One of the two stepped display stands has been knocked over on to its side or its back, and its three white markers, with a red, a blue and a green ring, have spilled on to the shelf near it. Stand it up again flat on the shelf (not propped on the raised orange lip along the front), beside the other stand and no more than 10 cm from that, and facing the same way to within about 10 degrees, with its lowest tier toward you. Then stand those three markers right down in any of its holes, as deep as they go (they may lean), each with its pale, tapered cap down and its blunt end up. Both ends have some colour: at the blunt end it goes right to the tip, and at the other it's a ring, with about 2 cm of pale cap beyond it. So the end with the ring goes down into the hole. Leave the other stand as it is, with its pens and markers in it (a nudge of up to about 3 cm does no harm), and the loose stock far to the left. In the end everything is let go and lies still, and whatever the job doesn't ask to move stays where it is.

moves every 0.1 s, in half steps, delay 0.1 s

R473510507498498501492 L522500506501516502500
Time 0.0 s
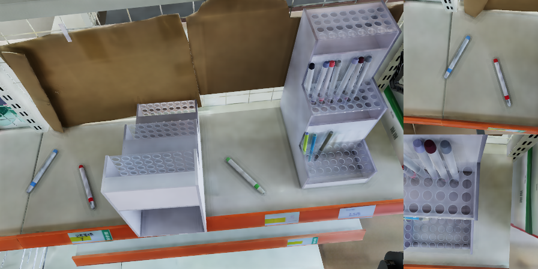C560 R584603330495589545599498514093 L406602306493588547599500516092

R443518514497494500492 L545498514501532504500
R451518514497496502495 L542500514501530504500
R449520515498500501491 L547498513501536504500
R442522515498502501491 L555498514502540503500
R449518512498502501495 L549498513502536503500
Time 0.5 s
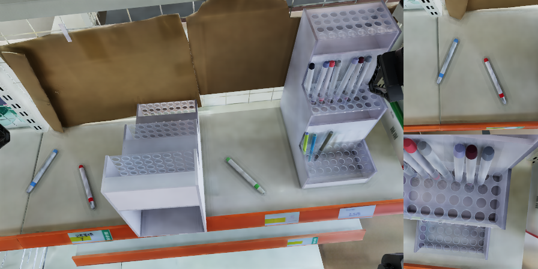C560 R574606332492590543598499521079 L412602308497588548600502502092

R447520509497504500491 L553496511502538503500
R439522508499502498491 L558496512504544505500
R449518508 L552496509504538502500
R448520503500504500491 L555494507504540502500
R440520502501504502492 L560494508505544504500
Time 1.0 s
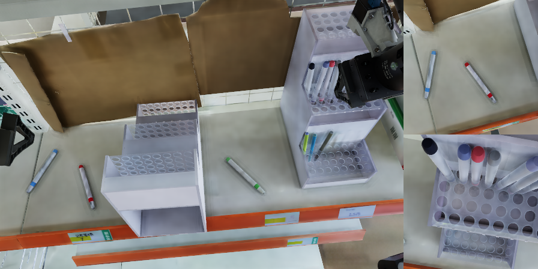C560 R561610332490591541597499525066 L422602310506588548598505479092

R447518499 L555494507504538502500
R446520497500504500491 L555494504507540502500
R438522493502502499491 L561492502507544502500
R449518495 L554492503506538501500
R448520491500504500492 L557490500508540501500
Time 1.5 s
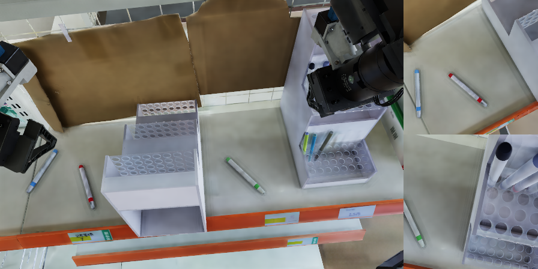C560 R548614330488591540595499530052 L432602310514587546590508457092

R441520487503504500492 L562490499508544501500
R447516489 L553490498508538501500
R448520483503504500491 L556490496508540501500
R443518480504504502492 L562490494508544501500
R453516483 L554490495507538500500
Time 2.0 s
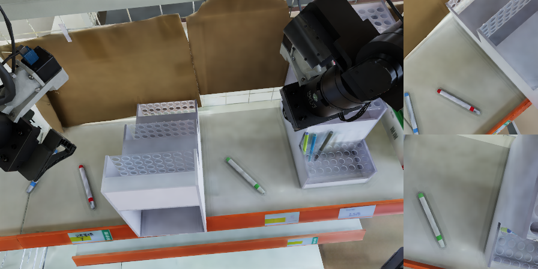C560 R536617326486590540594499533039 L442602309522587544577512438092

R450518480504504502492 L555490494508540501500
R445520476506502501492 L562488489510544500500
R453516477 L555486490509538498500
R477510492503506500500 L558486487510540497500
R494504505504508502500 L565486484512546499500
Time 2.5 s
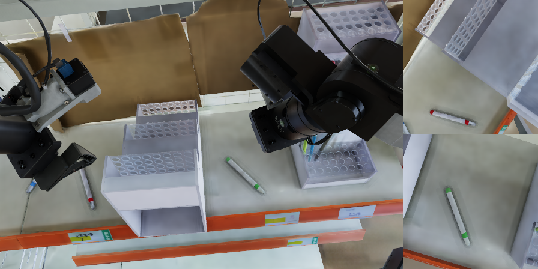C560 R526620320484590541593499537030 L451602307530587540560515422092

R498502507504508502500 L575484477512554499500
R499502506503506500500 L577484473513556501500
R498500504 L571484472513554498500
R498500504 L563482474513548498500
R498500504 L552482477512540496500
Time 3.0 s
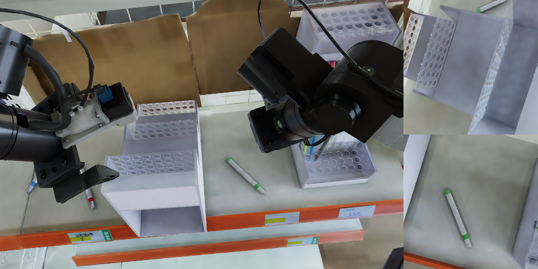C560 R526621320485590542594500534030 L464602302540586533534519408092

L537482486509528496500
L532482489508524494500
L531482488508524494500
L532482486508524494500
L531482488508522494500
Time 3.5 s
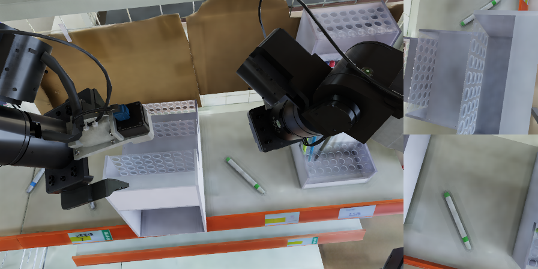C560 R525621320485589543594499533030 L469601299543585529520522405092

L531482488508520494500
L529482489508520494500
L529482489508520494500
L524482492507516492500
L519482496507512492500
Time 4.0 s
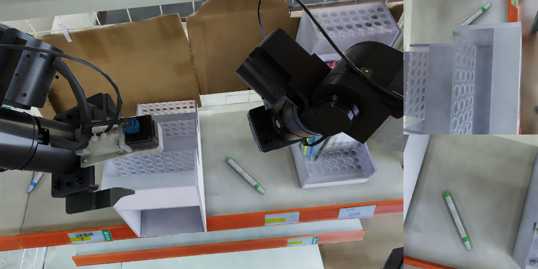C560 R525621321486589543594499533030 L472601297545585526511524404092

L515482497505510494500
L515484497504508492500
L515484497504508492500
L514484495502508493500
L510486497504506495500
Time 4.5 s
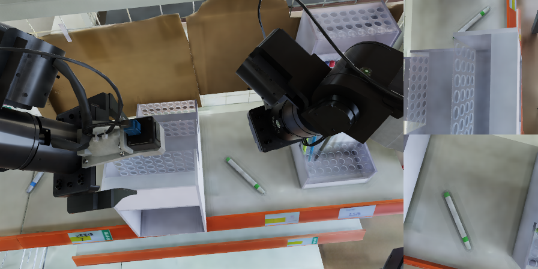C560 R525621321486589543594499533030 L474601296547584526508525403092

L507486500504504495500
L504490499
L503492500
L501496502
hold
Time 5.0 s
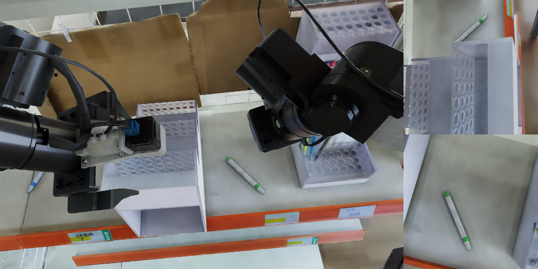C560 R525621321486589543594499533030 L475599296550583525506526404092

hold
hold
R494516505490490493500
R489534508481480484500
R484544512471470481500
R482534516468466486500
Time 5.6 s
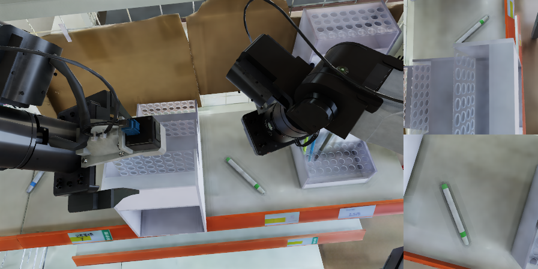C560 R524627320490593535592495538030 L475599296550583526506526404092

R483526517468466494500
R482526516468464496500
R482530513464464499500
R481532514464464502500
R481538511468470506500
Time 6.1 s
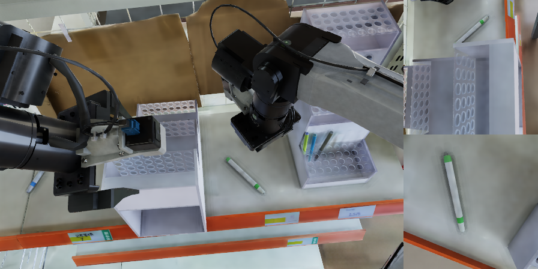C560 R523638323498600510583497556030 L475599296550583526506526404092

R482538509474474509500
R485526506481480511500
R486520505488486511500
R489516505493492510500
R494520502496496508500
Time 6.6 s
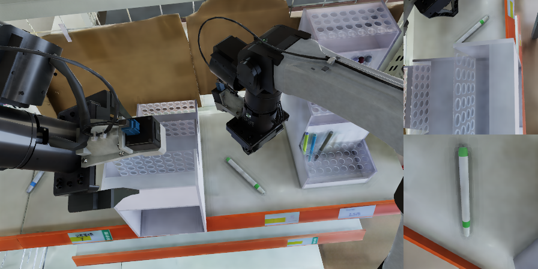C560 R521646324497600495576505565030 L475599296550583526506526404092

R500524497494498505500
R502522496492498503500
R500518497492498503500
R500520497492498503500
R502522499492500503500
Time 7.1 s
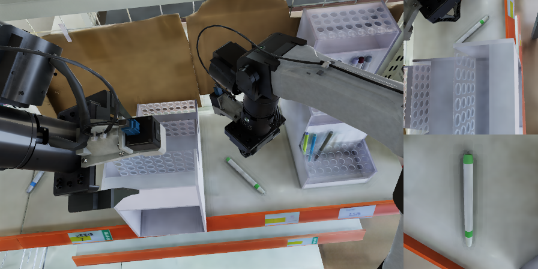C560 R520650324495600494574507567030 L475599296550583526506526404092

R502518499494500502500
R502512499495500504500
R502506499
R503502498
hold
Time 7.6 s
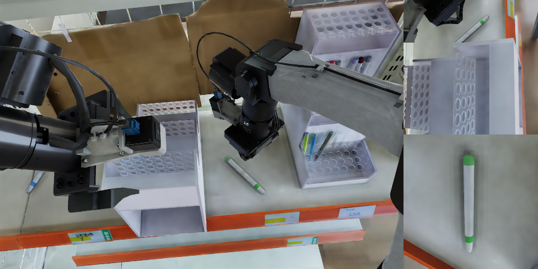C560 R520653324495600494574508567030 L475599296550583526506526404092

hold
hold
hold
hold
hold
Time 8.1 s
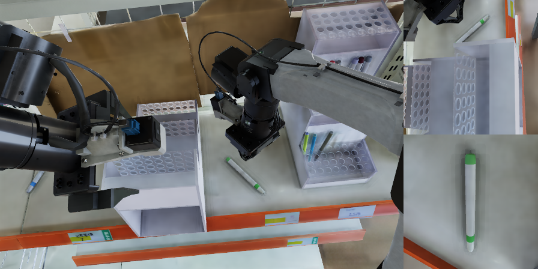C560 R520653324494599492574510567030 L475599296550583526506526404092

hold
R498528501 L504514502492500503500
R496558501 L508528507486500505500
R496572498 L510536510482500506500
R497580492 L514550512475498506500
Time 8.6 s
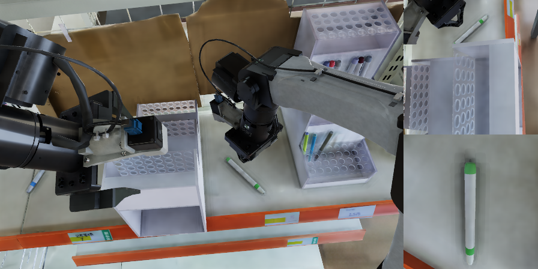C560 R519658325492599493574510567030 L475600297549583524506525403092

R497588490496502495500 L515558511470498507500
R499562488496502495500 L512546503476498505500
R501552487496502495500 L512546499475498503500
R494546492 L511546495475498503500
R494546492 L514552495472500503500
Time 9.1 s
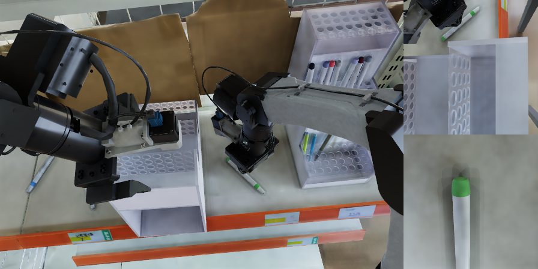C560 R519671325492599493574510567030 L477607299546587516506515401092

R496542488496502495500 L512554493471500504500
R497526490 L513552491472500503500
R494514492 L512548489474500502500
R494508492 L513548488474500502500
R492508493 L512548489473498500500
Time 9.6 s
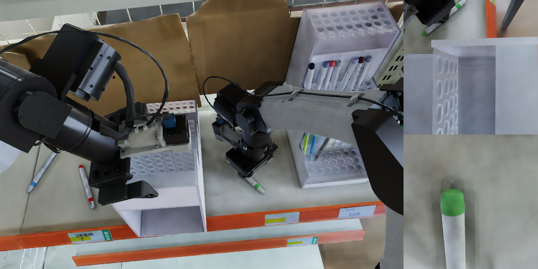C560 R520677324493599492574510567030 L479614299544590507506505400092

R492508493 L510538490478498501500
R492508493 L508526491483500500500
R495506494 L508516494487500499500
R499504498 L506514495489500498500
R500502500499502498471 L505514494489500498500
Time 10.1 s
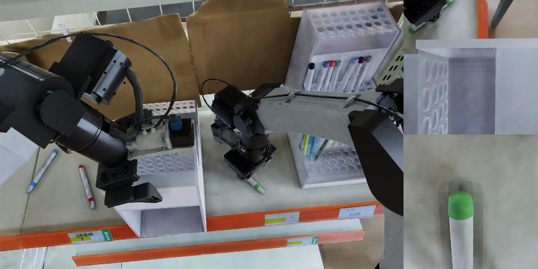C560 R519677323494599492574510566030 L480618299543590501506498400092

R500502500500500500471 L505512494490500500500
R498500501500500500491 L504512495490500500500
R500500500500500500492 L501510494493500500500
R498500501500500500492 L500504497
R498500501500500500492
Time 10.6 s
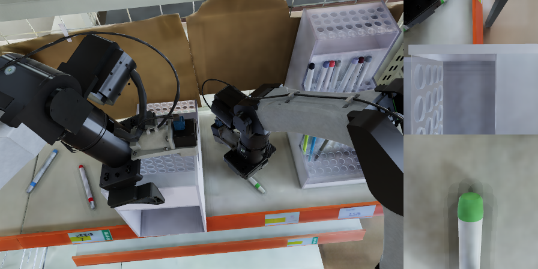C560 R519677323494599492575510566009 L481620298543590497506494400092

L499500498498498501462
L497502500500498500462
L498500501500500500482
L498500501500500500492
L498500501500500500491
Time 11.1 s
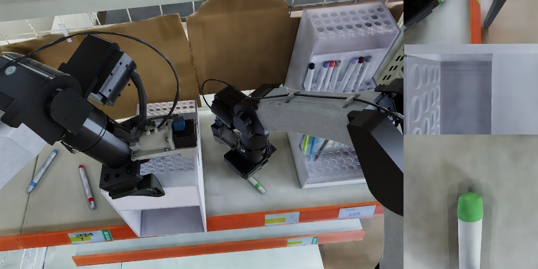C560 R519677323494599492575510566009 L481620298544590497506493400063

L498500501500500500491
R501470504
R504440509504500502492
R499428516505500504492
R500408527515502511492
R503388535522504516492
R506390532525504517492
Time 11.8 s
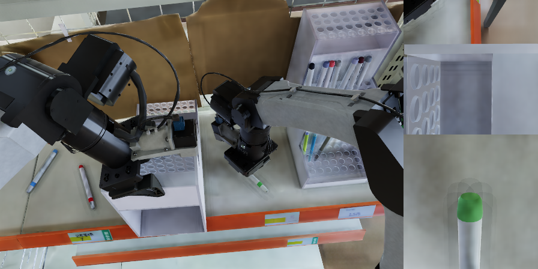C560 R520672322496599489575510565009 L481620298544590497506493400063

R512388536530506520492
R523390538533508521492
R528404534530508518492
R537406530535510517492
R543412525537512517492
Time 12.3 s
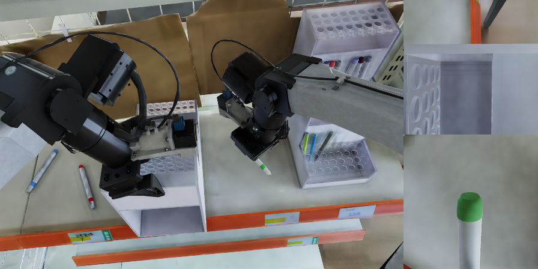C560 R521654327484599505576509564009 L481620298544590497506493400063

R544428520532512514492
R547422517533514515492
R553420515536516516492
R551432512529514513492
R552428509532516514492
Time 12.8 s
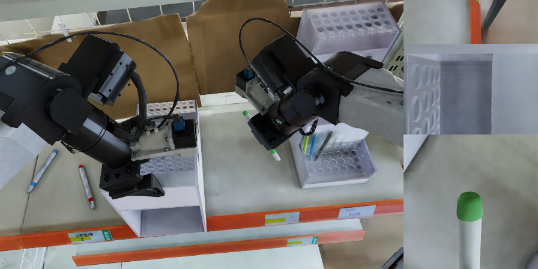C560 R526641330473593527579505561009 L481620298544590497506493400063

R550436508529516513492
R552438504528516511492
R541452505522512509492
R540460503519512506492
R538468502516512505492
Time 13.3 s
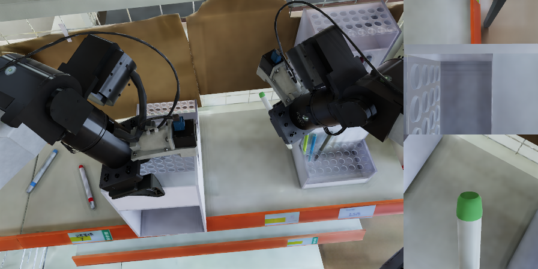C560 R531630331467584543582503557009 L481620298544590497506493400063

R538466502518512507492
R536466501518512507492
R533470501516510505492
R532474499514510505492
R533474501514510505492
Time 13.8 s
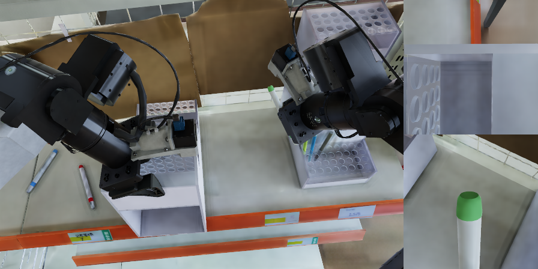C560 R534626331466580549583502555009 L481620298544590497506493400063

R533474501514510505492
R530476500512510503492
R526482501510510503492
R523486501507508502492
R523490501506508501492
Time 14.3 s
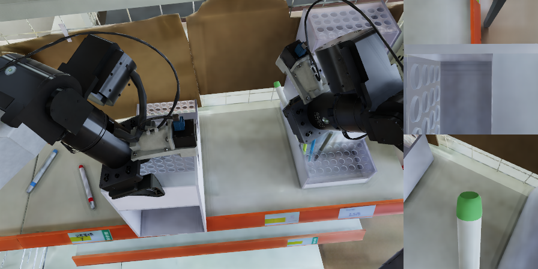C560 R536623331465577554585501553009 L481620298544590497506493400063

R521490502506508501492
R521490502506508501492
R520490500506508501492
R517490500506506501492
R510494500
R506498501
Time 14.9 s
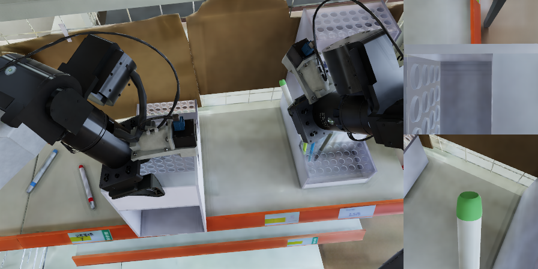C560 R538622331466575556586500551009 L481620298544590497506493400063

hold
hold
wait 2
R518476497512504506492 L503490483506500501490
R536450491525510514492 L504480468513500501490
R533450491524510512492 L501480467514500502490
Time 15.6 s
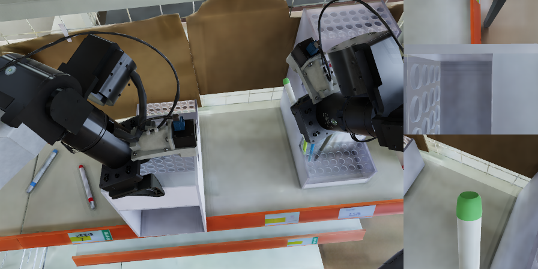C560 R540621331466572560587500549009 L481620298544590497506493400063

R537446486527510513492 L502472452520500503490
R542454486529512513492 L504464445524500502490
R535468487522510509492 L501464454523498501490
R537458483525512511492 L506458454530496498490
R543456481529514513492 L510454453540494498490
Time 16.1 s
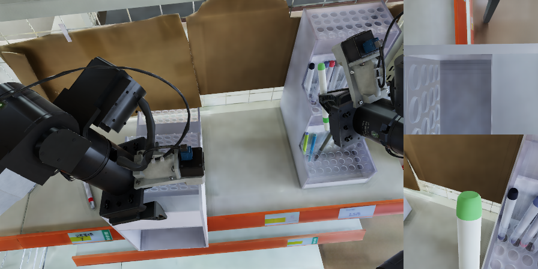C560 R548608328465553577591500542009 L482619288540591499505497400063

R534474485519512509492 L507452465538496497490
R518484491508506504492 L511450472541494495490
R504498502 L519450479550490493490
R501504504 L524450482558490492490
R497504502 L528446487562488489490
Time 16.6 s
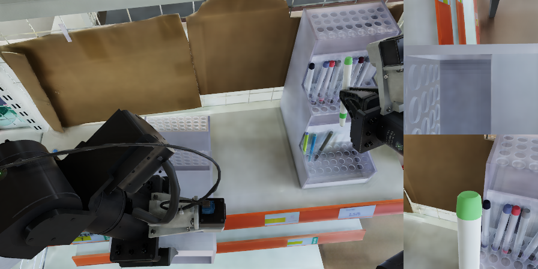C560 R554603326467541585593500536009 L488620275537593507499508400063

R495504504 L532448504565484487490
R494504502 L534448520572480487490
R496502501 L537448537575476484490
L542446546579476482490
R497498500 L545452561581474482490
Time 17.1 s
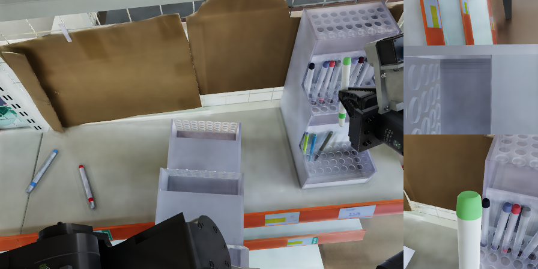C560 R553604326467542585593500536009 L499625263537590521493526404063

R497498500 L548458569584474486490
R497498500 L545464578585474487490
R499496498 L544464587587474486490
L542468598589474489490
R499496498 L531478606589472496490
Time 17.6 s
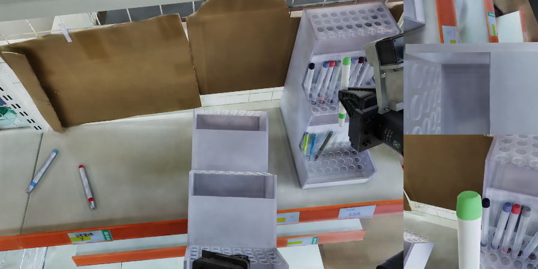C560 R553604326467542584593500536009 L514631261545580540495547412063

L512488615590470504490
L498496626587468510490
R500500500 L500500500500500500490
L500500500500500500490
L482490506496494501490
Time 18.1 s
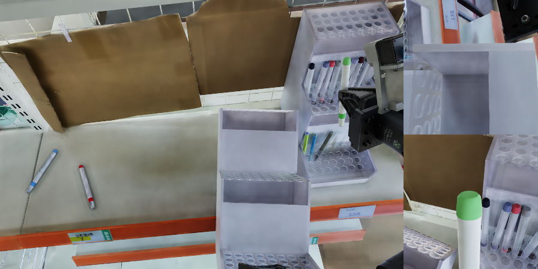C560 R553604326467542584593500536009 L525635257554574540491553415063

L495486524504486492490
L494484532510484493490
L493484535510484493490
L492484533510484493490
L491466539513482491490
L488446544515480487490
L487428549515478484490
L485410553517478480490
L484394556521476477490
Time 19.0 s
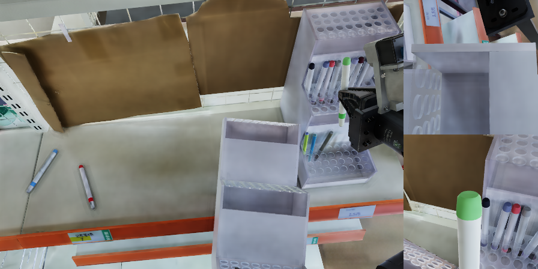C560 R553604326467542584593500536009 L523635255554577535489548413063

L485380561525476477490
L485364568532474476490
L490368567535476477490
L490352574541476472490
L493356572543478471490
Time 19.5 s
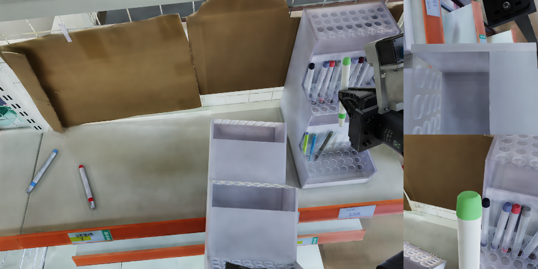C560 R553604326467542584593500536009 L521633256551579534492543410063

L495360568543480471490
L496362562543482471490
L498364558541484472490
L498364558541484472490
L499364556541484472490
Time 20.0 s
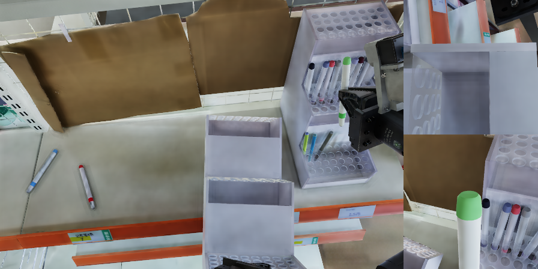C560 R553603326467542585593500536009 L520632258550579536494544410063

L491350569548480474490
L490368564546482478490
L481384569547478486490
L473410572546476496490
L472420570544476500490
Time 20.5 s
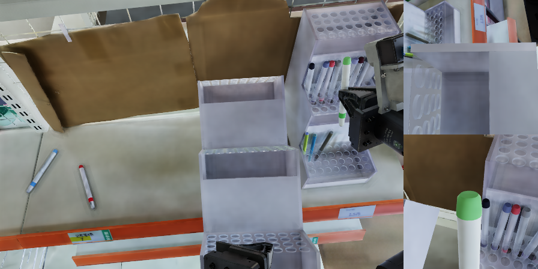C560 R553603326467542585593500536009 L520616263557567547503555417063

L474424569549476499490
L477422569550478498490
L477426567552478497490
L476432562549478499490
L471444556547478503490
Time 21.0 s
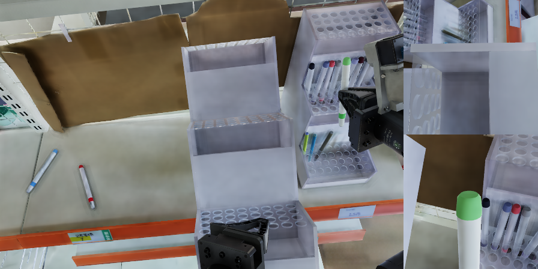C560 R553604326467542585593500536009 L519609270555559559508567426063

L471460549538480504490
L472466546536480506490
L469472542536480508490
L468476544537480510490
L466480542535480511490
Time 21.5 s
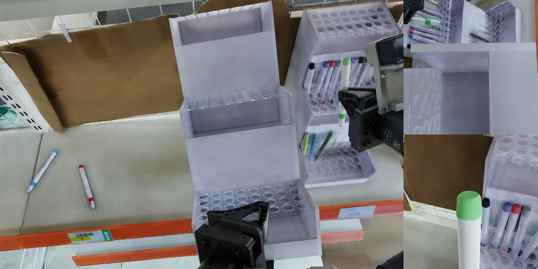C560 R553604326467542585593500536009 L519604274555550567512575434063

L467484536530480510490
L468486531525482511490
L471488529523482508490
L472490526520484507490
L473490525520484507490
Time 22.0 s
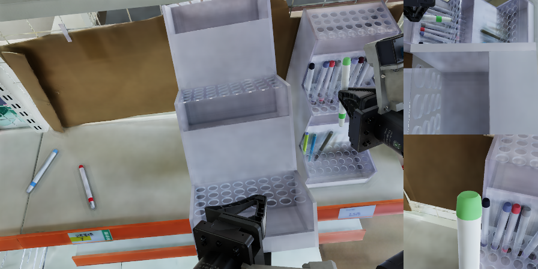C560 R553604326467542585593500536009 L518603276553547571512578439063

L473488525519484506490
L478486521516484505490
L481488519512486503490
L485490513508490501490
L492494509506492501490
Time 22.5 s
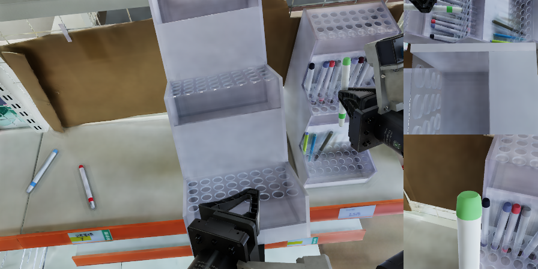C560 R553604326467542585593500536009 L516602278548543576512583445063

L495496504
hold
hold
L505504496
L505504496
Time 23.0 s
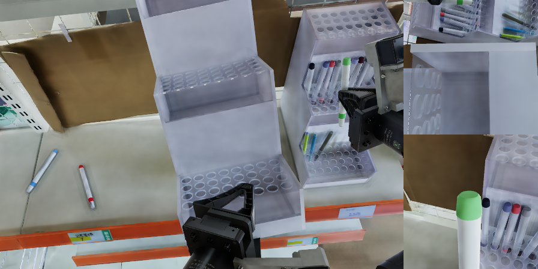C560 R553604326467542585593500536009 L514601279546541579514584448063

L503504498
L503504498
L503504498
L504504499
L504502499
L504502499
L504502499
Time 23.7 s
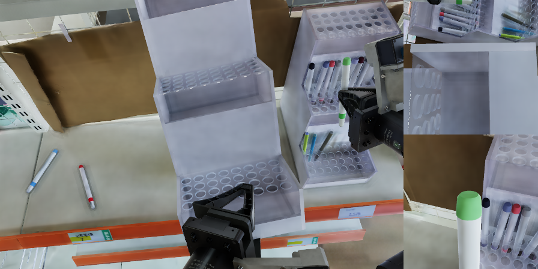C560 R553604326467542585593500536009 L514601279546542578514584447063

hold
hold
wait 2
L508524501505502504490
L511548502512506506490
L510574503517506513490
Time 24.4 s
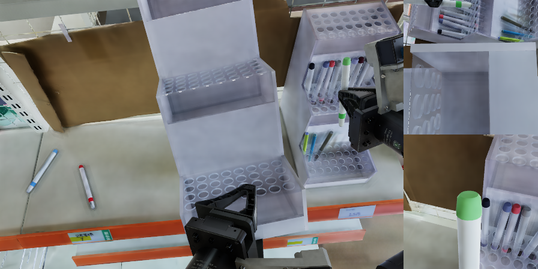C560 R553604326467542585593500536009 L516602279548540578516584448063

L501596502518508524490
L501590502517506523490
L507580502517508520490
L507578502517506520490
L504578502517506520490
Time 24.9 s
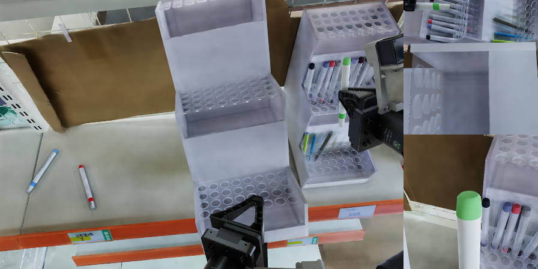C560 R553604326467542585593500536009 L519615281548534581512589456063

L502576503517504520490
L502572503516504518490
L502570503515504517490
L502568503513506515490
L504568505512506516490
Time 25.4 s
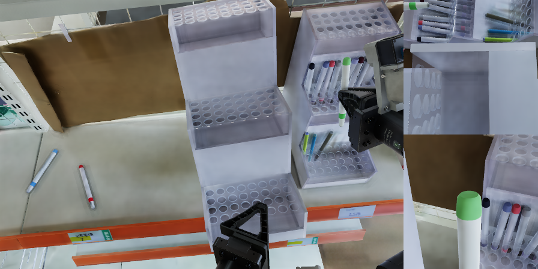C560 R553604326467542585593500536009 L521627283547526584509593466063

L505568504512506516490
L508568501511508515490
L507568502509508516490
L504566502507508517490
L504564502508510514490
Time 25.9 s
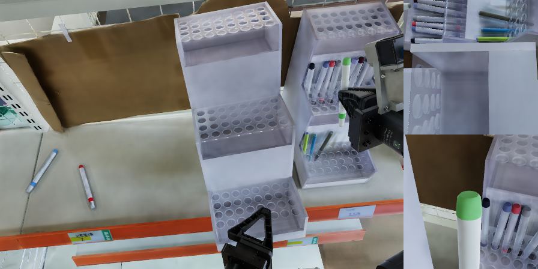C560 R553604326467542585593500536009 L523636284545520587508596474063

L504562502507510512490
L502562503506510515490
L502562503506512515490
L504560502505514514490
L508560501505514514490
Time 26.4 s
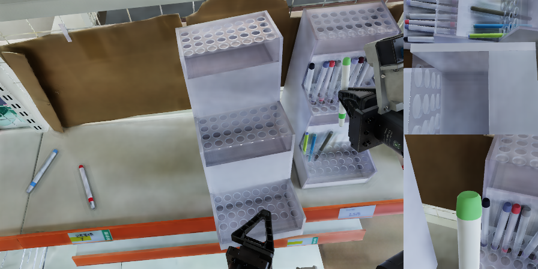C560 R553604326467542585593500536009 L524643286543514589507598481063

L512562499503516515490
L513560498503518515490
L516552495502520513490
L515546494503520510490
L516534491502520509490
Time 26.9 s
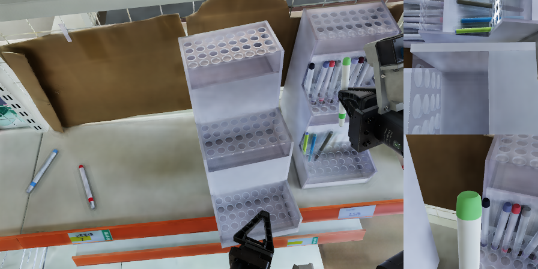C560 R553604326467542585593500536009 L525651288540511591504599486063

L516530491499520508490
L517528493499520506490
L520528493500520503490
L520532493501520504490
L521528492499522506490
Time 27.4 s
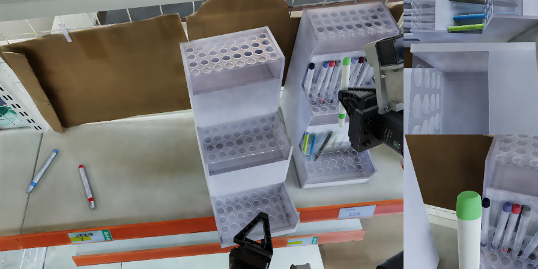C560 R553604326467542585593500536009 L524655289539509592502599489063

L523518491498524504490
L525510489497524502490
L525506487497524500490
L527508485496524498490
L527508485496524498490
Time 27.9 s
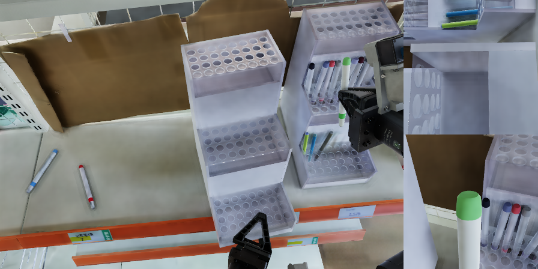C560 R553604326467542585593500536009 L524656290538509592500600490063

L525512487496524501490
L524512485496524501490
L521512485497522502490
L517512485497518502490
L515508489497514502490
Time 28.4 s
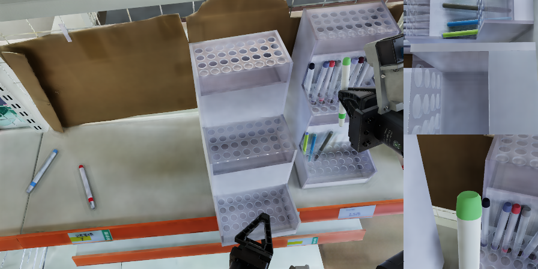C560 R553604326467542585593500536009 L525657289543509590500599489063

L510504493498508501490
L505500496
hold
hold
hold
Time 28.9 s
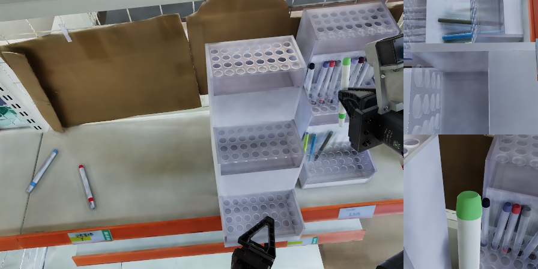C560 R553604326467542585593500536009 L527658288548511587499599488063

hold
L497498502
L497496502
L498496501
hold
L500496500
L500496500
L502496499
hold
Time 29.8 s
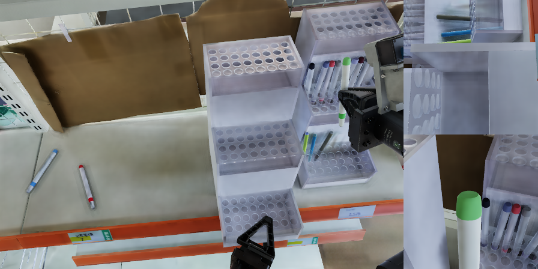C560 R553604326467542585593500536009 L527658288547511588498599488063

L502496499
L501508502
L499516506
L499522506
L498530507
L498530507
L498528507
L499522506
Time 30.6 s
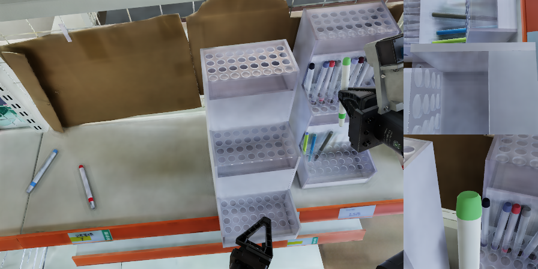C560 R553604326467542585593500536009 L526661289546510588500599489063

L501522504
L502522503
L504518502
L504514502
L504508502
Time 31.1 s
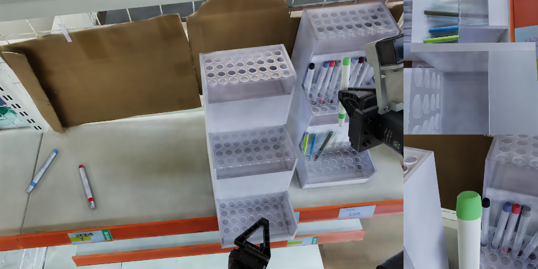C560 R553604326467542585593500536009 L526664289546511588499599489063

L505506504
L505506504500504500530
L505506504500504500530
L504516502497504502517
L504520499493504500500
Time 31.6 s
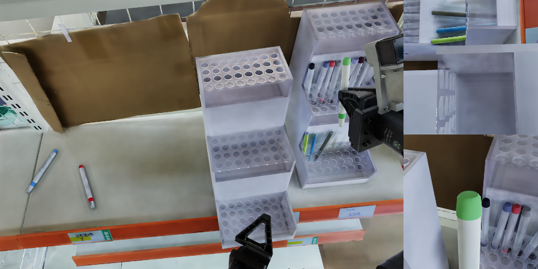C560 R553604326467542585593500536009 L526662289546508588499600491092

L503520500494504499500
L502520499494504499500
L501518494494504499500
L502518493494504499500
L501518494
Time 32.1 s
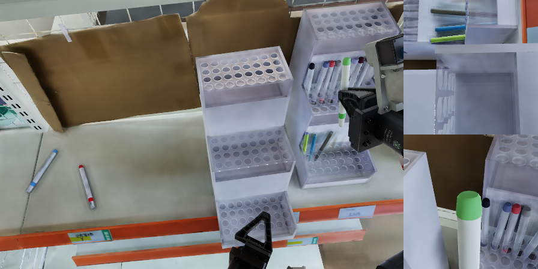C560 R553604326467542585593500536009 L526662290546508589500600491092

L501514494
L499510496
L499504496
L498504497
L498502497
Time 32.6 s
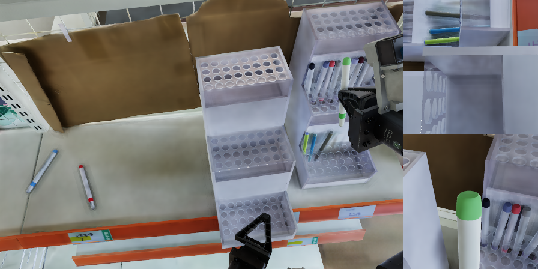C560 R553604326467542585593500536009 L526664290547510588500599488092

L497502500
L497502500
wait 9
L499498478
L499496458
L499492444
L495484442
L492484459498492494500
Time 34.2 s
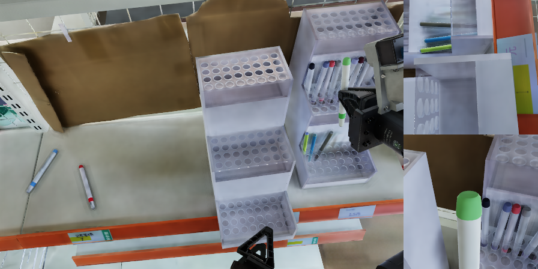C560 R553604326467542585593500536009 L527666283549512586495599489092

L491482472495490494500
L492480486492488493500
L495478489490488490500
L497478492489488488460
L500476490489488485460
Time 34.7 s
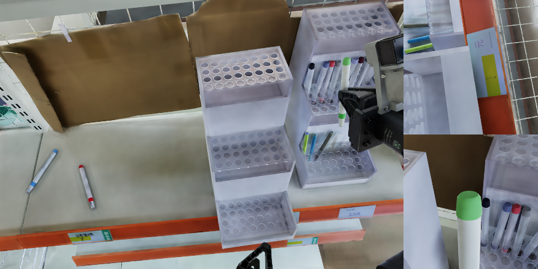C560 R553604326467542585593500536009 L524670277545521587485598485081

L501470492491488484460
L506466491491488482460
L507462492491486482460
L508460491493486480479
L515454494495488476500
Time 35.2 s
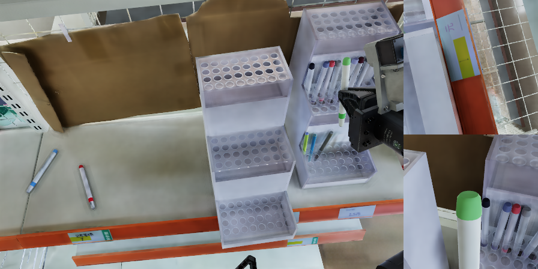C560 R553604326467542585593500536009 L519674275538530588476595478000

L520454497497492472500
L522456499501494474500
L522458499502494479500
L519462509501494482500
L519464516501496482500
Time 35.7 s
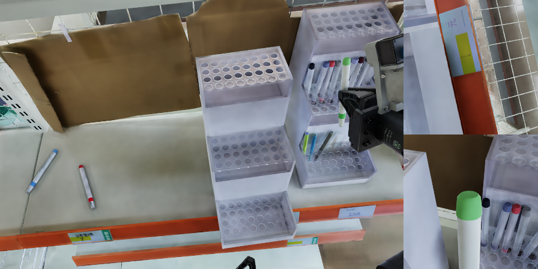C560 R553604326467542585593500536009 L519673275537530588480595476000

L514468522501496484500
L509476526501498492500
L507482530
L507486530
L502490533
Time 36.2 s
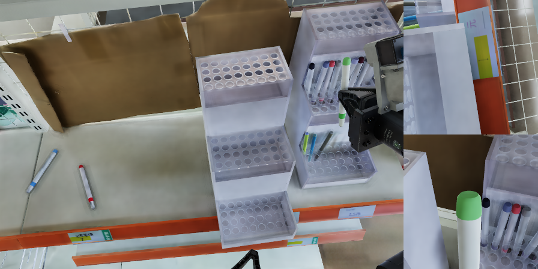C560 R553604326467542585593500536009 L521670278537527589487596476000

L500494537
L496500542
L491504549
L486506555502498506500
L483510555503496508500
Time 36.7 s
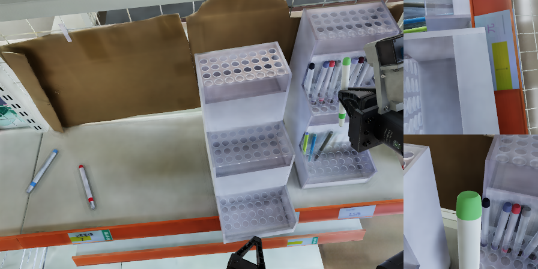C560 R553604326467542585593500536009 L523668285540526588491596475000

L482516553502498509500
L480518554502498509500
L479518553502498509500
L480518550501496512500
L482520543501498512500
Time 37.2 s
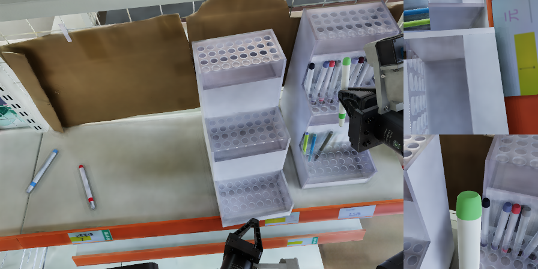C560 R553604326467542585593500536009 L522667293540526588492597476000

L485518541502498509500
L485516541500496507500
L485514541500496507500
L486512542501496504500
L488510544501496504500
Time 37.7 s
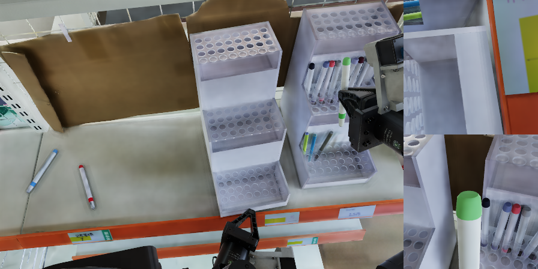C560 R553604326467542585593500536009 L521669299540527588489596475000

L494508532
L496504525
L495502521
L495502521503494500500
L498486507503494500500
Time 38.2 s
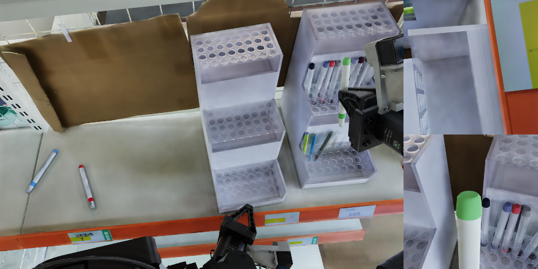C560 R553604326467542585593500536009 L520670301540528587487596475000

L499472496503494500500
L500456483504494499500
L505432474505496494500
L508438477505498489500
L507456485503498488500
L500478493501498492500
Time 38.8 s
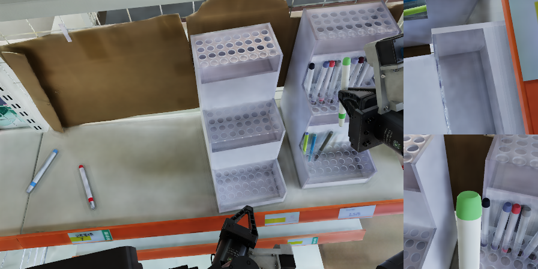C560 R553604326467542585593500536009 L519665299537528588485596475000

L500484493
L501484492
L501484492
L502488493
L499494496
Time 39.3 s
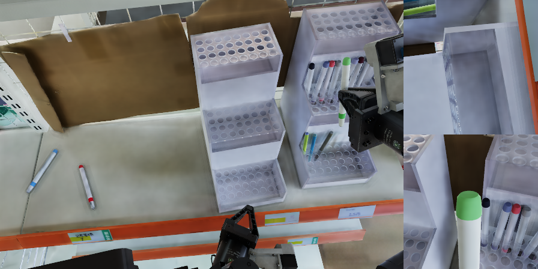C560 R553604326467542585593500536009 L520663298537527589488596476000

hold
hold
hold
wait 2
L501490502490498493514
L502480503478494484506
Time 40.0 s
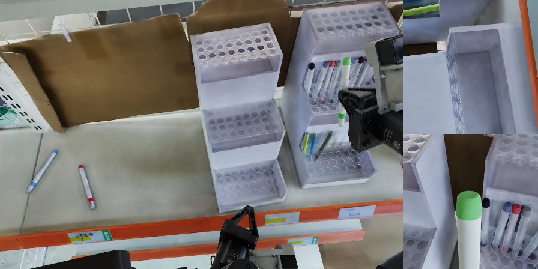C560 R553604326467542585593500536009 L519663298537528589487596475002

L505464504471490467500
L515450507467488455500
L516446508466486450506
L512444509465484449506
L505446506463482450505
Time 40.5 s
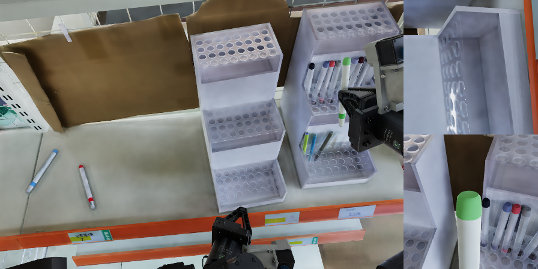C560 R553604326467542585593500536009 L515659296534542584497590456006

L501446504462480451500
L498446507463476453500
L494448509464474454500
L488452514465472456500
L485454516466470458500
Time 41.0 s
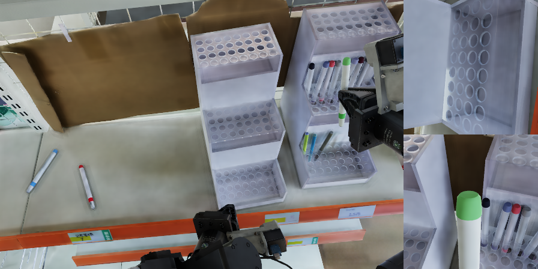C560 R553604326467542585593500536009 L508653295530556578521576438008

L480456520467468462506
L477458522470466465506
L471460529471464467505
L470462530472462469500
L465466533471460471500
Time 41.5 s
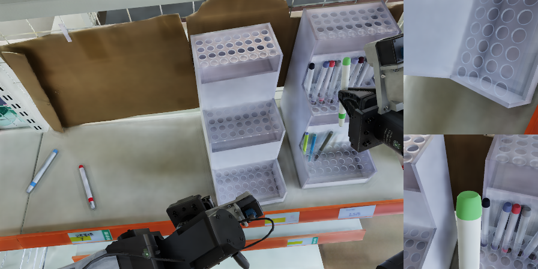C560 R553604326467542585593500536009 L497649298520568570544558431015

L464468536473460473500
L460470540474458475500
L458470541477458475500
L455472543478458477500
L454474546477456479500
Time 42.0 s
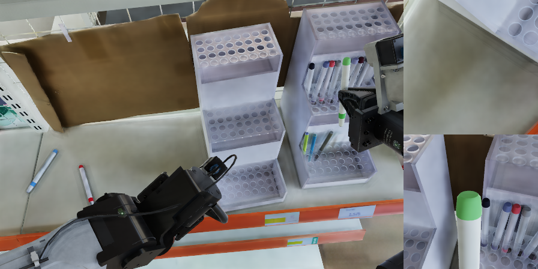C560 R553604326467542585593500536009 L484647303506580560568541439016

R481494521509506498492 L451478548479458481506
R462488546517512500492 L453486552479458481506
R469502542512514496492 L470496540482470486500
R471518541509522496492 L468502538482470489500
R461508538517526500492 L458500541479468488500
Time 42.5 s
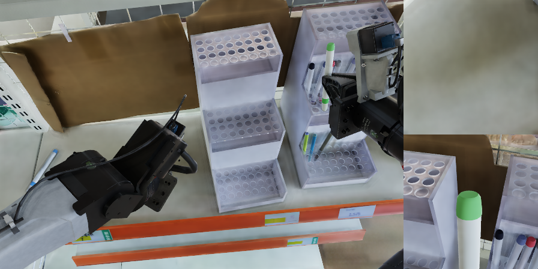C560 R546600332467533588593498535009 L470644310496587549585528456021

R450508534520528503492 L443500547478460487500
R455524526515532504492 L440500547479458485500
R463538514511532505492 L441498538479458485500
R469546508508528504492 L440498537478458484500
R477556502506524501492 L440498534480458483500
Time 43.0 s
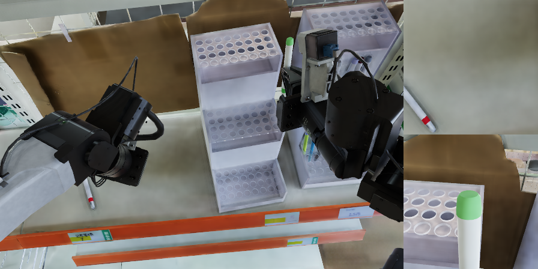C560 R531602337474519595596499526009 L455644315488594533596520479021

R477568499502520499492 L439498532481458481500
R490554497499516496492 L440498527481458481505
R503532498498512497492 L439498525483458480505
R510510500500510500492 L439496522483458480500
R507506500500506500492 L439496518483458480500
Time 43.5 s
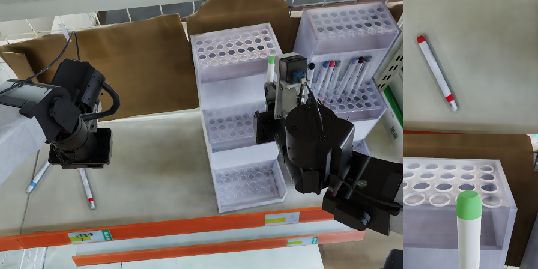C560 R527610337481517597598498519009 L439643317488598515599511507025

R504506499 L442496515486458481500
R504508499 L441498514487456479500
R503508498 L451512514489462481500
R502506499 L459524515491468482500
L478524514492480486500
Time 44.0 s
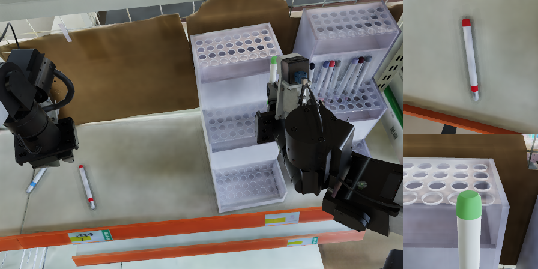C560 R527610337483517597599498517009 L425642317494600503594505535025

L489528513495488489500
L498532514497494492500
L497538510497494492500
L496542505495494494500
L496542501492496493500
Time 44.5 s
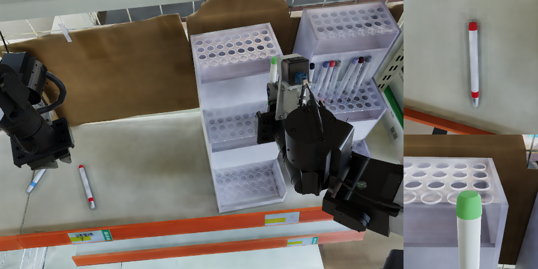C560 R528611337484517597599498517009 L423645317497600502591502541025

L495538504494496495500
L495538504494496495500
L495540504494496495500
L495536504494496495500
L496530505494498495500
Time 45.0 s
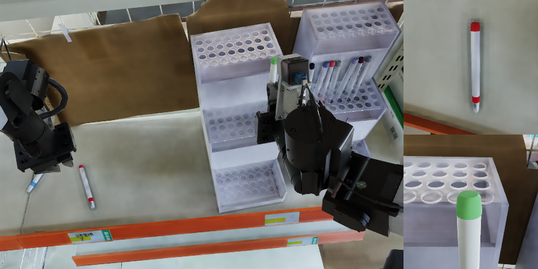C560 R528611337484517597599498517009 L423649317498600502591501542025

L496524505494498495500
L496524505494498495500
L496522505494498495500
L498522507496498495500
L499516506
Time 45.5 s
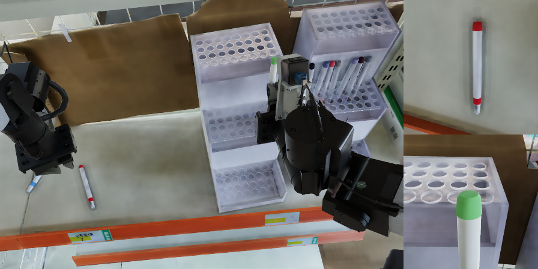C560 R528611337484517597599498517009 L422651317498600500590501543025

L501508502
L502506499
L500504500
hold
hold
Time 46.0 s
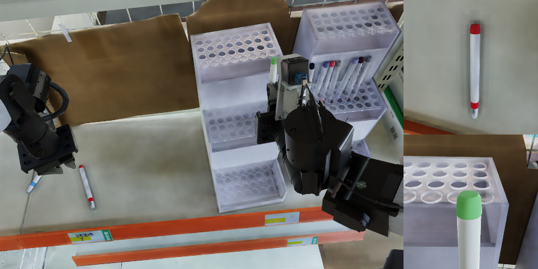C560 R528611337484517597599498517009 L422652317500600499590500544025

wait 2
R498506497 L500530500
R495512494 L500560500
R494512492 L500574493
R496512491 L500578490493502500500
R498512491 L501578494
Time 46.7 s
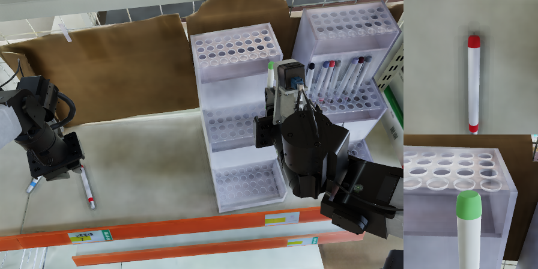C560 R527613336483518597598497518009 L422662318500600501590500544025

R500510493 L501554494
R500504497 L501544492
L500540497
R503496500 L500540497
R502496499 L502536493
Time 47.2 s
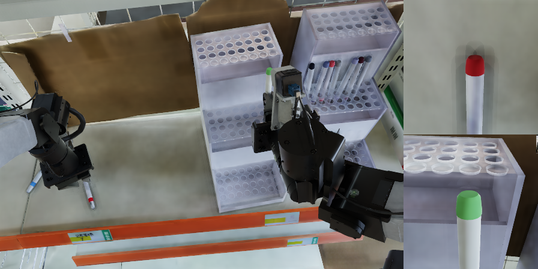C560 R526615335483518597598497518009 L422674318500600500590500544025

R502496499 L500518497
L500506500
hold
hold
R502506499
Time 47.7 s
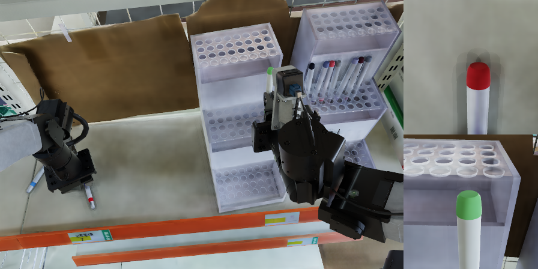C560 R526614335484517597599498517009 L422678317500600498590501544025

R500514497
R500526497
R500532497
R501542494 L500500500500500500475
R501548494 L500500500500500500475
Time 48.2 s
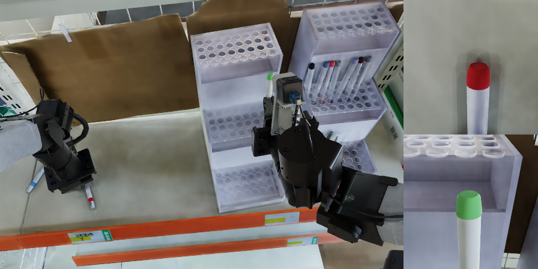C560 R527618334484516597599499517009 L422678317500600498590500544017

R502552493 L500500500500500500492
R504552492 L500500500500500500492
R502534493 L501470504501502502492
R502516496 L503440508504502502492
L503432515507502502492
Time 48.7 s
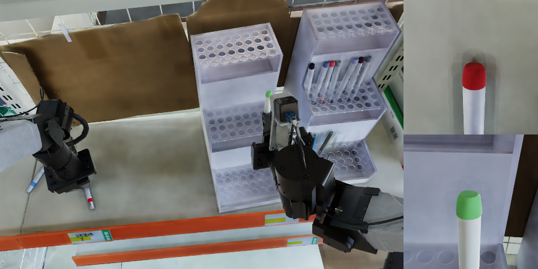C560 R527627333484517597599498517009 L422677317500600498590500544009

L510410540521508505492
L518394551528512504492
L518410544525510504492
L527416550530516508492
L537418550533520508492
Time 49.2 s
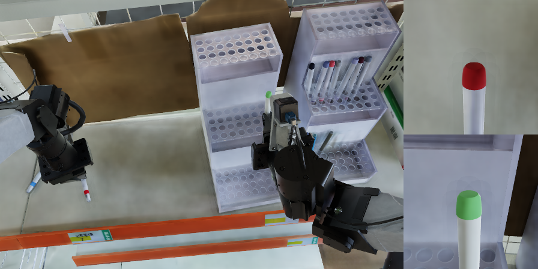C560 R527628333484517597599498517009 L425667319500600501591499540009

L530428545529518509492
L535420551536518508492
L541418559542520509492
L539422553538520507492
L544416550539520506492
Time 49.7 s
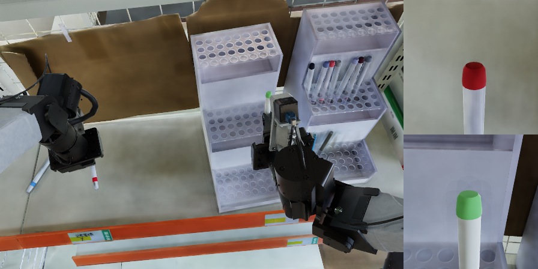C560 R527628333484517597599498517009 L432659325498599516596497529009

L549412553542522506492
L550414548539520506492
L552410544541520505492
L555406544544520505492
L550410538541518505492
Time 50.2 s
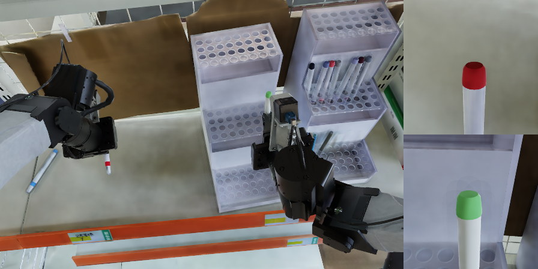C560 R527628333484517597599498517009 L442651332499594535599495515009

L555410531540520503492
L557410530541520502492
L552420524537518503492
L555420517537520503492
L559422513538520502492
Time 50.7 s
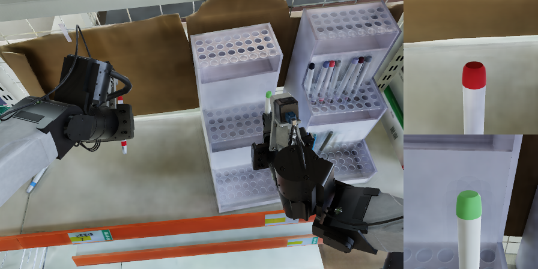C560 R527628333484517597599498517009 L454640339505583555600494500009

L551434505533518501492
L552436497531518502492
L558434497534520500492
L549440496530516500492
L550436491532518499492
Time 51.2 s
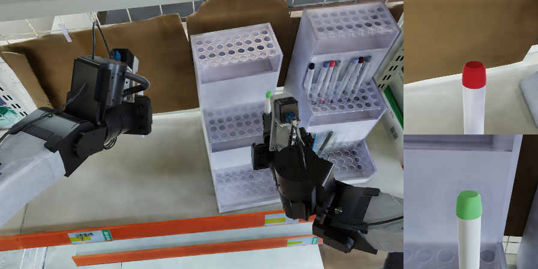C560 R527628333484517597599498517009 L466630341515570570599493485009

L557432490536518498492
L551438488532516499492
L550436481530516498492
L552430479535516497492
L546434478530514498492
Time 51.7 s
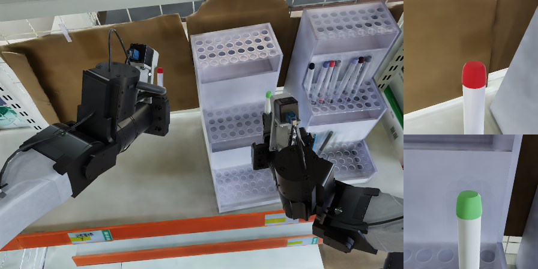C560 R527628333484517597599498517009 L478622341526554580596495472009

L547432473532516496492
L548426470535516494492
L544434468531514495492
L547434463531514495492
L546438464531512492492
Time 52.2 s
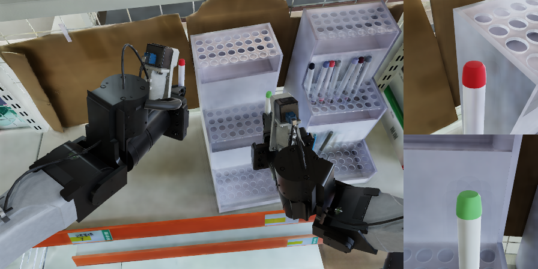C560 R527628333484517597599498517009 L489612338538536585592497461009

L535450467525510494492
L529466471519508496492
L528474474519506496492
L529478476516506495492
L521492482510502497492
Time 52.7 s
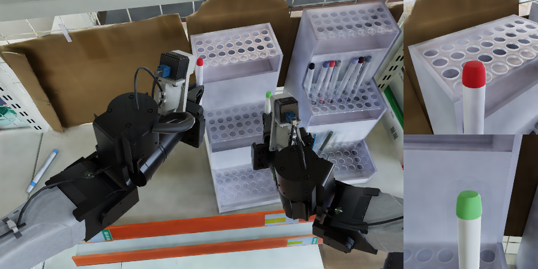C560 R527628333484517597599498517009 L497607334545522587589499454009

L516502488507500500492
L514508492
L515514494
L515512494
L515508494
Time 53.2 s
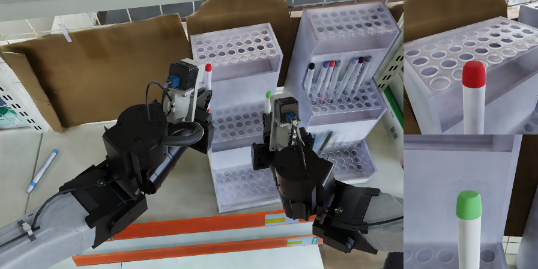C560 R527628333484517597599498517009 L500609332546518587588500453009

L514508492503500500492
L510504493
L508502494
L505496494
L505494494
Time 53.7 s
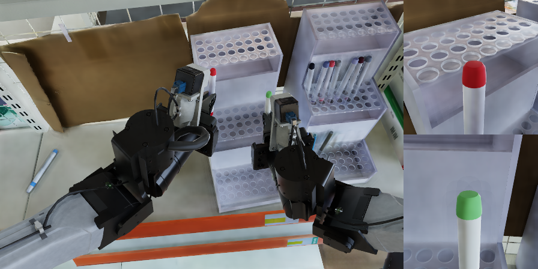C560 R527628333484517597599498517009 L502611332546517587588501453009

L505494494
L505494494
L504494495
L500496497
L499496498
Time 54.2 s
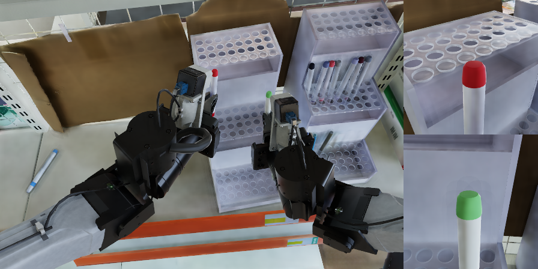C560 R527628333484517597599498517009 L502611332546517587588501453009

L499496498
hold
L500496500
L500496500
L500496500
hold
L500496500
hold
R500500500500500500521 L502504496
R500500500500500500521 L504510492
R500502500500500500515 L506520488
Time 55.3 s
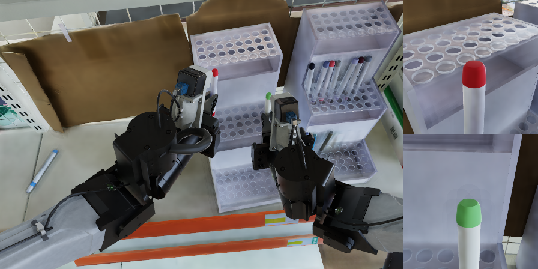C560 R527627333484517597599498517021 L503610331546516587588501453009

R498504501 L503524488
R502496476 L502518493
R508490450 L499514498
R517482438 L498508501
R523478443501508504500 L498508501
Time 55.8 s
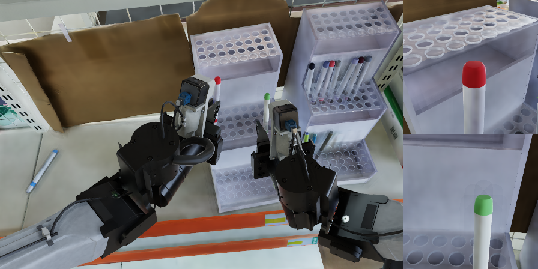C560 R526626327480518596598497521029 L504612329547516587588501452009

R528480457498508501500 L500508500
R528478467498508501500 L500508500
R529468481495504504507 L500508500
R525460489492500503507 L500506500
R522448493490496507509 L500512500
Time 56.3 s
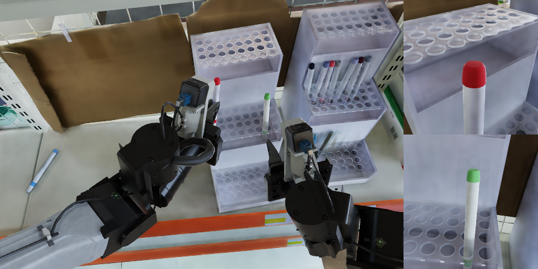C560 R531625318480523595597492523034 L503613329546516587588502453009

R521444495488492511506 L500518500
R521446495484486509510 L499528498
R522444499482484509508 L500538497
R518444497482484509512 L500546497
R512448493483482507508 L500546497
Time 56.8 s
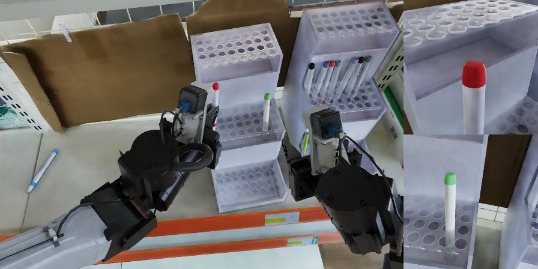C560 R538618315474533591595494530050 L503616329546514587588501453009

R508456491486484505500 L499552496495502504492
R504464492491488504500 L499554496492502506492
R498470497496492505500 L501548494492502506492
R498476501500496503500 L500532497
R502478503 L500530497
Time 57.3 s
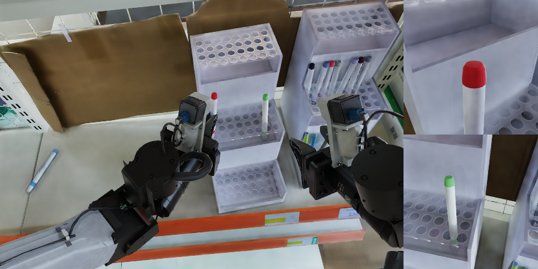C560 R540615313466541585593499537055 L502621328546514588589501454009

R504478505 L499534496
R505476506 L499532496
R504482505 L499530496
R502492503 L500530497
L500526497495502504492
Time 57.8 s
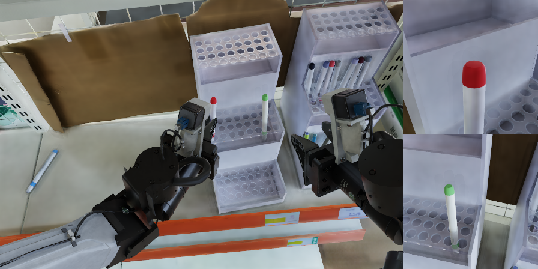C560 R540612314466540585593500537055 L502624328546514588589501454009

L500522497
L502520499
L502520499
L502520499
L499514498
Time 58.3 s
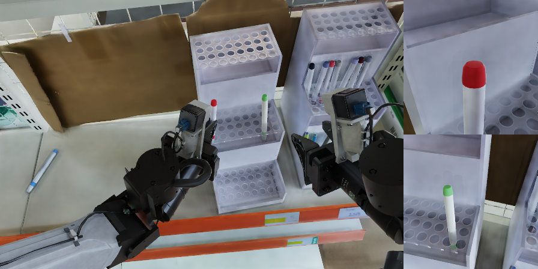C560 R540612314466540585593499537055 L502626328546515588589501453009

L500508500
L500506500
L500504500
L500504500
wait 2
L500502500498500501521
L500502500498500501521
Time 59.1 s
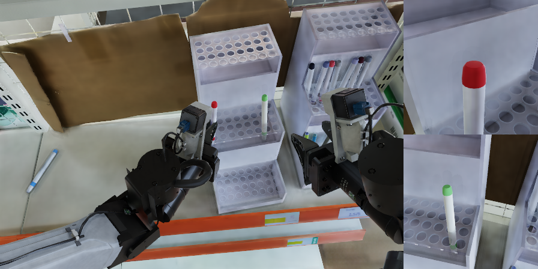C560 R540612314466540585593499537055 L502627328546516587588501453011

L500498500502500499515
L501488502
L501488502
L501490502
L501490502
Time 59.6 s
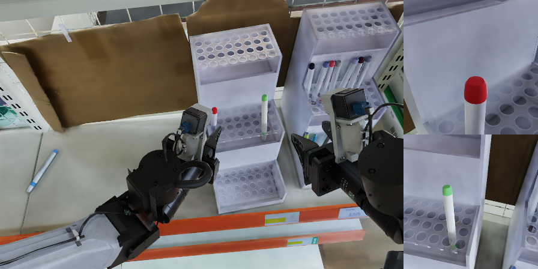C560 R540612314466540585593499537055 L502628327546517587588501453028

L501494502
L489486481
L476478461500498503500
L460476455499496506500
L454464464502494506500
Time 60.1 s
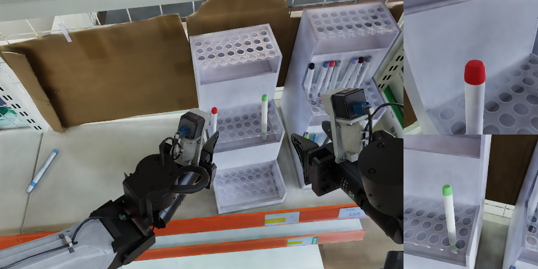C560 R540612314466540585593499537055 L500628324547520586588502452028

L443478487501488512500
L438494503499486518500
L429504522496482525500
L420510536494480529500
L419504545492480530500
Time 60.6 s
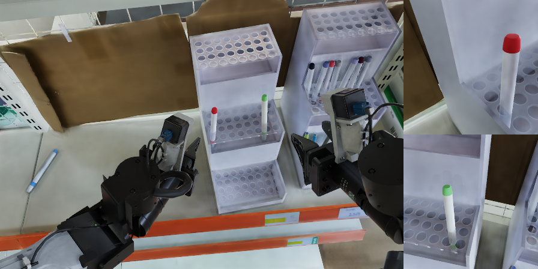C560 R540612314466540585593499537055 L490630322539530587589510457028

L423490551494480529500
L442470550500486520500
L443470547500488520500
L436488545492488523500
L438492543491488522500
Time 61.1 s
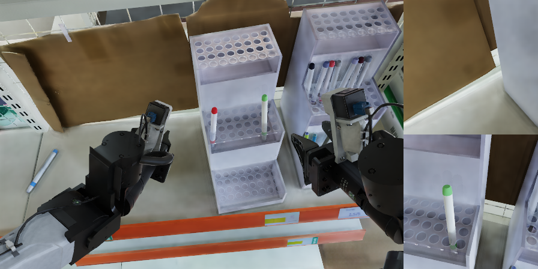C560 R540612314466540585593499537055 L474635330520545587591525466028

L437490539491490522500
L432488535488490521500
L433488534488490521500
L431486531489490518500
L427488526486492518500
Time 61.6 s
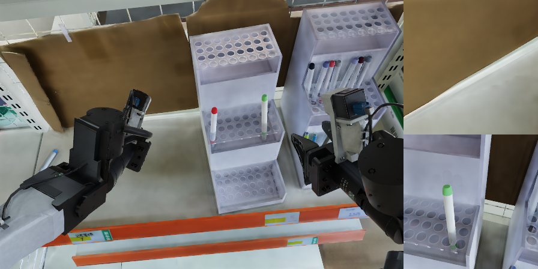C560 R540612314466540585593499537055 L458640335504559581589535470028

L425488523486492518500
L425486520485492516500
L423486514482492516500
L422486512482492513500
L422484508484494512500
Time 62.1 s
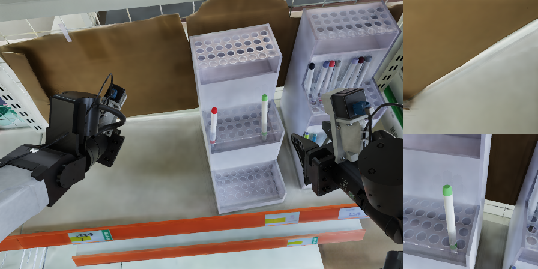C560 R540612314466540585593499537055 L441643336490572569587540471028

L421486501481494511500
L422486498481494511500
L424484494480494510500
L422484488479494508500
L423482487479494505500
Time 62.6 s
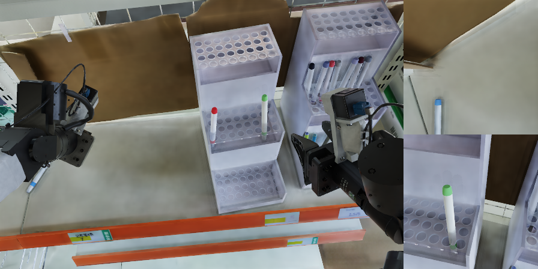C560 R540612314466540585593499537055 L426645332480582554586541470028

L424480481478494504500
L426480477477494502500
L431480477480496503500
L436490480483496500500
L443498483484498499500
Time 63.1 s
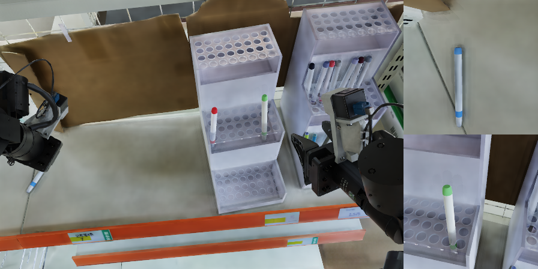C560 R540612314466540585593499537055 L408646324475592532588535468028

L451502487486498498500
L470494497494500499500
L480498507
L485502511501502502500
L483508510
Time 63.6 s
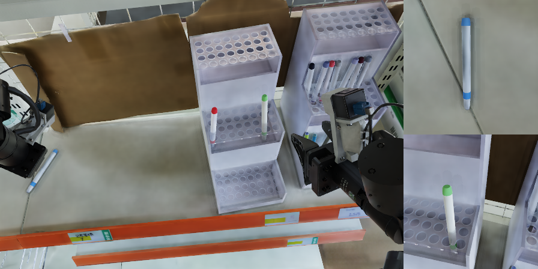C560 R540612314466540585593499537055 L401649321476594523589531467028

L484514505
L484512502499500498500
L488516497
L489520495
L492522496
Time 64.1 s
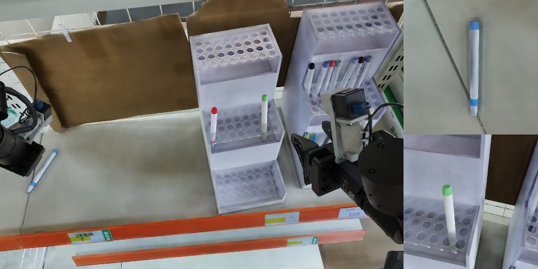C560 R540612314466540585593499537055 L399651322476594524589531467028

L492518496494500499500
L494512495
L495506496
L495500496
L495500496
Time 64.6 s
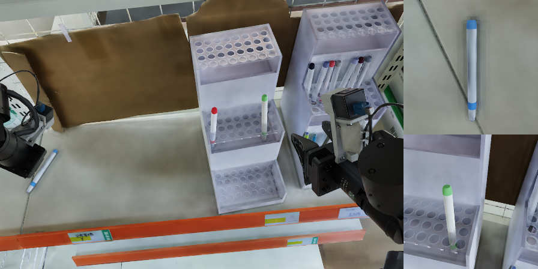C560 R540612314466540585593499537055 L398654322476594523589530467028

L495500496
L495500496
hold
hold
hold
hold
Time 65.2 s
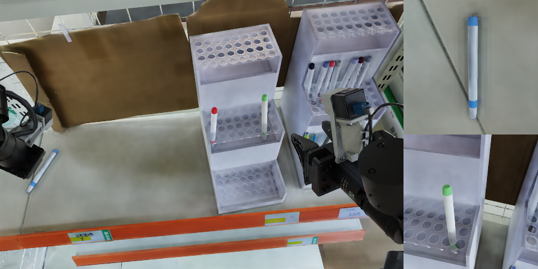C560 R540612314466540585593499537055 L398654322476595522589530466028

hold
L492526509
L485554516
L483572517
L488586507
L487586509
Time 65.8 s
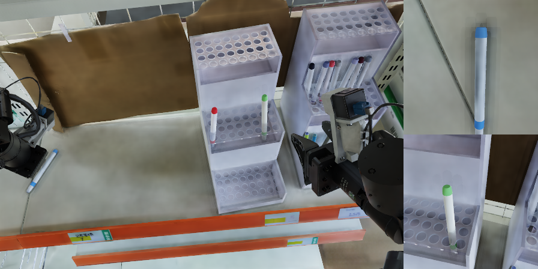C560 R540612314466540585593499537055 L395662325475594523589531467028

L491562504
L494554499
L494548505
L495546504
L498542497
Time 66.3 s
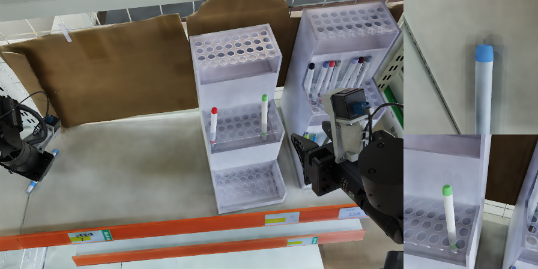C560 R540612314466540585593499537055 L392674328475594522589531467028

L500526497
L503514498
L504514495
L504514495
L504514495
L504514495
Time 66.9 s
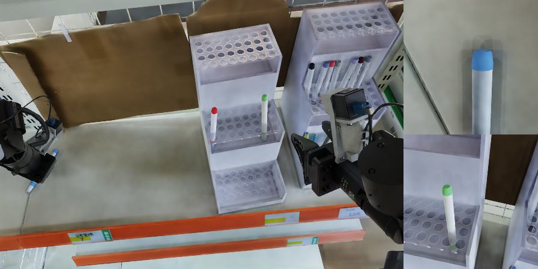C560 R540612314466540585593499537055 L391676328475594522589531467028

L505514494
L504514492
L504514492499500498472
L506514491499500498472
L504510492496500498492
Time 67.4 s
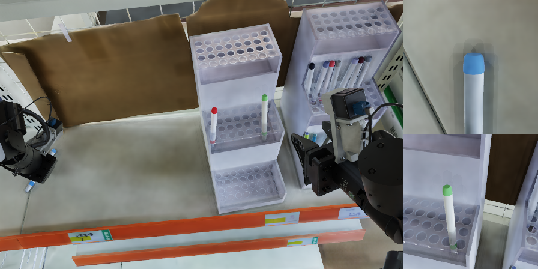C560 R540612314466540585593499537055 L391677329475594523589532467009

L503508490496500498492
L504508492496500498492
L504508492
L504508492
L515474489499500498492
L525442487500502500492
L542412499510504503492
L547386530525504507492
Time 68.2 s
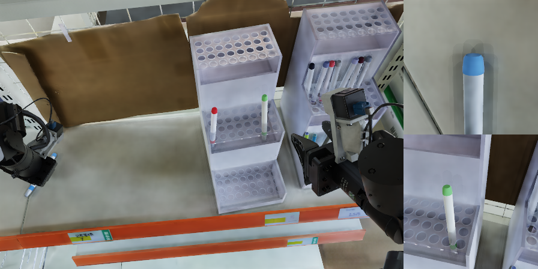C560 R540612314466540585593499537055 L394676324478596518590528465009

L559370563543506511492
L566366576550504511492
L579368584556504509492
L586370586560504508492
L592368579561502502492
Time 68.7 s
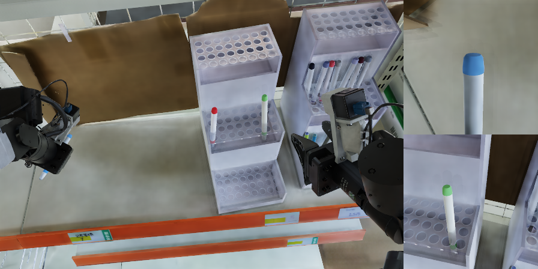C560 R540612314466540585593499537055 L407663331479592534586534463009

L596368563559502499492
L599368551558500495492
L601364543557500490492
L602362531557500486492
L601358523557502483492
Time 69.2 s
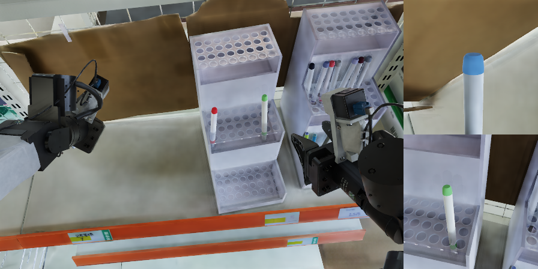C560 R540612314466540585593499537055 L432646344486576564584543468009

L602356510556502479492
L600356501555502474492
L600354491552504469492
L599354482550504466492
L596352472547504463492
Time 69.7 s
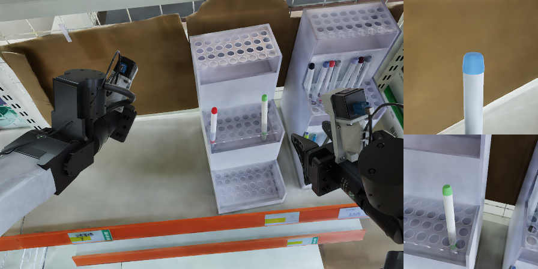C560 R540612314466540585593499537055 L455628345502556583588539472009

L592350463546506458492
L584352453544506455492
L580352446541506455492
L578360448537506456492
L576366452535504457492
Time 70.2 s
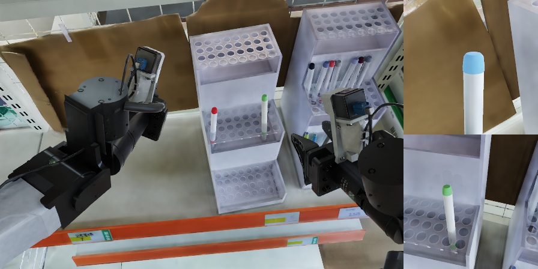C560 R540612314466540585593499537055 L477610338522533592592525469009

L572384462530498460492
L569394472528494464492
L559404482525490469492
L562414489521486472492
L565410490523484471492
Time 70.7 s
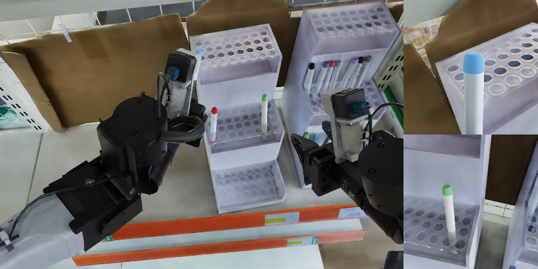C560 R540612314466540585593499537055 L495602332531518593593515466009

L565410490524484468492
L559432486520484470492
L557450486518486470492
L540452483514490475492
L518464491512488479492
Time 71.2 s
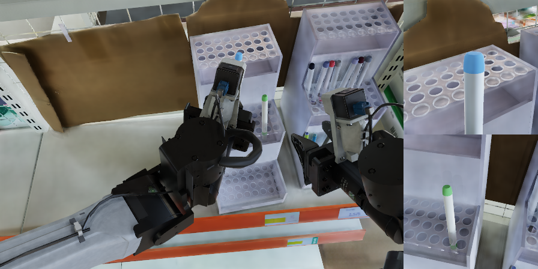C560 R540612314466540585593499537055 L510602331529509595595509470009

L506466495513490478492
L505482494510492480492
L503488490506494488492
L501490492505494489492
L501482492506496488492
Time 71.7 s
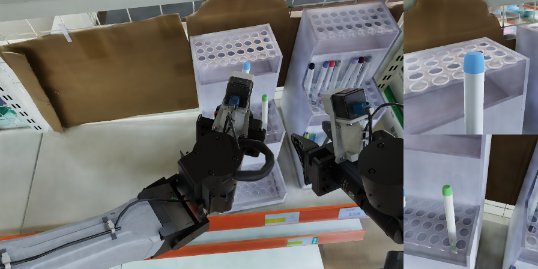C560 R540612314466540585593499537055 L514608331526505596596506473009

L501484492506496488492
L501484492505496489492
L503480490505496489492
L501476492506496488492
L501476492507496485492
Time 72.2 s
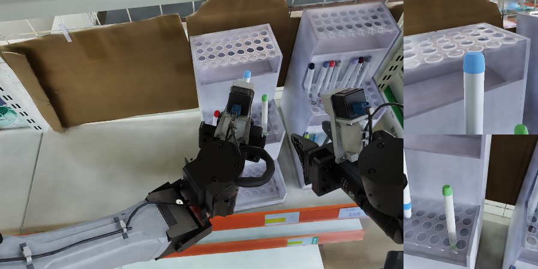C560 R540612314466540585593499537055 L515613331526505596596506474009

L501478492506496488492
L501474492505496489492
L501468492506496488492
L501460492506496488492
L501460492506496488492
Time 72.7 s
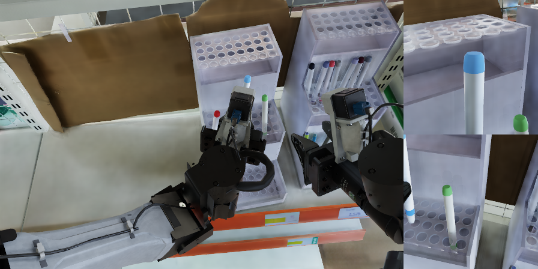C560 R540612314466540585593499537055 L515615331526505596596506474009

L501460492506496488492
L500460493506496488492
L499462496506498488492
L498464497505498489492
L499466498504498492492
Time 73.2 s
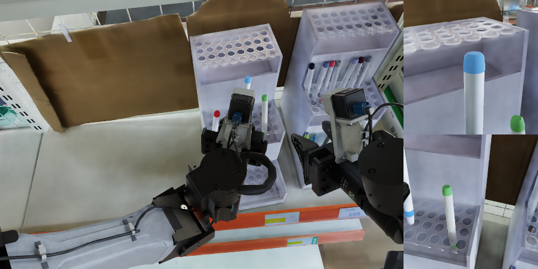C560 R540612314466540585593499537055 L515615330525504597597505475009

L500468497504500492492
L500468500504500492492
L500472500504500495492
L500480500
L500492500
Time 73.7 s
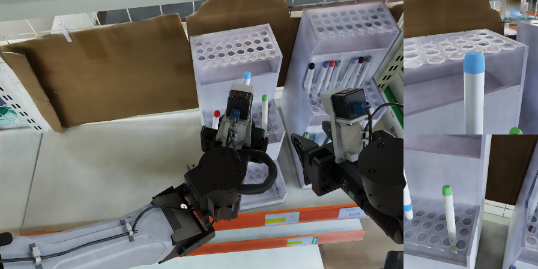C560 R540612314466540585593499537055 L515611330524501597597502476009

hold
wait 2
L501508494
L503514490
L503518488
L501524487
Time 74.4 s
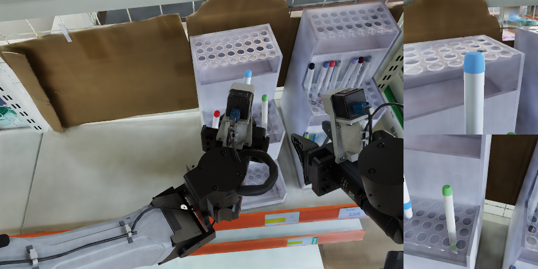C560 R540612314466540585593499537055 L516610329524500597597501476009

L498534487
L496542488496500505492
L495546489496500508492
L494546492494500509492
L494542495494500509492
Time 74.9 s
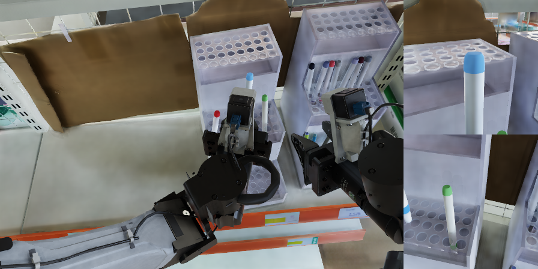C560 R540612314466540585593499537055 L517609327525498597597498475009

L495540496494500509492
L495540496496500508492
L495540496496500508492
L496532498496500508492
L500522500
L500516500
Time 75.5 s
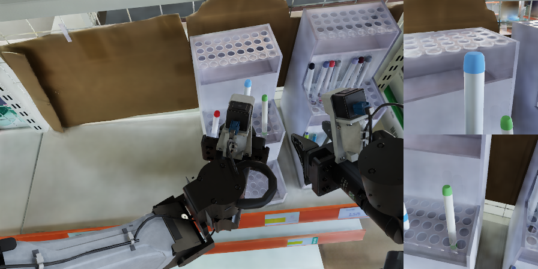C560 R540612314466540585593499537055 L516612326525500597597500475009

L500514500
L501512502
L501508502
L501508502
L501506502
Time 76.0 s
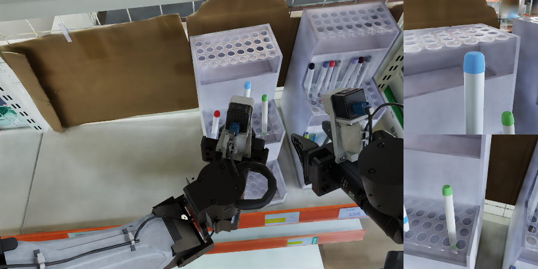C560 R540612314466540585593499537055 L516613326525500597597501475009

L501504502
hold
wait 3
L503500500
L504500499
L504500499
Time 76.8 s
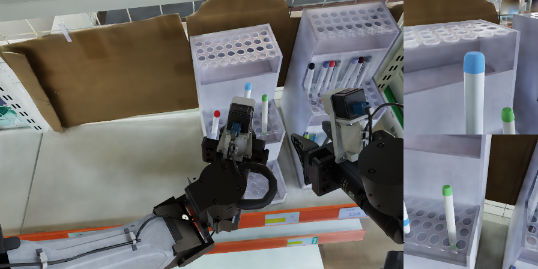C560 R540612314466540585593499537055 L516614326525501597597502475009

L504498499
L503504498
L502508496
L501520494
L498530494
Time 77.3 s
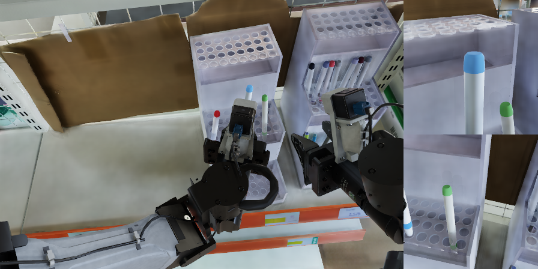C560 R540612314466540585593499537055 L516616326525501597597502475009

L498534494
L498528494
L500520493
L498516494
L498516494
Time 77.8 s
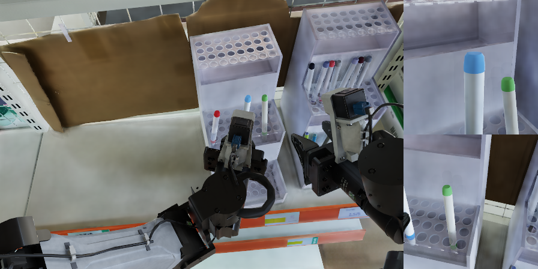C560 R540612314466540585593499537055 L516622326525502597597502475009

L498516494
L498516494
L498510494
L498504497
hold
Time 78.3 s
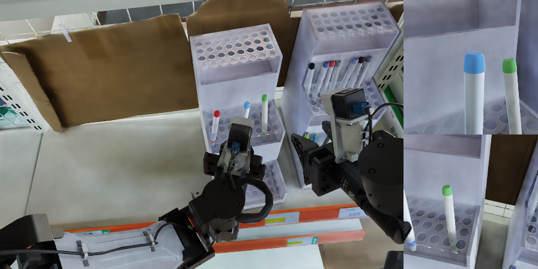C560 R540612314466540585593499537055 L516625325525502597597503475009

L500498497
L500498497
L500498497
hold
hold
hold
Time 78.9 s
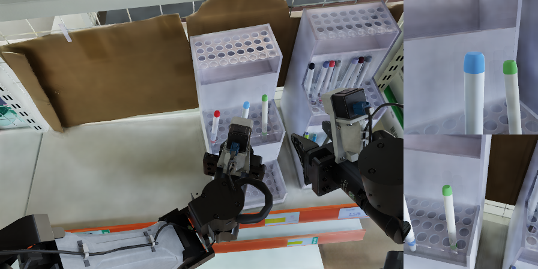C560 R540612314466540585593499537055 L516625325525501597597502475009

L500508497
L500514497
L500514497
L500510497
L502508499498500501521
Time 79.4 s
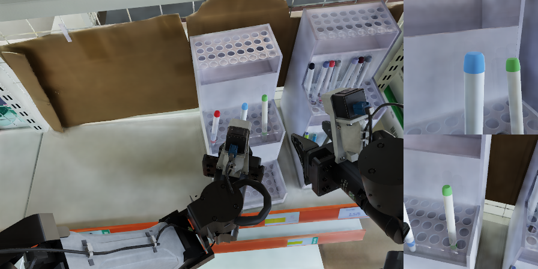C560 R540612314466540585593499537055 L515626325524500597597501476009

L502508499498500501521
L502508499498500501514
L498504501
hold
hold
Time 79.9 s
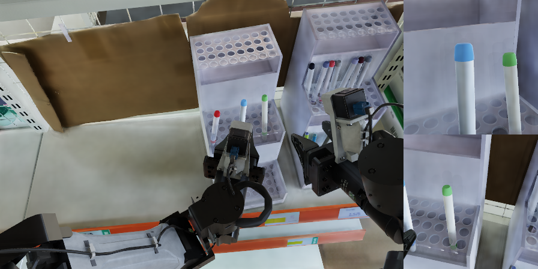C560 R540612314466540585593499537055 L516627324524501597597502476028

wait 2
L494494475
L488486447
L483472433
L475450436500498493500
L469438451498496491511
L469436458497496490511
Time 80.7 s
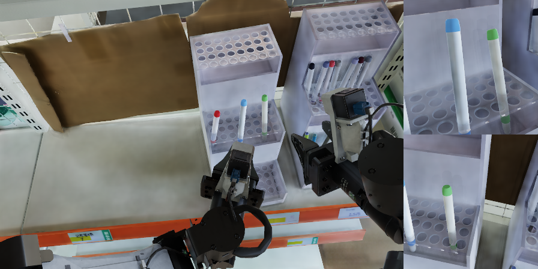C560 R540612314466540585593499537055 L514628314526505596596506473031

L468438466495496489514
L469440471493496490509
L471438474493496488513
L477432475494496485509
L479428475495496484513
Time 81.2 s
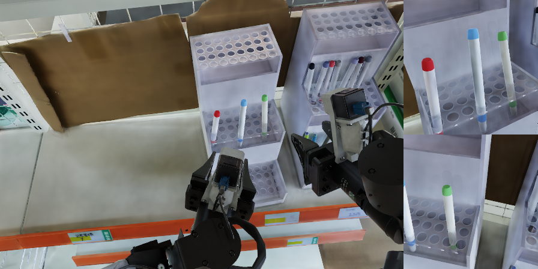C560 R540612314466540585593499537055 L508623307525514596596510474054

L482416476497496480509
L489418485501496477500
L495428494502496476500
L500444500505498479500
L502452499504498482500
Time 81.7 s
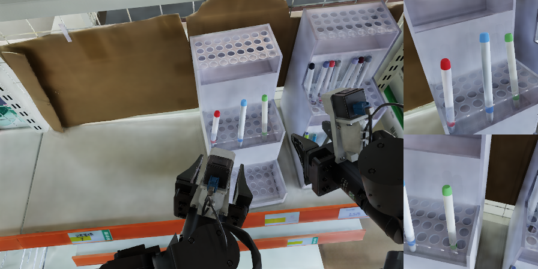C560 R540612314466540585593499537055 L505618304524518595596508474064

L502452499505498484500
L502452499505498484500
L500456500505498486500
L500470500503500490500
L500486500
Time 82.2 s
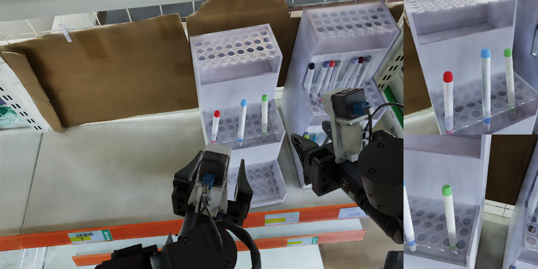C560 R540612314466540585593499537055 L505613304524515596597503475064

L501496502
hold
hold
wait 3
L514510522502500499487
L525520541504500499487
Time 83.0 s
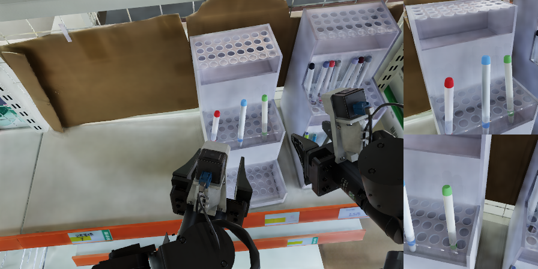C560 R540612314466540585593499537055 L505611304524514596597500475061

L535540561504500505480
L540558568501502514486
L529546546501502514493
L525536541499504513491
L522532543501504512491
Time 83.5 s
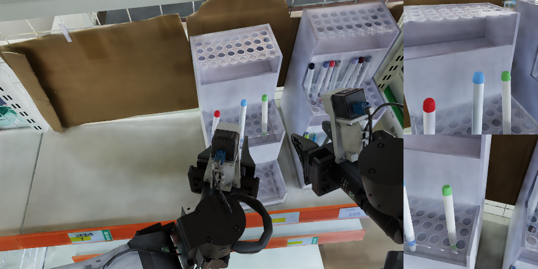C560 R540612314466540585593499537055 L511615314523509597597497477036

L518532541500502510500
L517536537499502513500
L516530533498502511500
L512528533499502508500
L508526524499502508500
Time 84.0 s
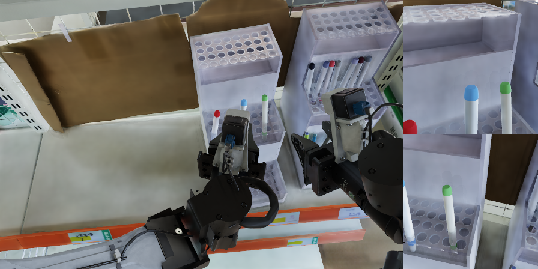C560 R540612314466540585593499537055 L514616321523508597597498477030

L508528521497502510500
L508528521497502510500
L507528522497502510500
L505530524497502510500
L508530524497502510500
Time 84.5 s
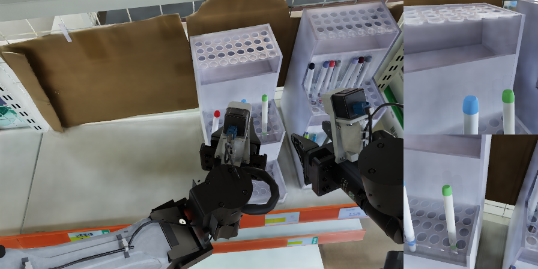C560 R540612314466540585593499537055 L515617324524508597597498476030

L507528520497502510500
L505526514497502510500
L503524510499500508500
L502524509499500508500
L502526509497500510500
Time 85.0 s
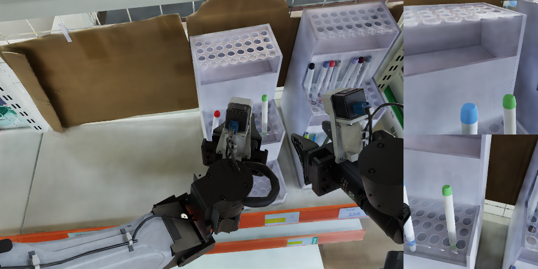C560 R540612314466540585593499537055 L516617326524508597597498476030

L502528509497500510500
L502522506498500507500
L500514503
L500506500
hold
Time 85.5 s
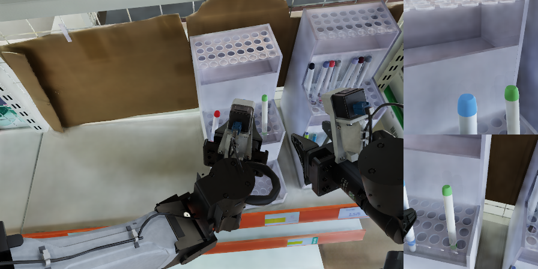C560 R540612314466540585593499537055 L516620327524509597597501476030

L498504501
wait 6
L499502498498500501495
L499502498498500501495
L500502500500500500495
L500500500500500500495
L500500500500500500495
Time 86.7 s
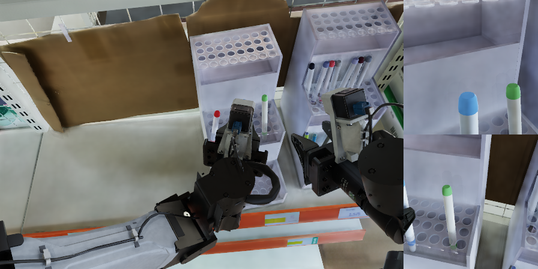C560 R540612314466540585593499537055 L516620327524510597597501476024

L500500500500500500495
L500500500500500500495
L500500500500500500495
L500500500500500500495
L500500500500500500495
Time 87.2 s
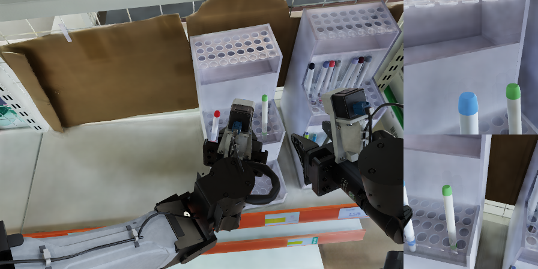C560 R540612314466540585593499537055 L516620327524510597597501476014

L500500500500500500495
L500500500500500500495
L500500500500500500495
L500500500500500500495
L500500500500500500495
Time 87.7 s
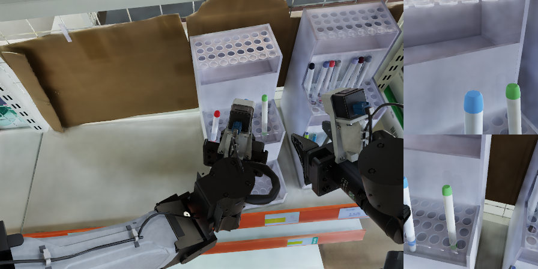C560 R540612314466540585593499537055 L516620327524510597597501476009

L500500500500500500509
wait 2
L498500494
L496498488
L494498482
L491498477
L488498477
L487498472
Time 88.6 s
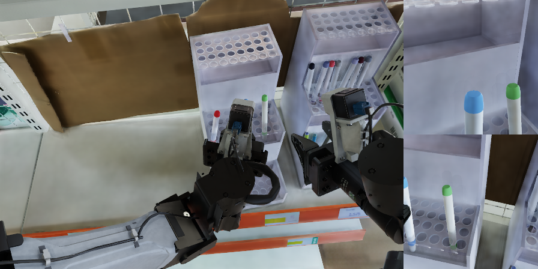C560 R540612314466540585593499537055 L516620327524510597597501476010

L489500475
L491504477
L493510480
L493516480
L493518480
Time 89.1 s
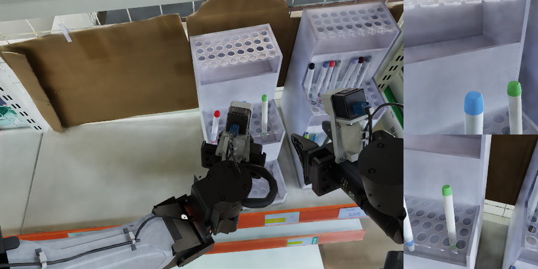C560 R540612314466540585593499537055 L515620326524509597597501476010

L494524482
L494530482
L493532483
L494532485496500505500
L495532486498500507500
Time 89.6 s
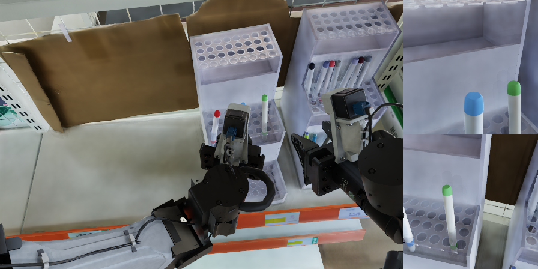C560 R540612314466540585593499537055 L515620326525507597597499475010

L495530486496500508500
L495532486496498508500
L495530486496498508500
L495530486496500508500
L496530491496500508500
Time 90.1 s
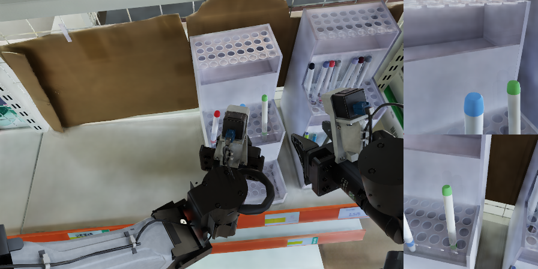C560 R540612314466540585593499537055 L515620325524506597597498476009

L497530492494500509500
L497530492494500509500
L497528492496500508500
L498526494496500508500
L498526494496500508500
L498526494496500508500
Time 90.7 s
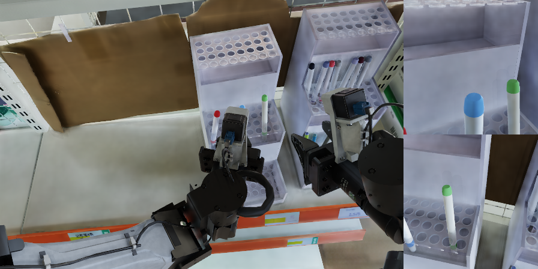C560 R540612314466540585593499537055 L514620325524506597597498476009

L498526494496500508500
L498528494494500509500
L498526494494500509500
L498526494496500508500
L498526494496500508500
L498526494496500508500
L498514497494500509504
L499502498494500509500
L499496498498500507500
L501492502501500504500
L503492500505500504500
L503492500510500503500
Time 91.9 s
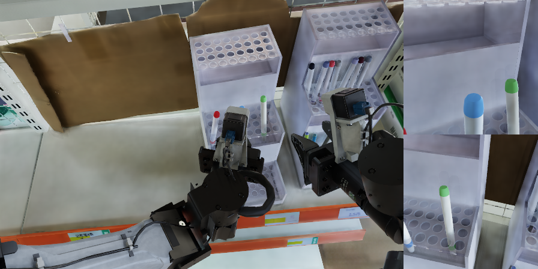C560 R540612314466540585593499537055 L514620324524508597597499476009

L503496500511500502500
L503494500511500502500
L501492502511500502500
L501478502515500497500
L500476503515498497500
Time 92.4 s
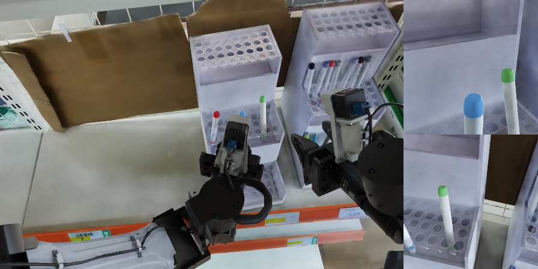C560 R540612314466540585593499537055 L514623323525503597597502475009

L500476503515498497500
L500474503512498496500
L500474503508498497500
L499474506506498495500
L499472506505498494500
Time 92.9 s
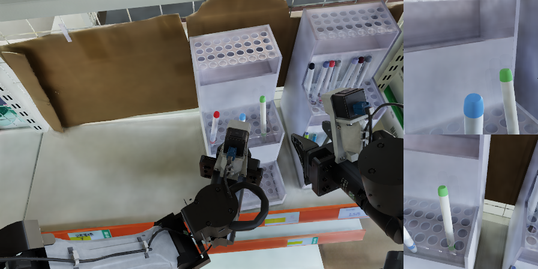C560 R540612314466540585593499537055 L514623323525499597597503475009

L499474506505498494500
L499472506505498494500
L499474506505498494500
L499476506504498495500
L501478504
L501480504
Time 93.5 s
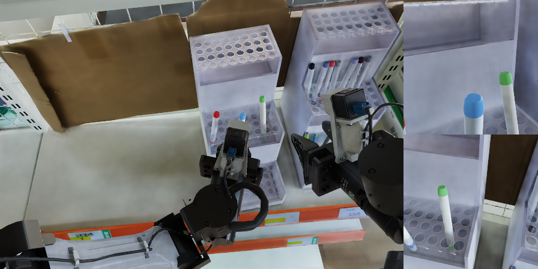C560 R540612314466540585593499537055 L514622323525498597597503475009

L502480503
L501482502
L503486500
L502490499
L502492499
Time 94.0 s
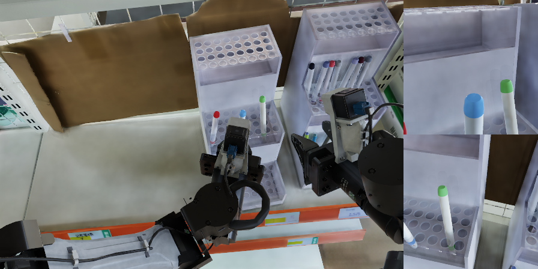C560 R540612314466540585593499537055 L514620323524497597597502476009

L502494499
L500494500
L500494500
L499494498
hold
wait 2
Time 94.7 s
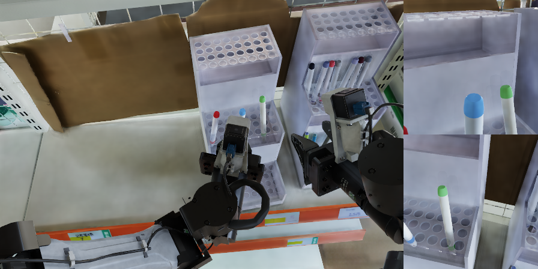C560 R540612314466540585593499537055 L514619323524496597597501476009

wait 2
L501508502
L501514502
L501514502
L501522502
L501530502
L501532502
L502544503498500507500
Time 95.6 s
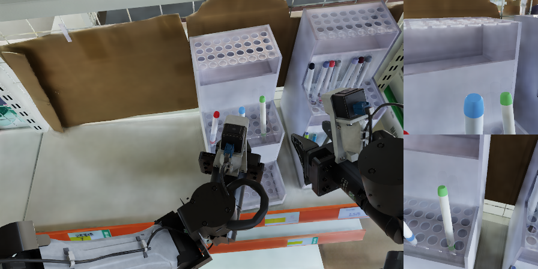C560 R540612314466540585593499537055 L514618323524494597597499476009

L502552503496500508500
L502554503496500508500
L500548503496500508500
L500546503494502509500
L498546501494502509500
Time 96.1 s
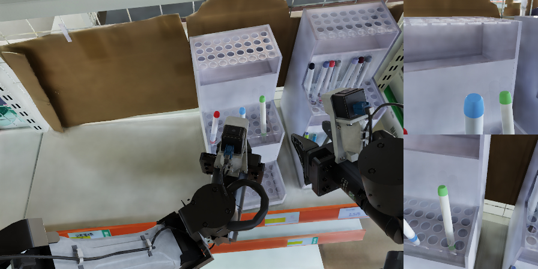C560 R540612314466540585593499537055 L515619323523493597597498476009

L500546500494502509500
L500546500494502509500
L498540501496502508500
L498528501496502505500
L498510501
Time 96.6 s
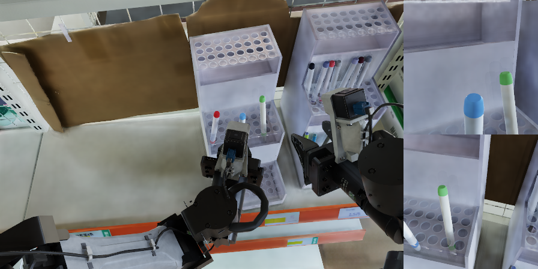C560 R540612314466540585593499537055 L515623324524496597597501476009

hold
hold
hold
hold
hold
L500500500501498502520
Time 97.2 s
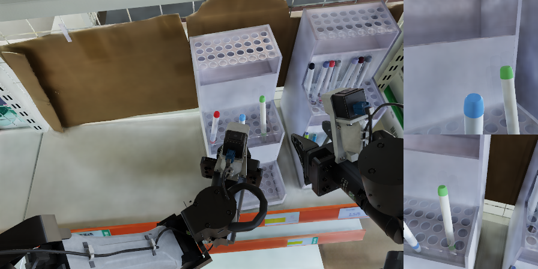C560 R540612314466540585593499537055 L515624324525496597597501475009

L500500500501498502520
L500500500500498500511
hold
hold
hold
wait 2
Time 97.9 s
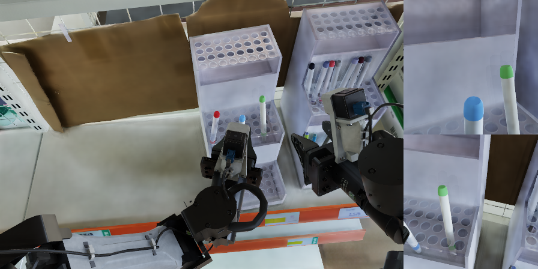C560 R540612314466540585593499537055 L515624324525496597597501475028

L496492471
L489486441
L483480430498502501505
L480460433498500497505
L480454453496498495510
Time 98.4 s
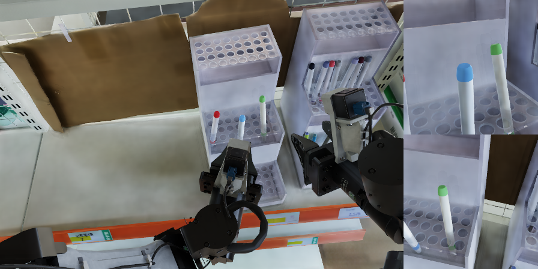C560 R540612314466540585593499537055 L514626316526499597597504474031

L484460465492498496508
L484466475489500495512
L486458478488500491509
L486448478488500487513
L489438478488500484509
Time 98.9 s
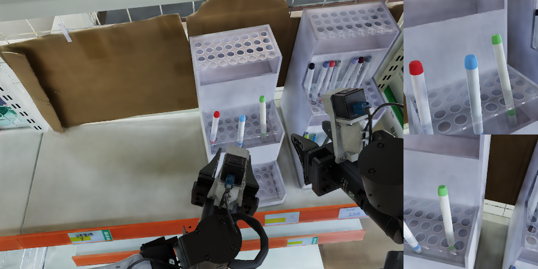C560 R540612314466540585593499537055 L511625310525510596596510474050

L486428478492498479513
L483424477491498477509
L484432482495498479513
L489436485496498478509
L491444487499498481500
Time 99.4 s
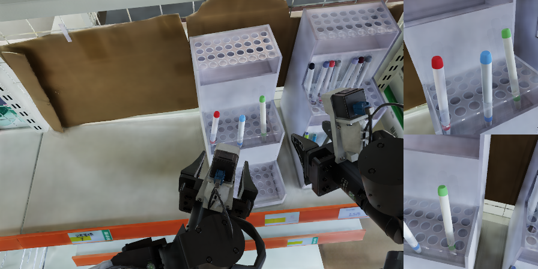C560 R540612314466540585593499537055 L506621306523520595596509474071

L491448487498498484500
L491448487498498484500
L495448489501498484500
L500448493503498483500
L499454496504500485500
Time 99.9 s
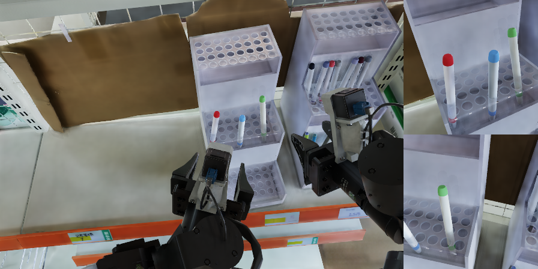C560 R540612314466540585593499537055 L504619305523523595597507475073

L499456496504500485500
L499458496505500486500
L500460497503500488500
L502466496503500490500
L502476499502500493500
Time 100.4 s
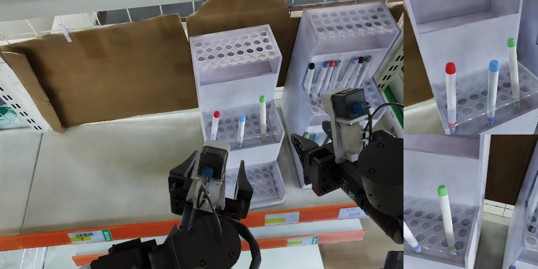C560 R540612314466540585593499537055 L504615304523521595597503475073

L500492497
hold
hold
hold
hold
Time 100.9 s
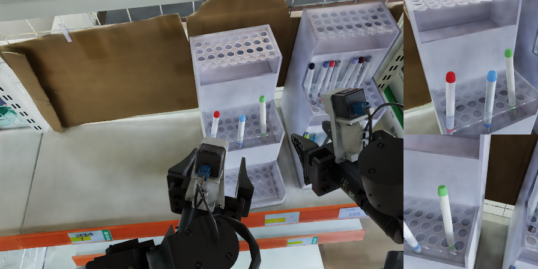C560 R540612314466540585593499537055 L504613304524520595597502475073

hold
hold
hold
hold
hold
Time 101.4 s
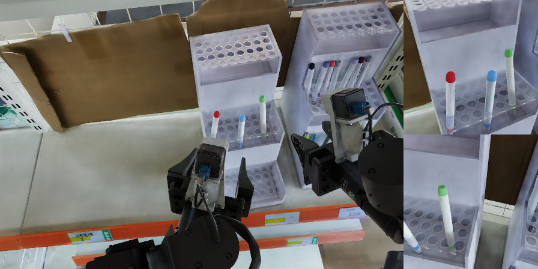C560 R540612314466540585593499537055 L505613304524520595597502475073

hold
hold
hold
hold
hold
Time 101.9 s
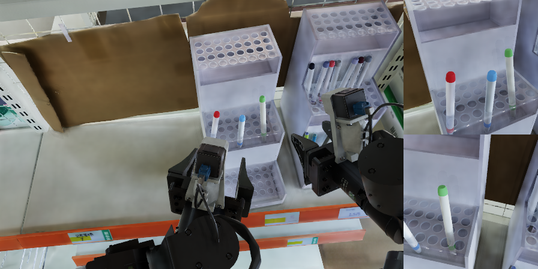C560 R540612314466540585593499537055 L505613304524520595597502475073

done
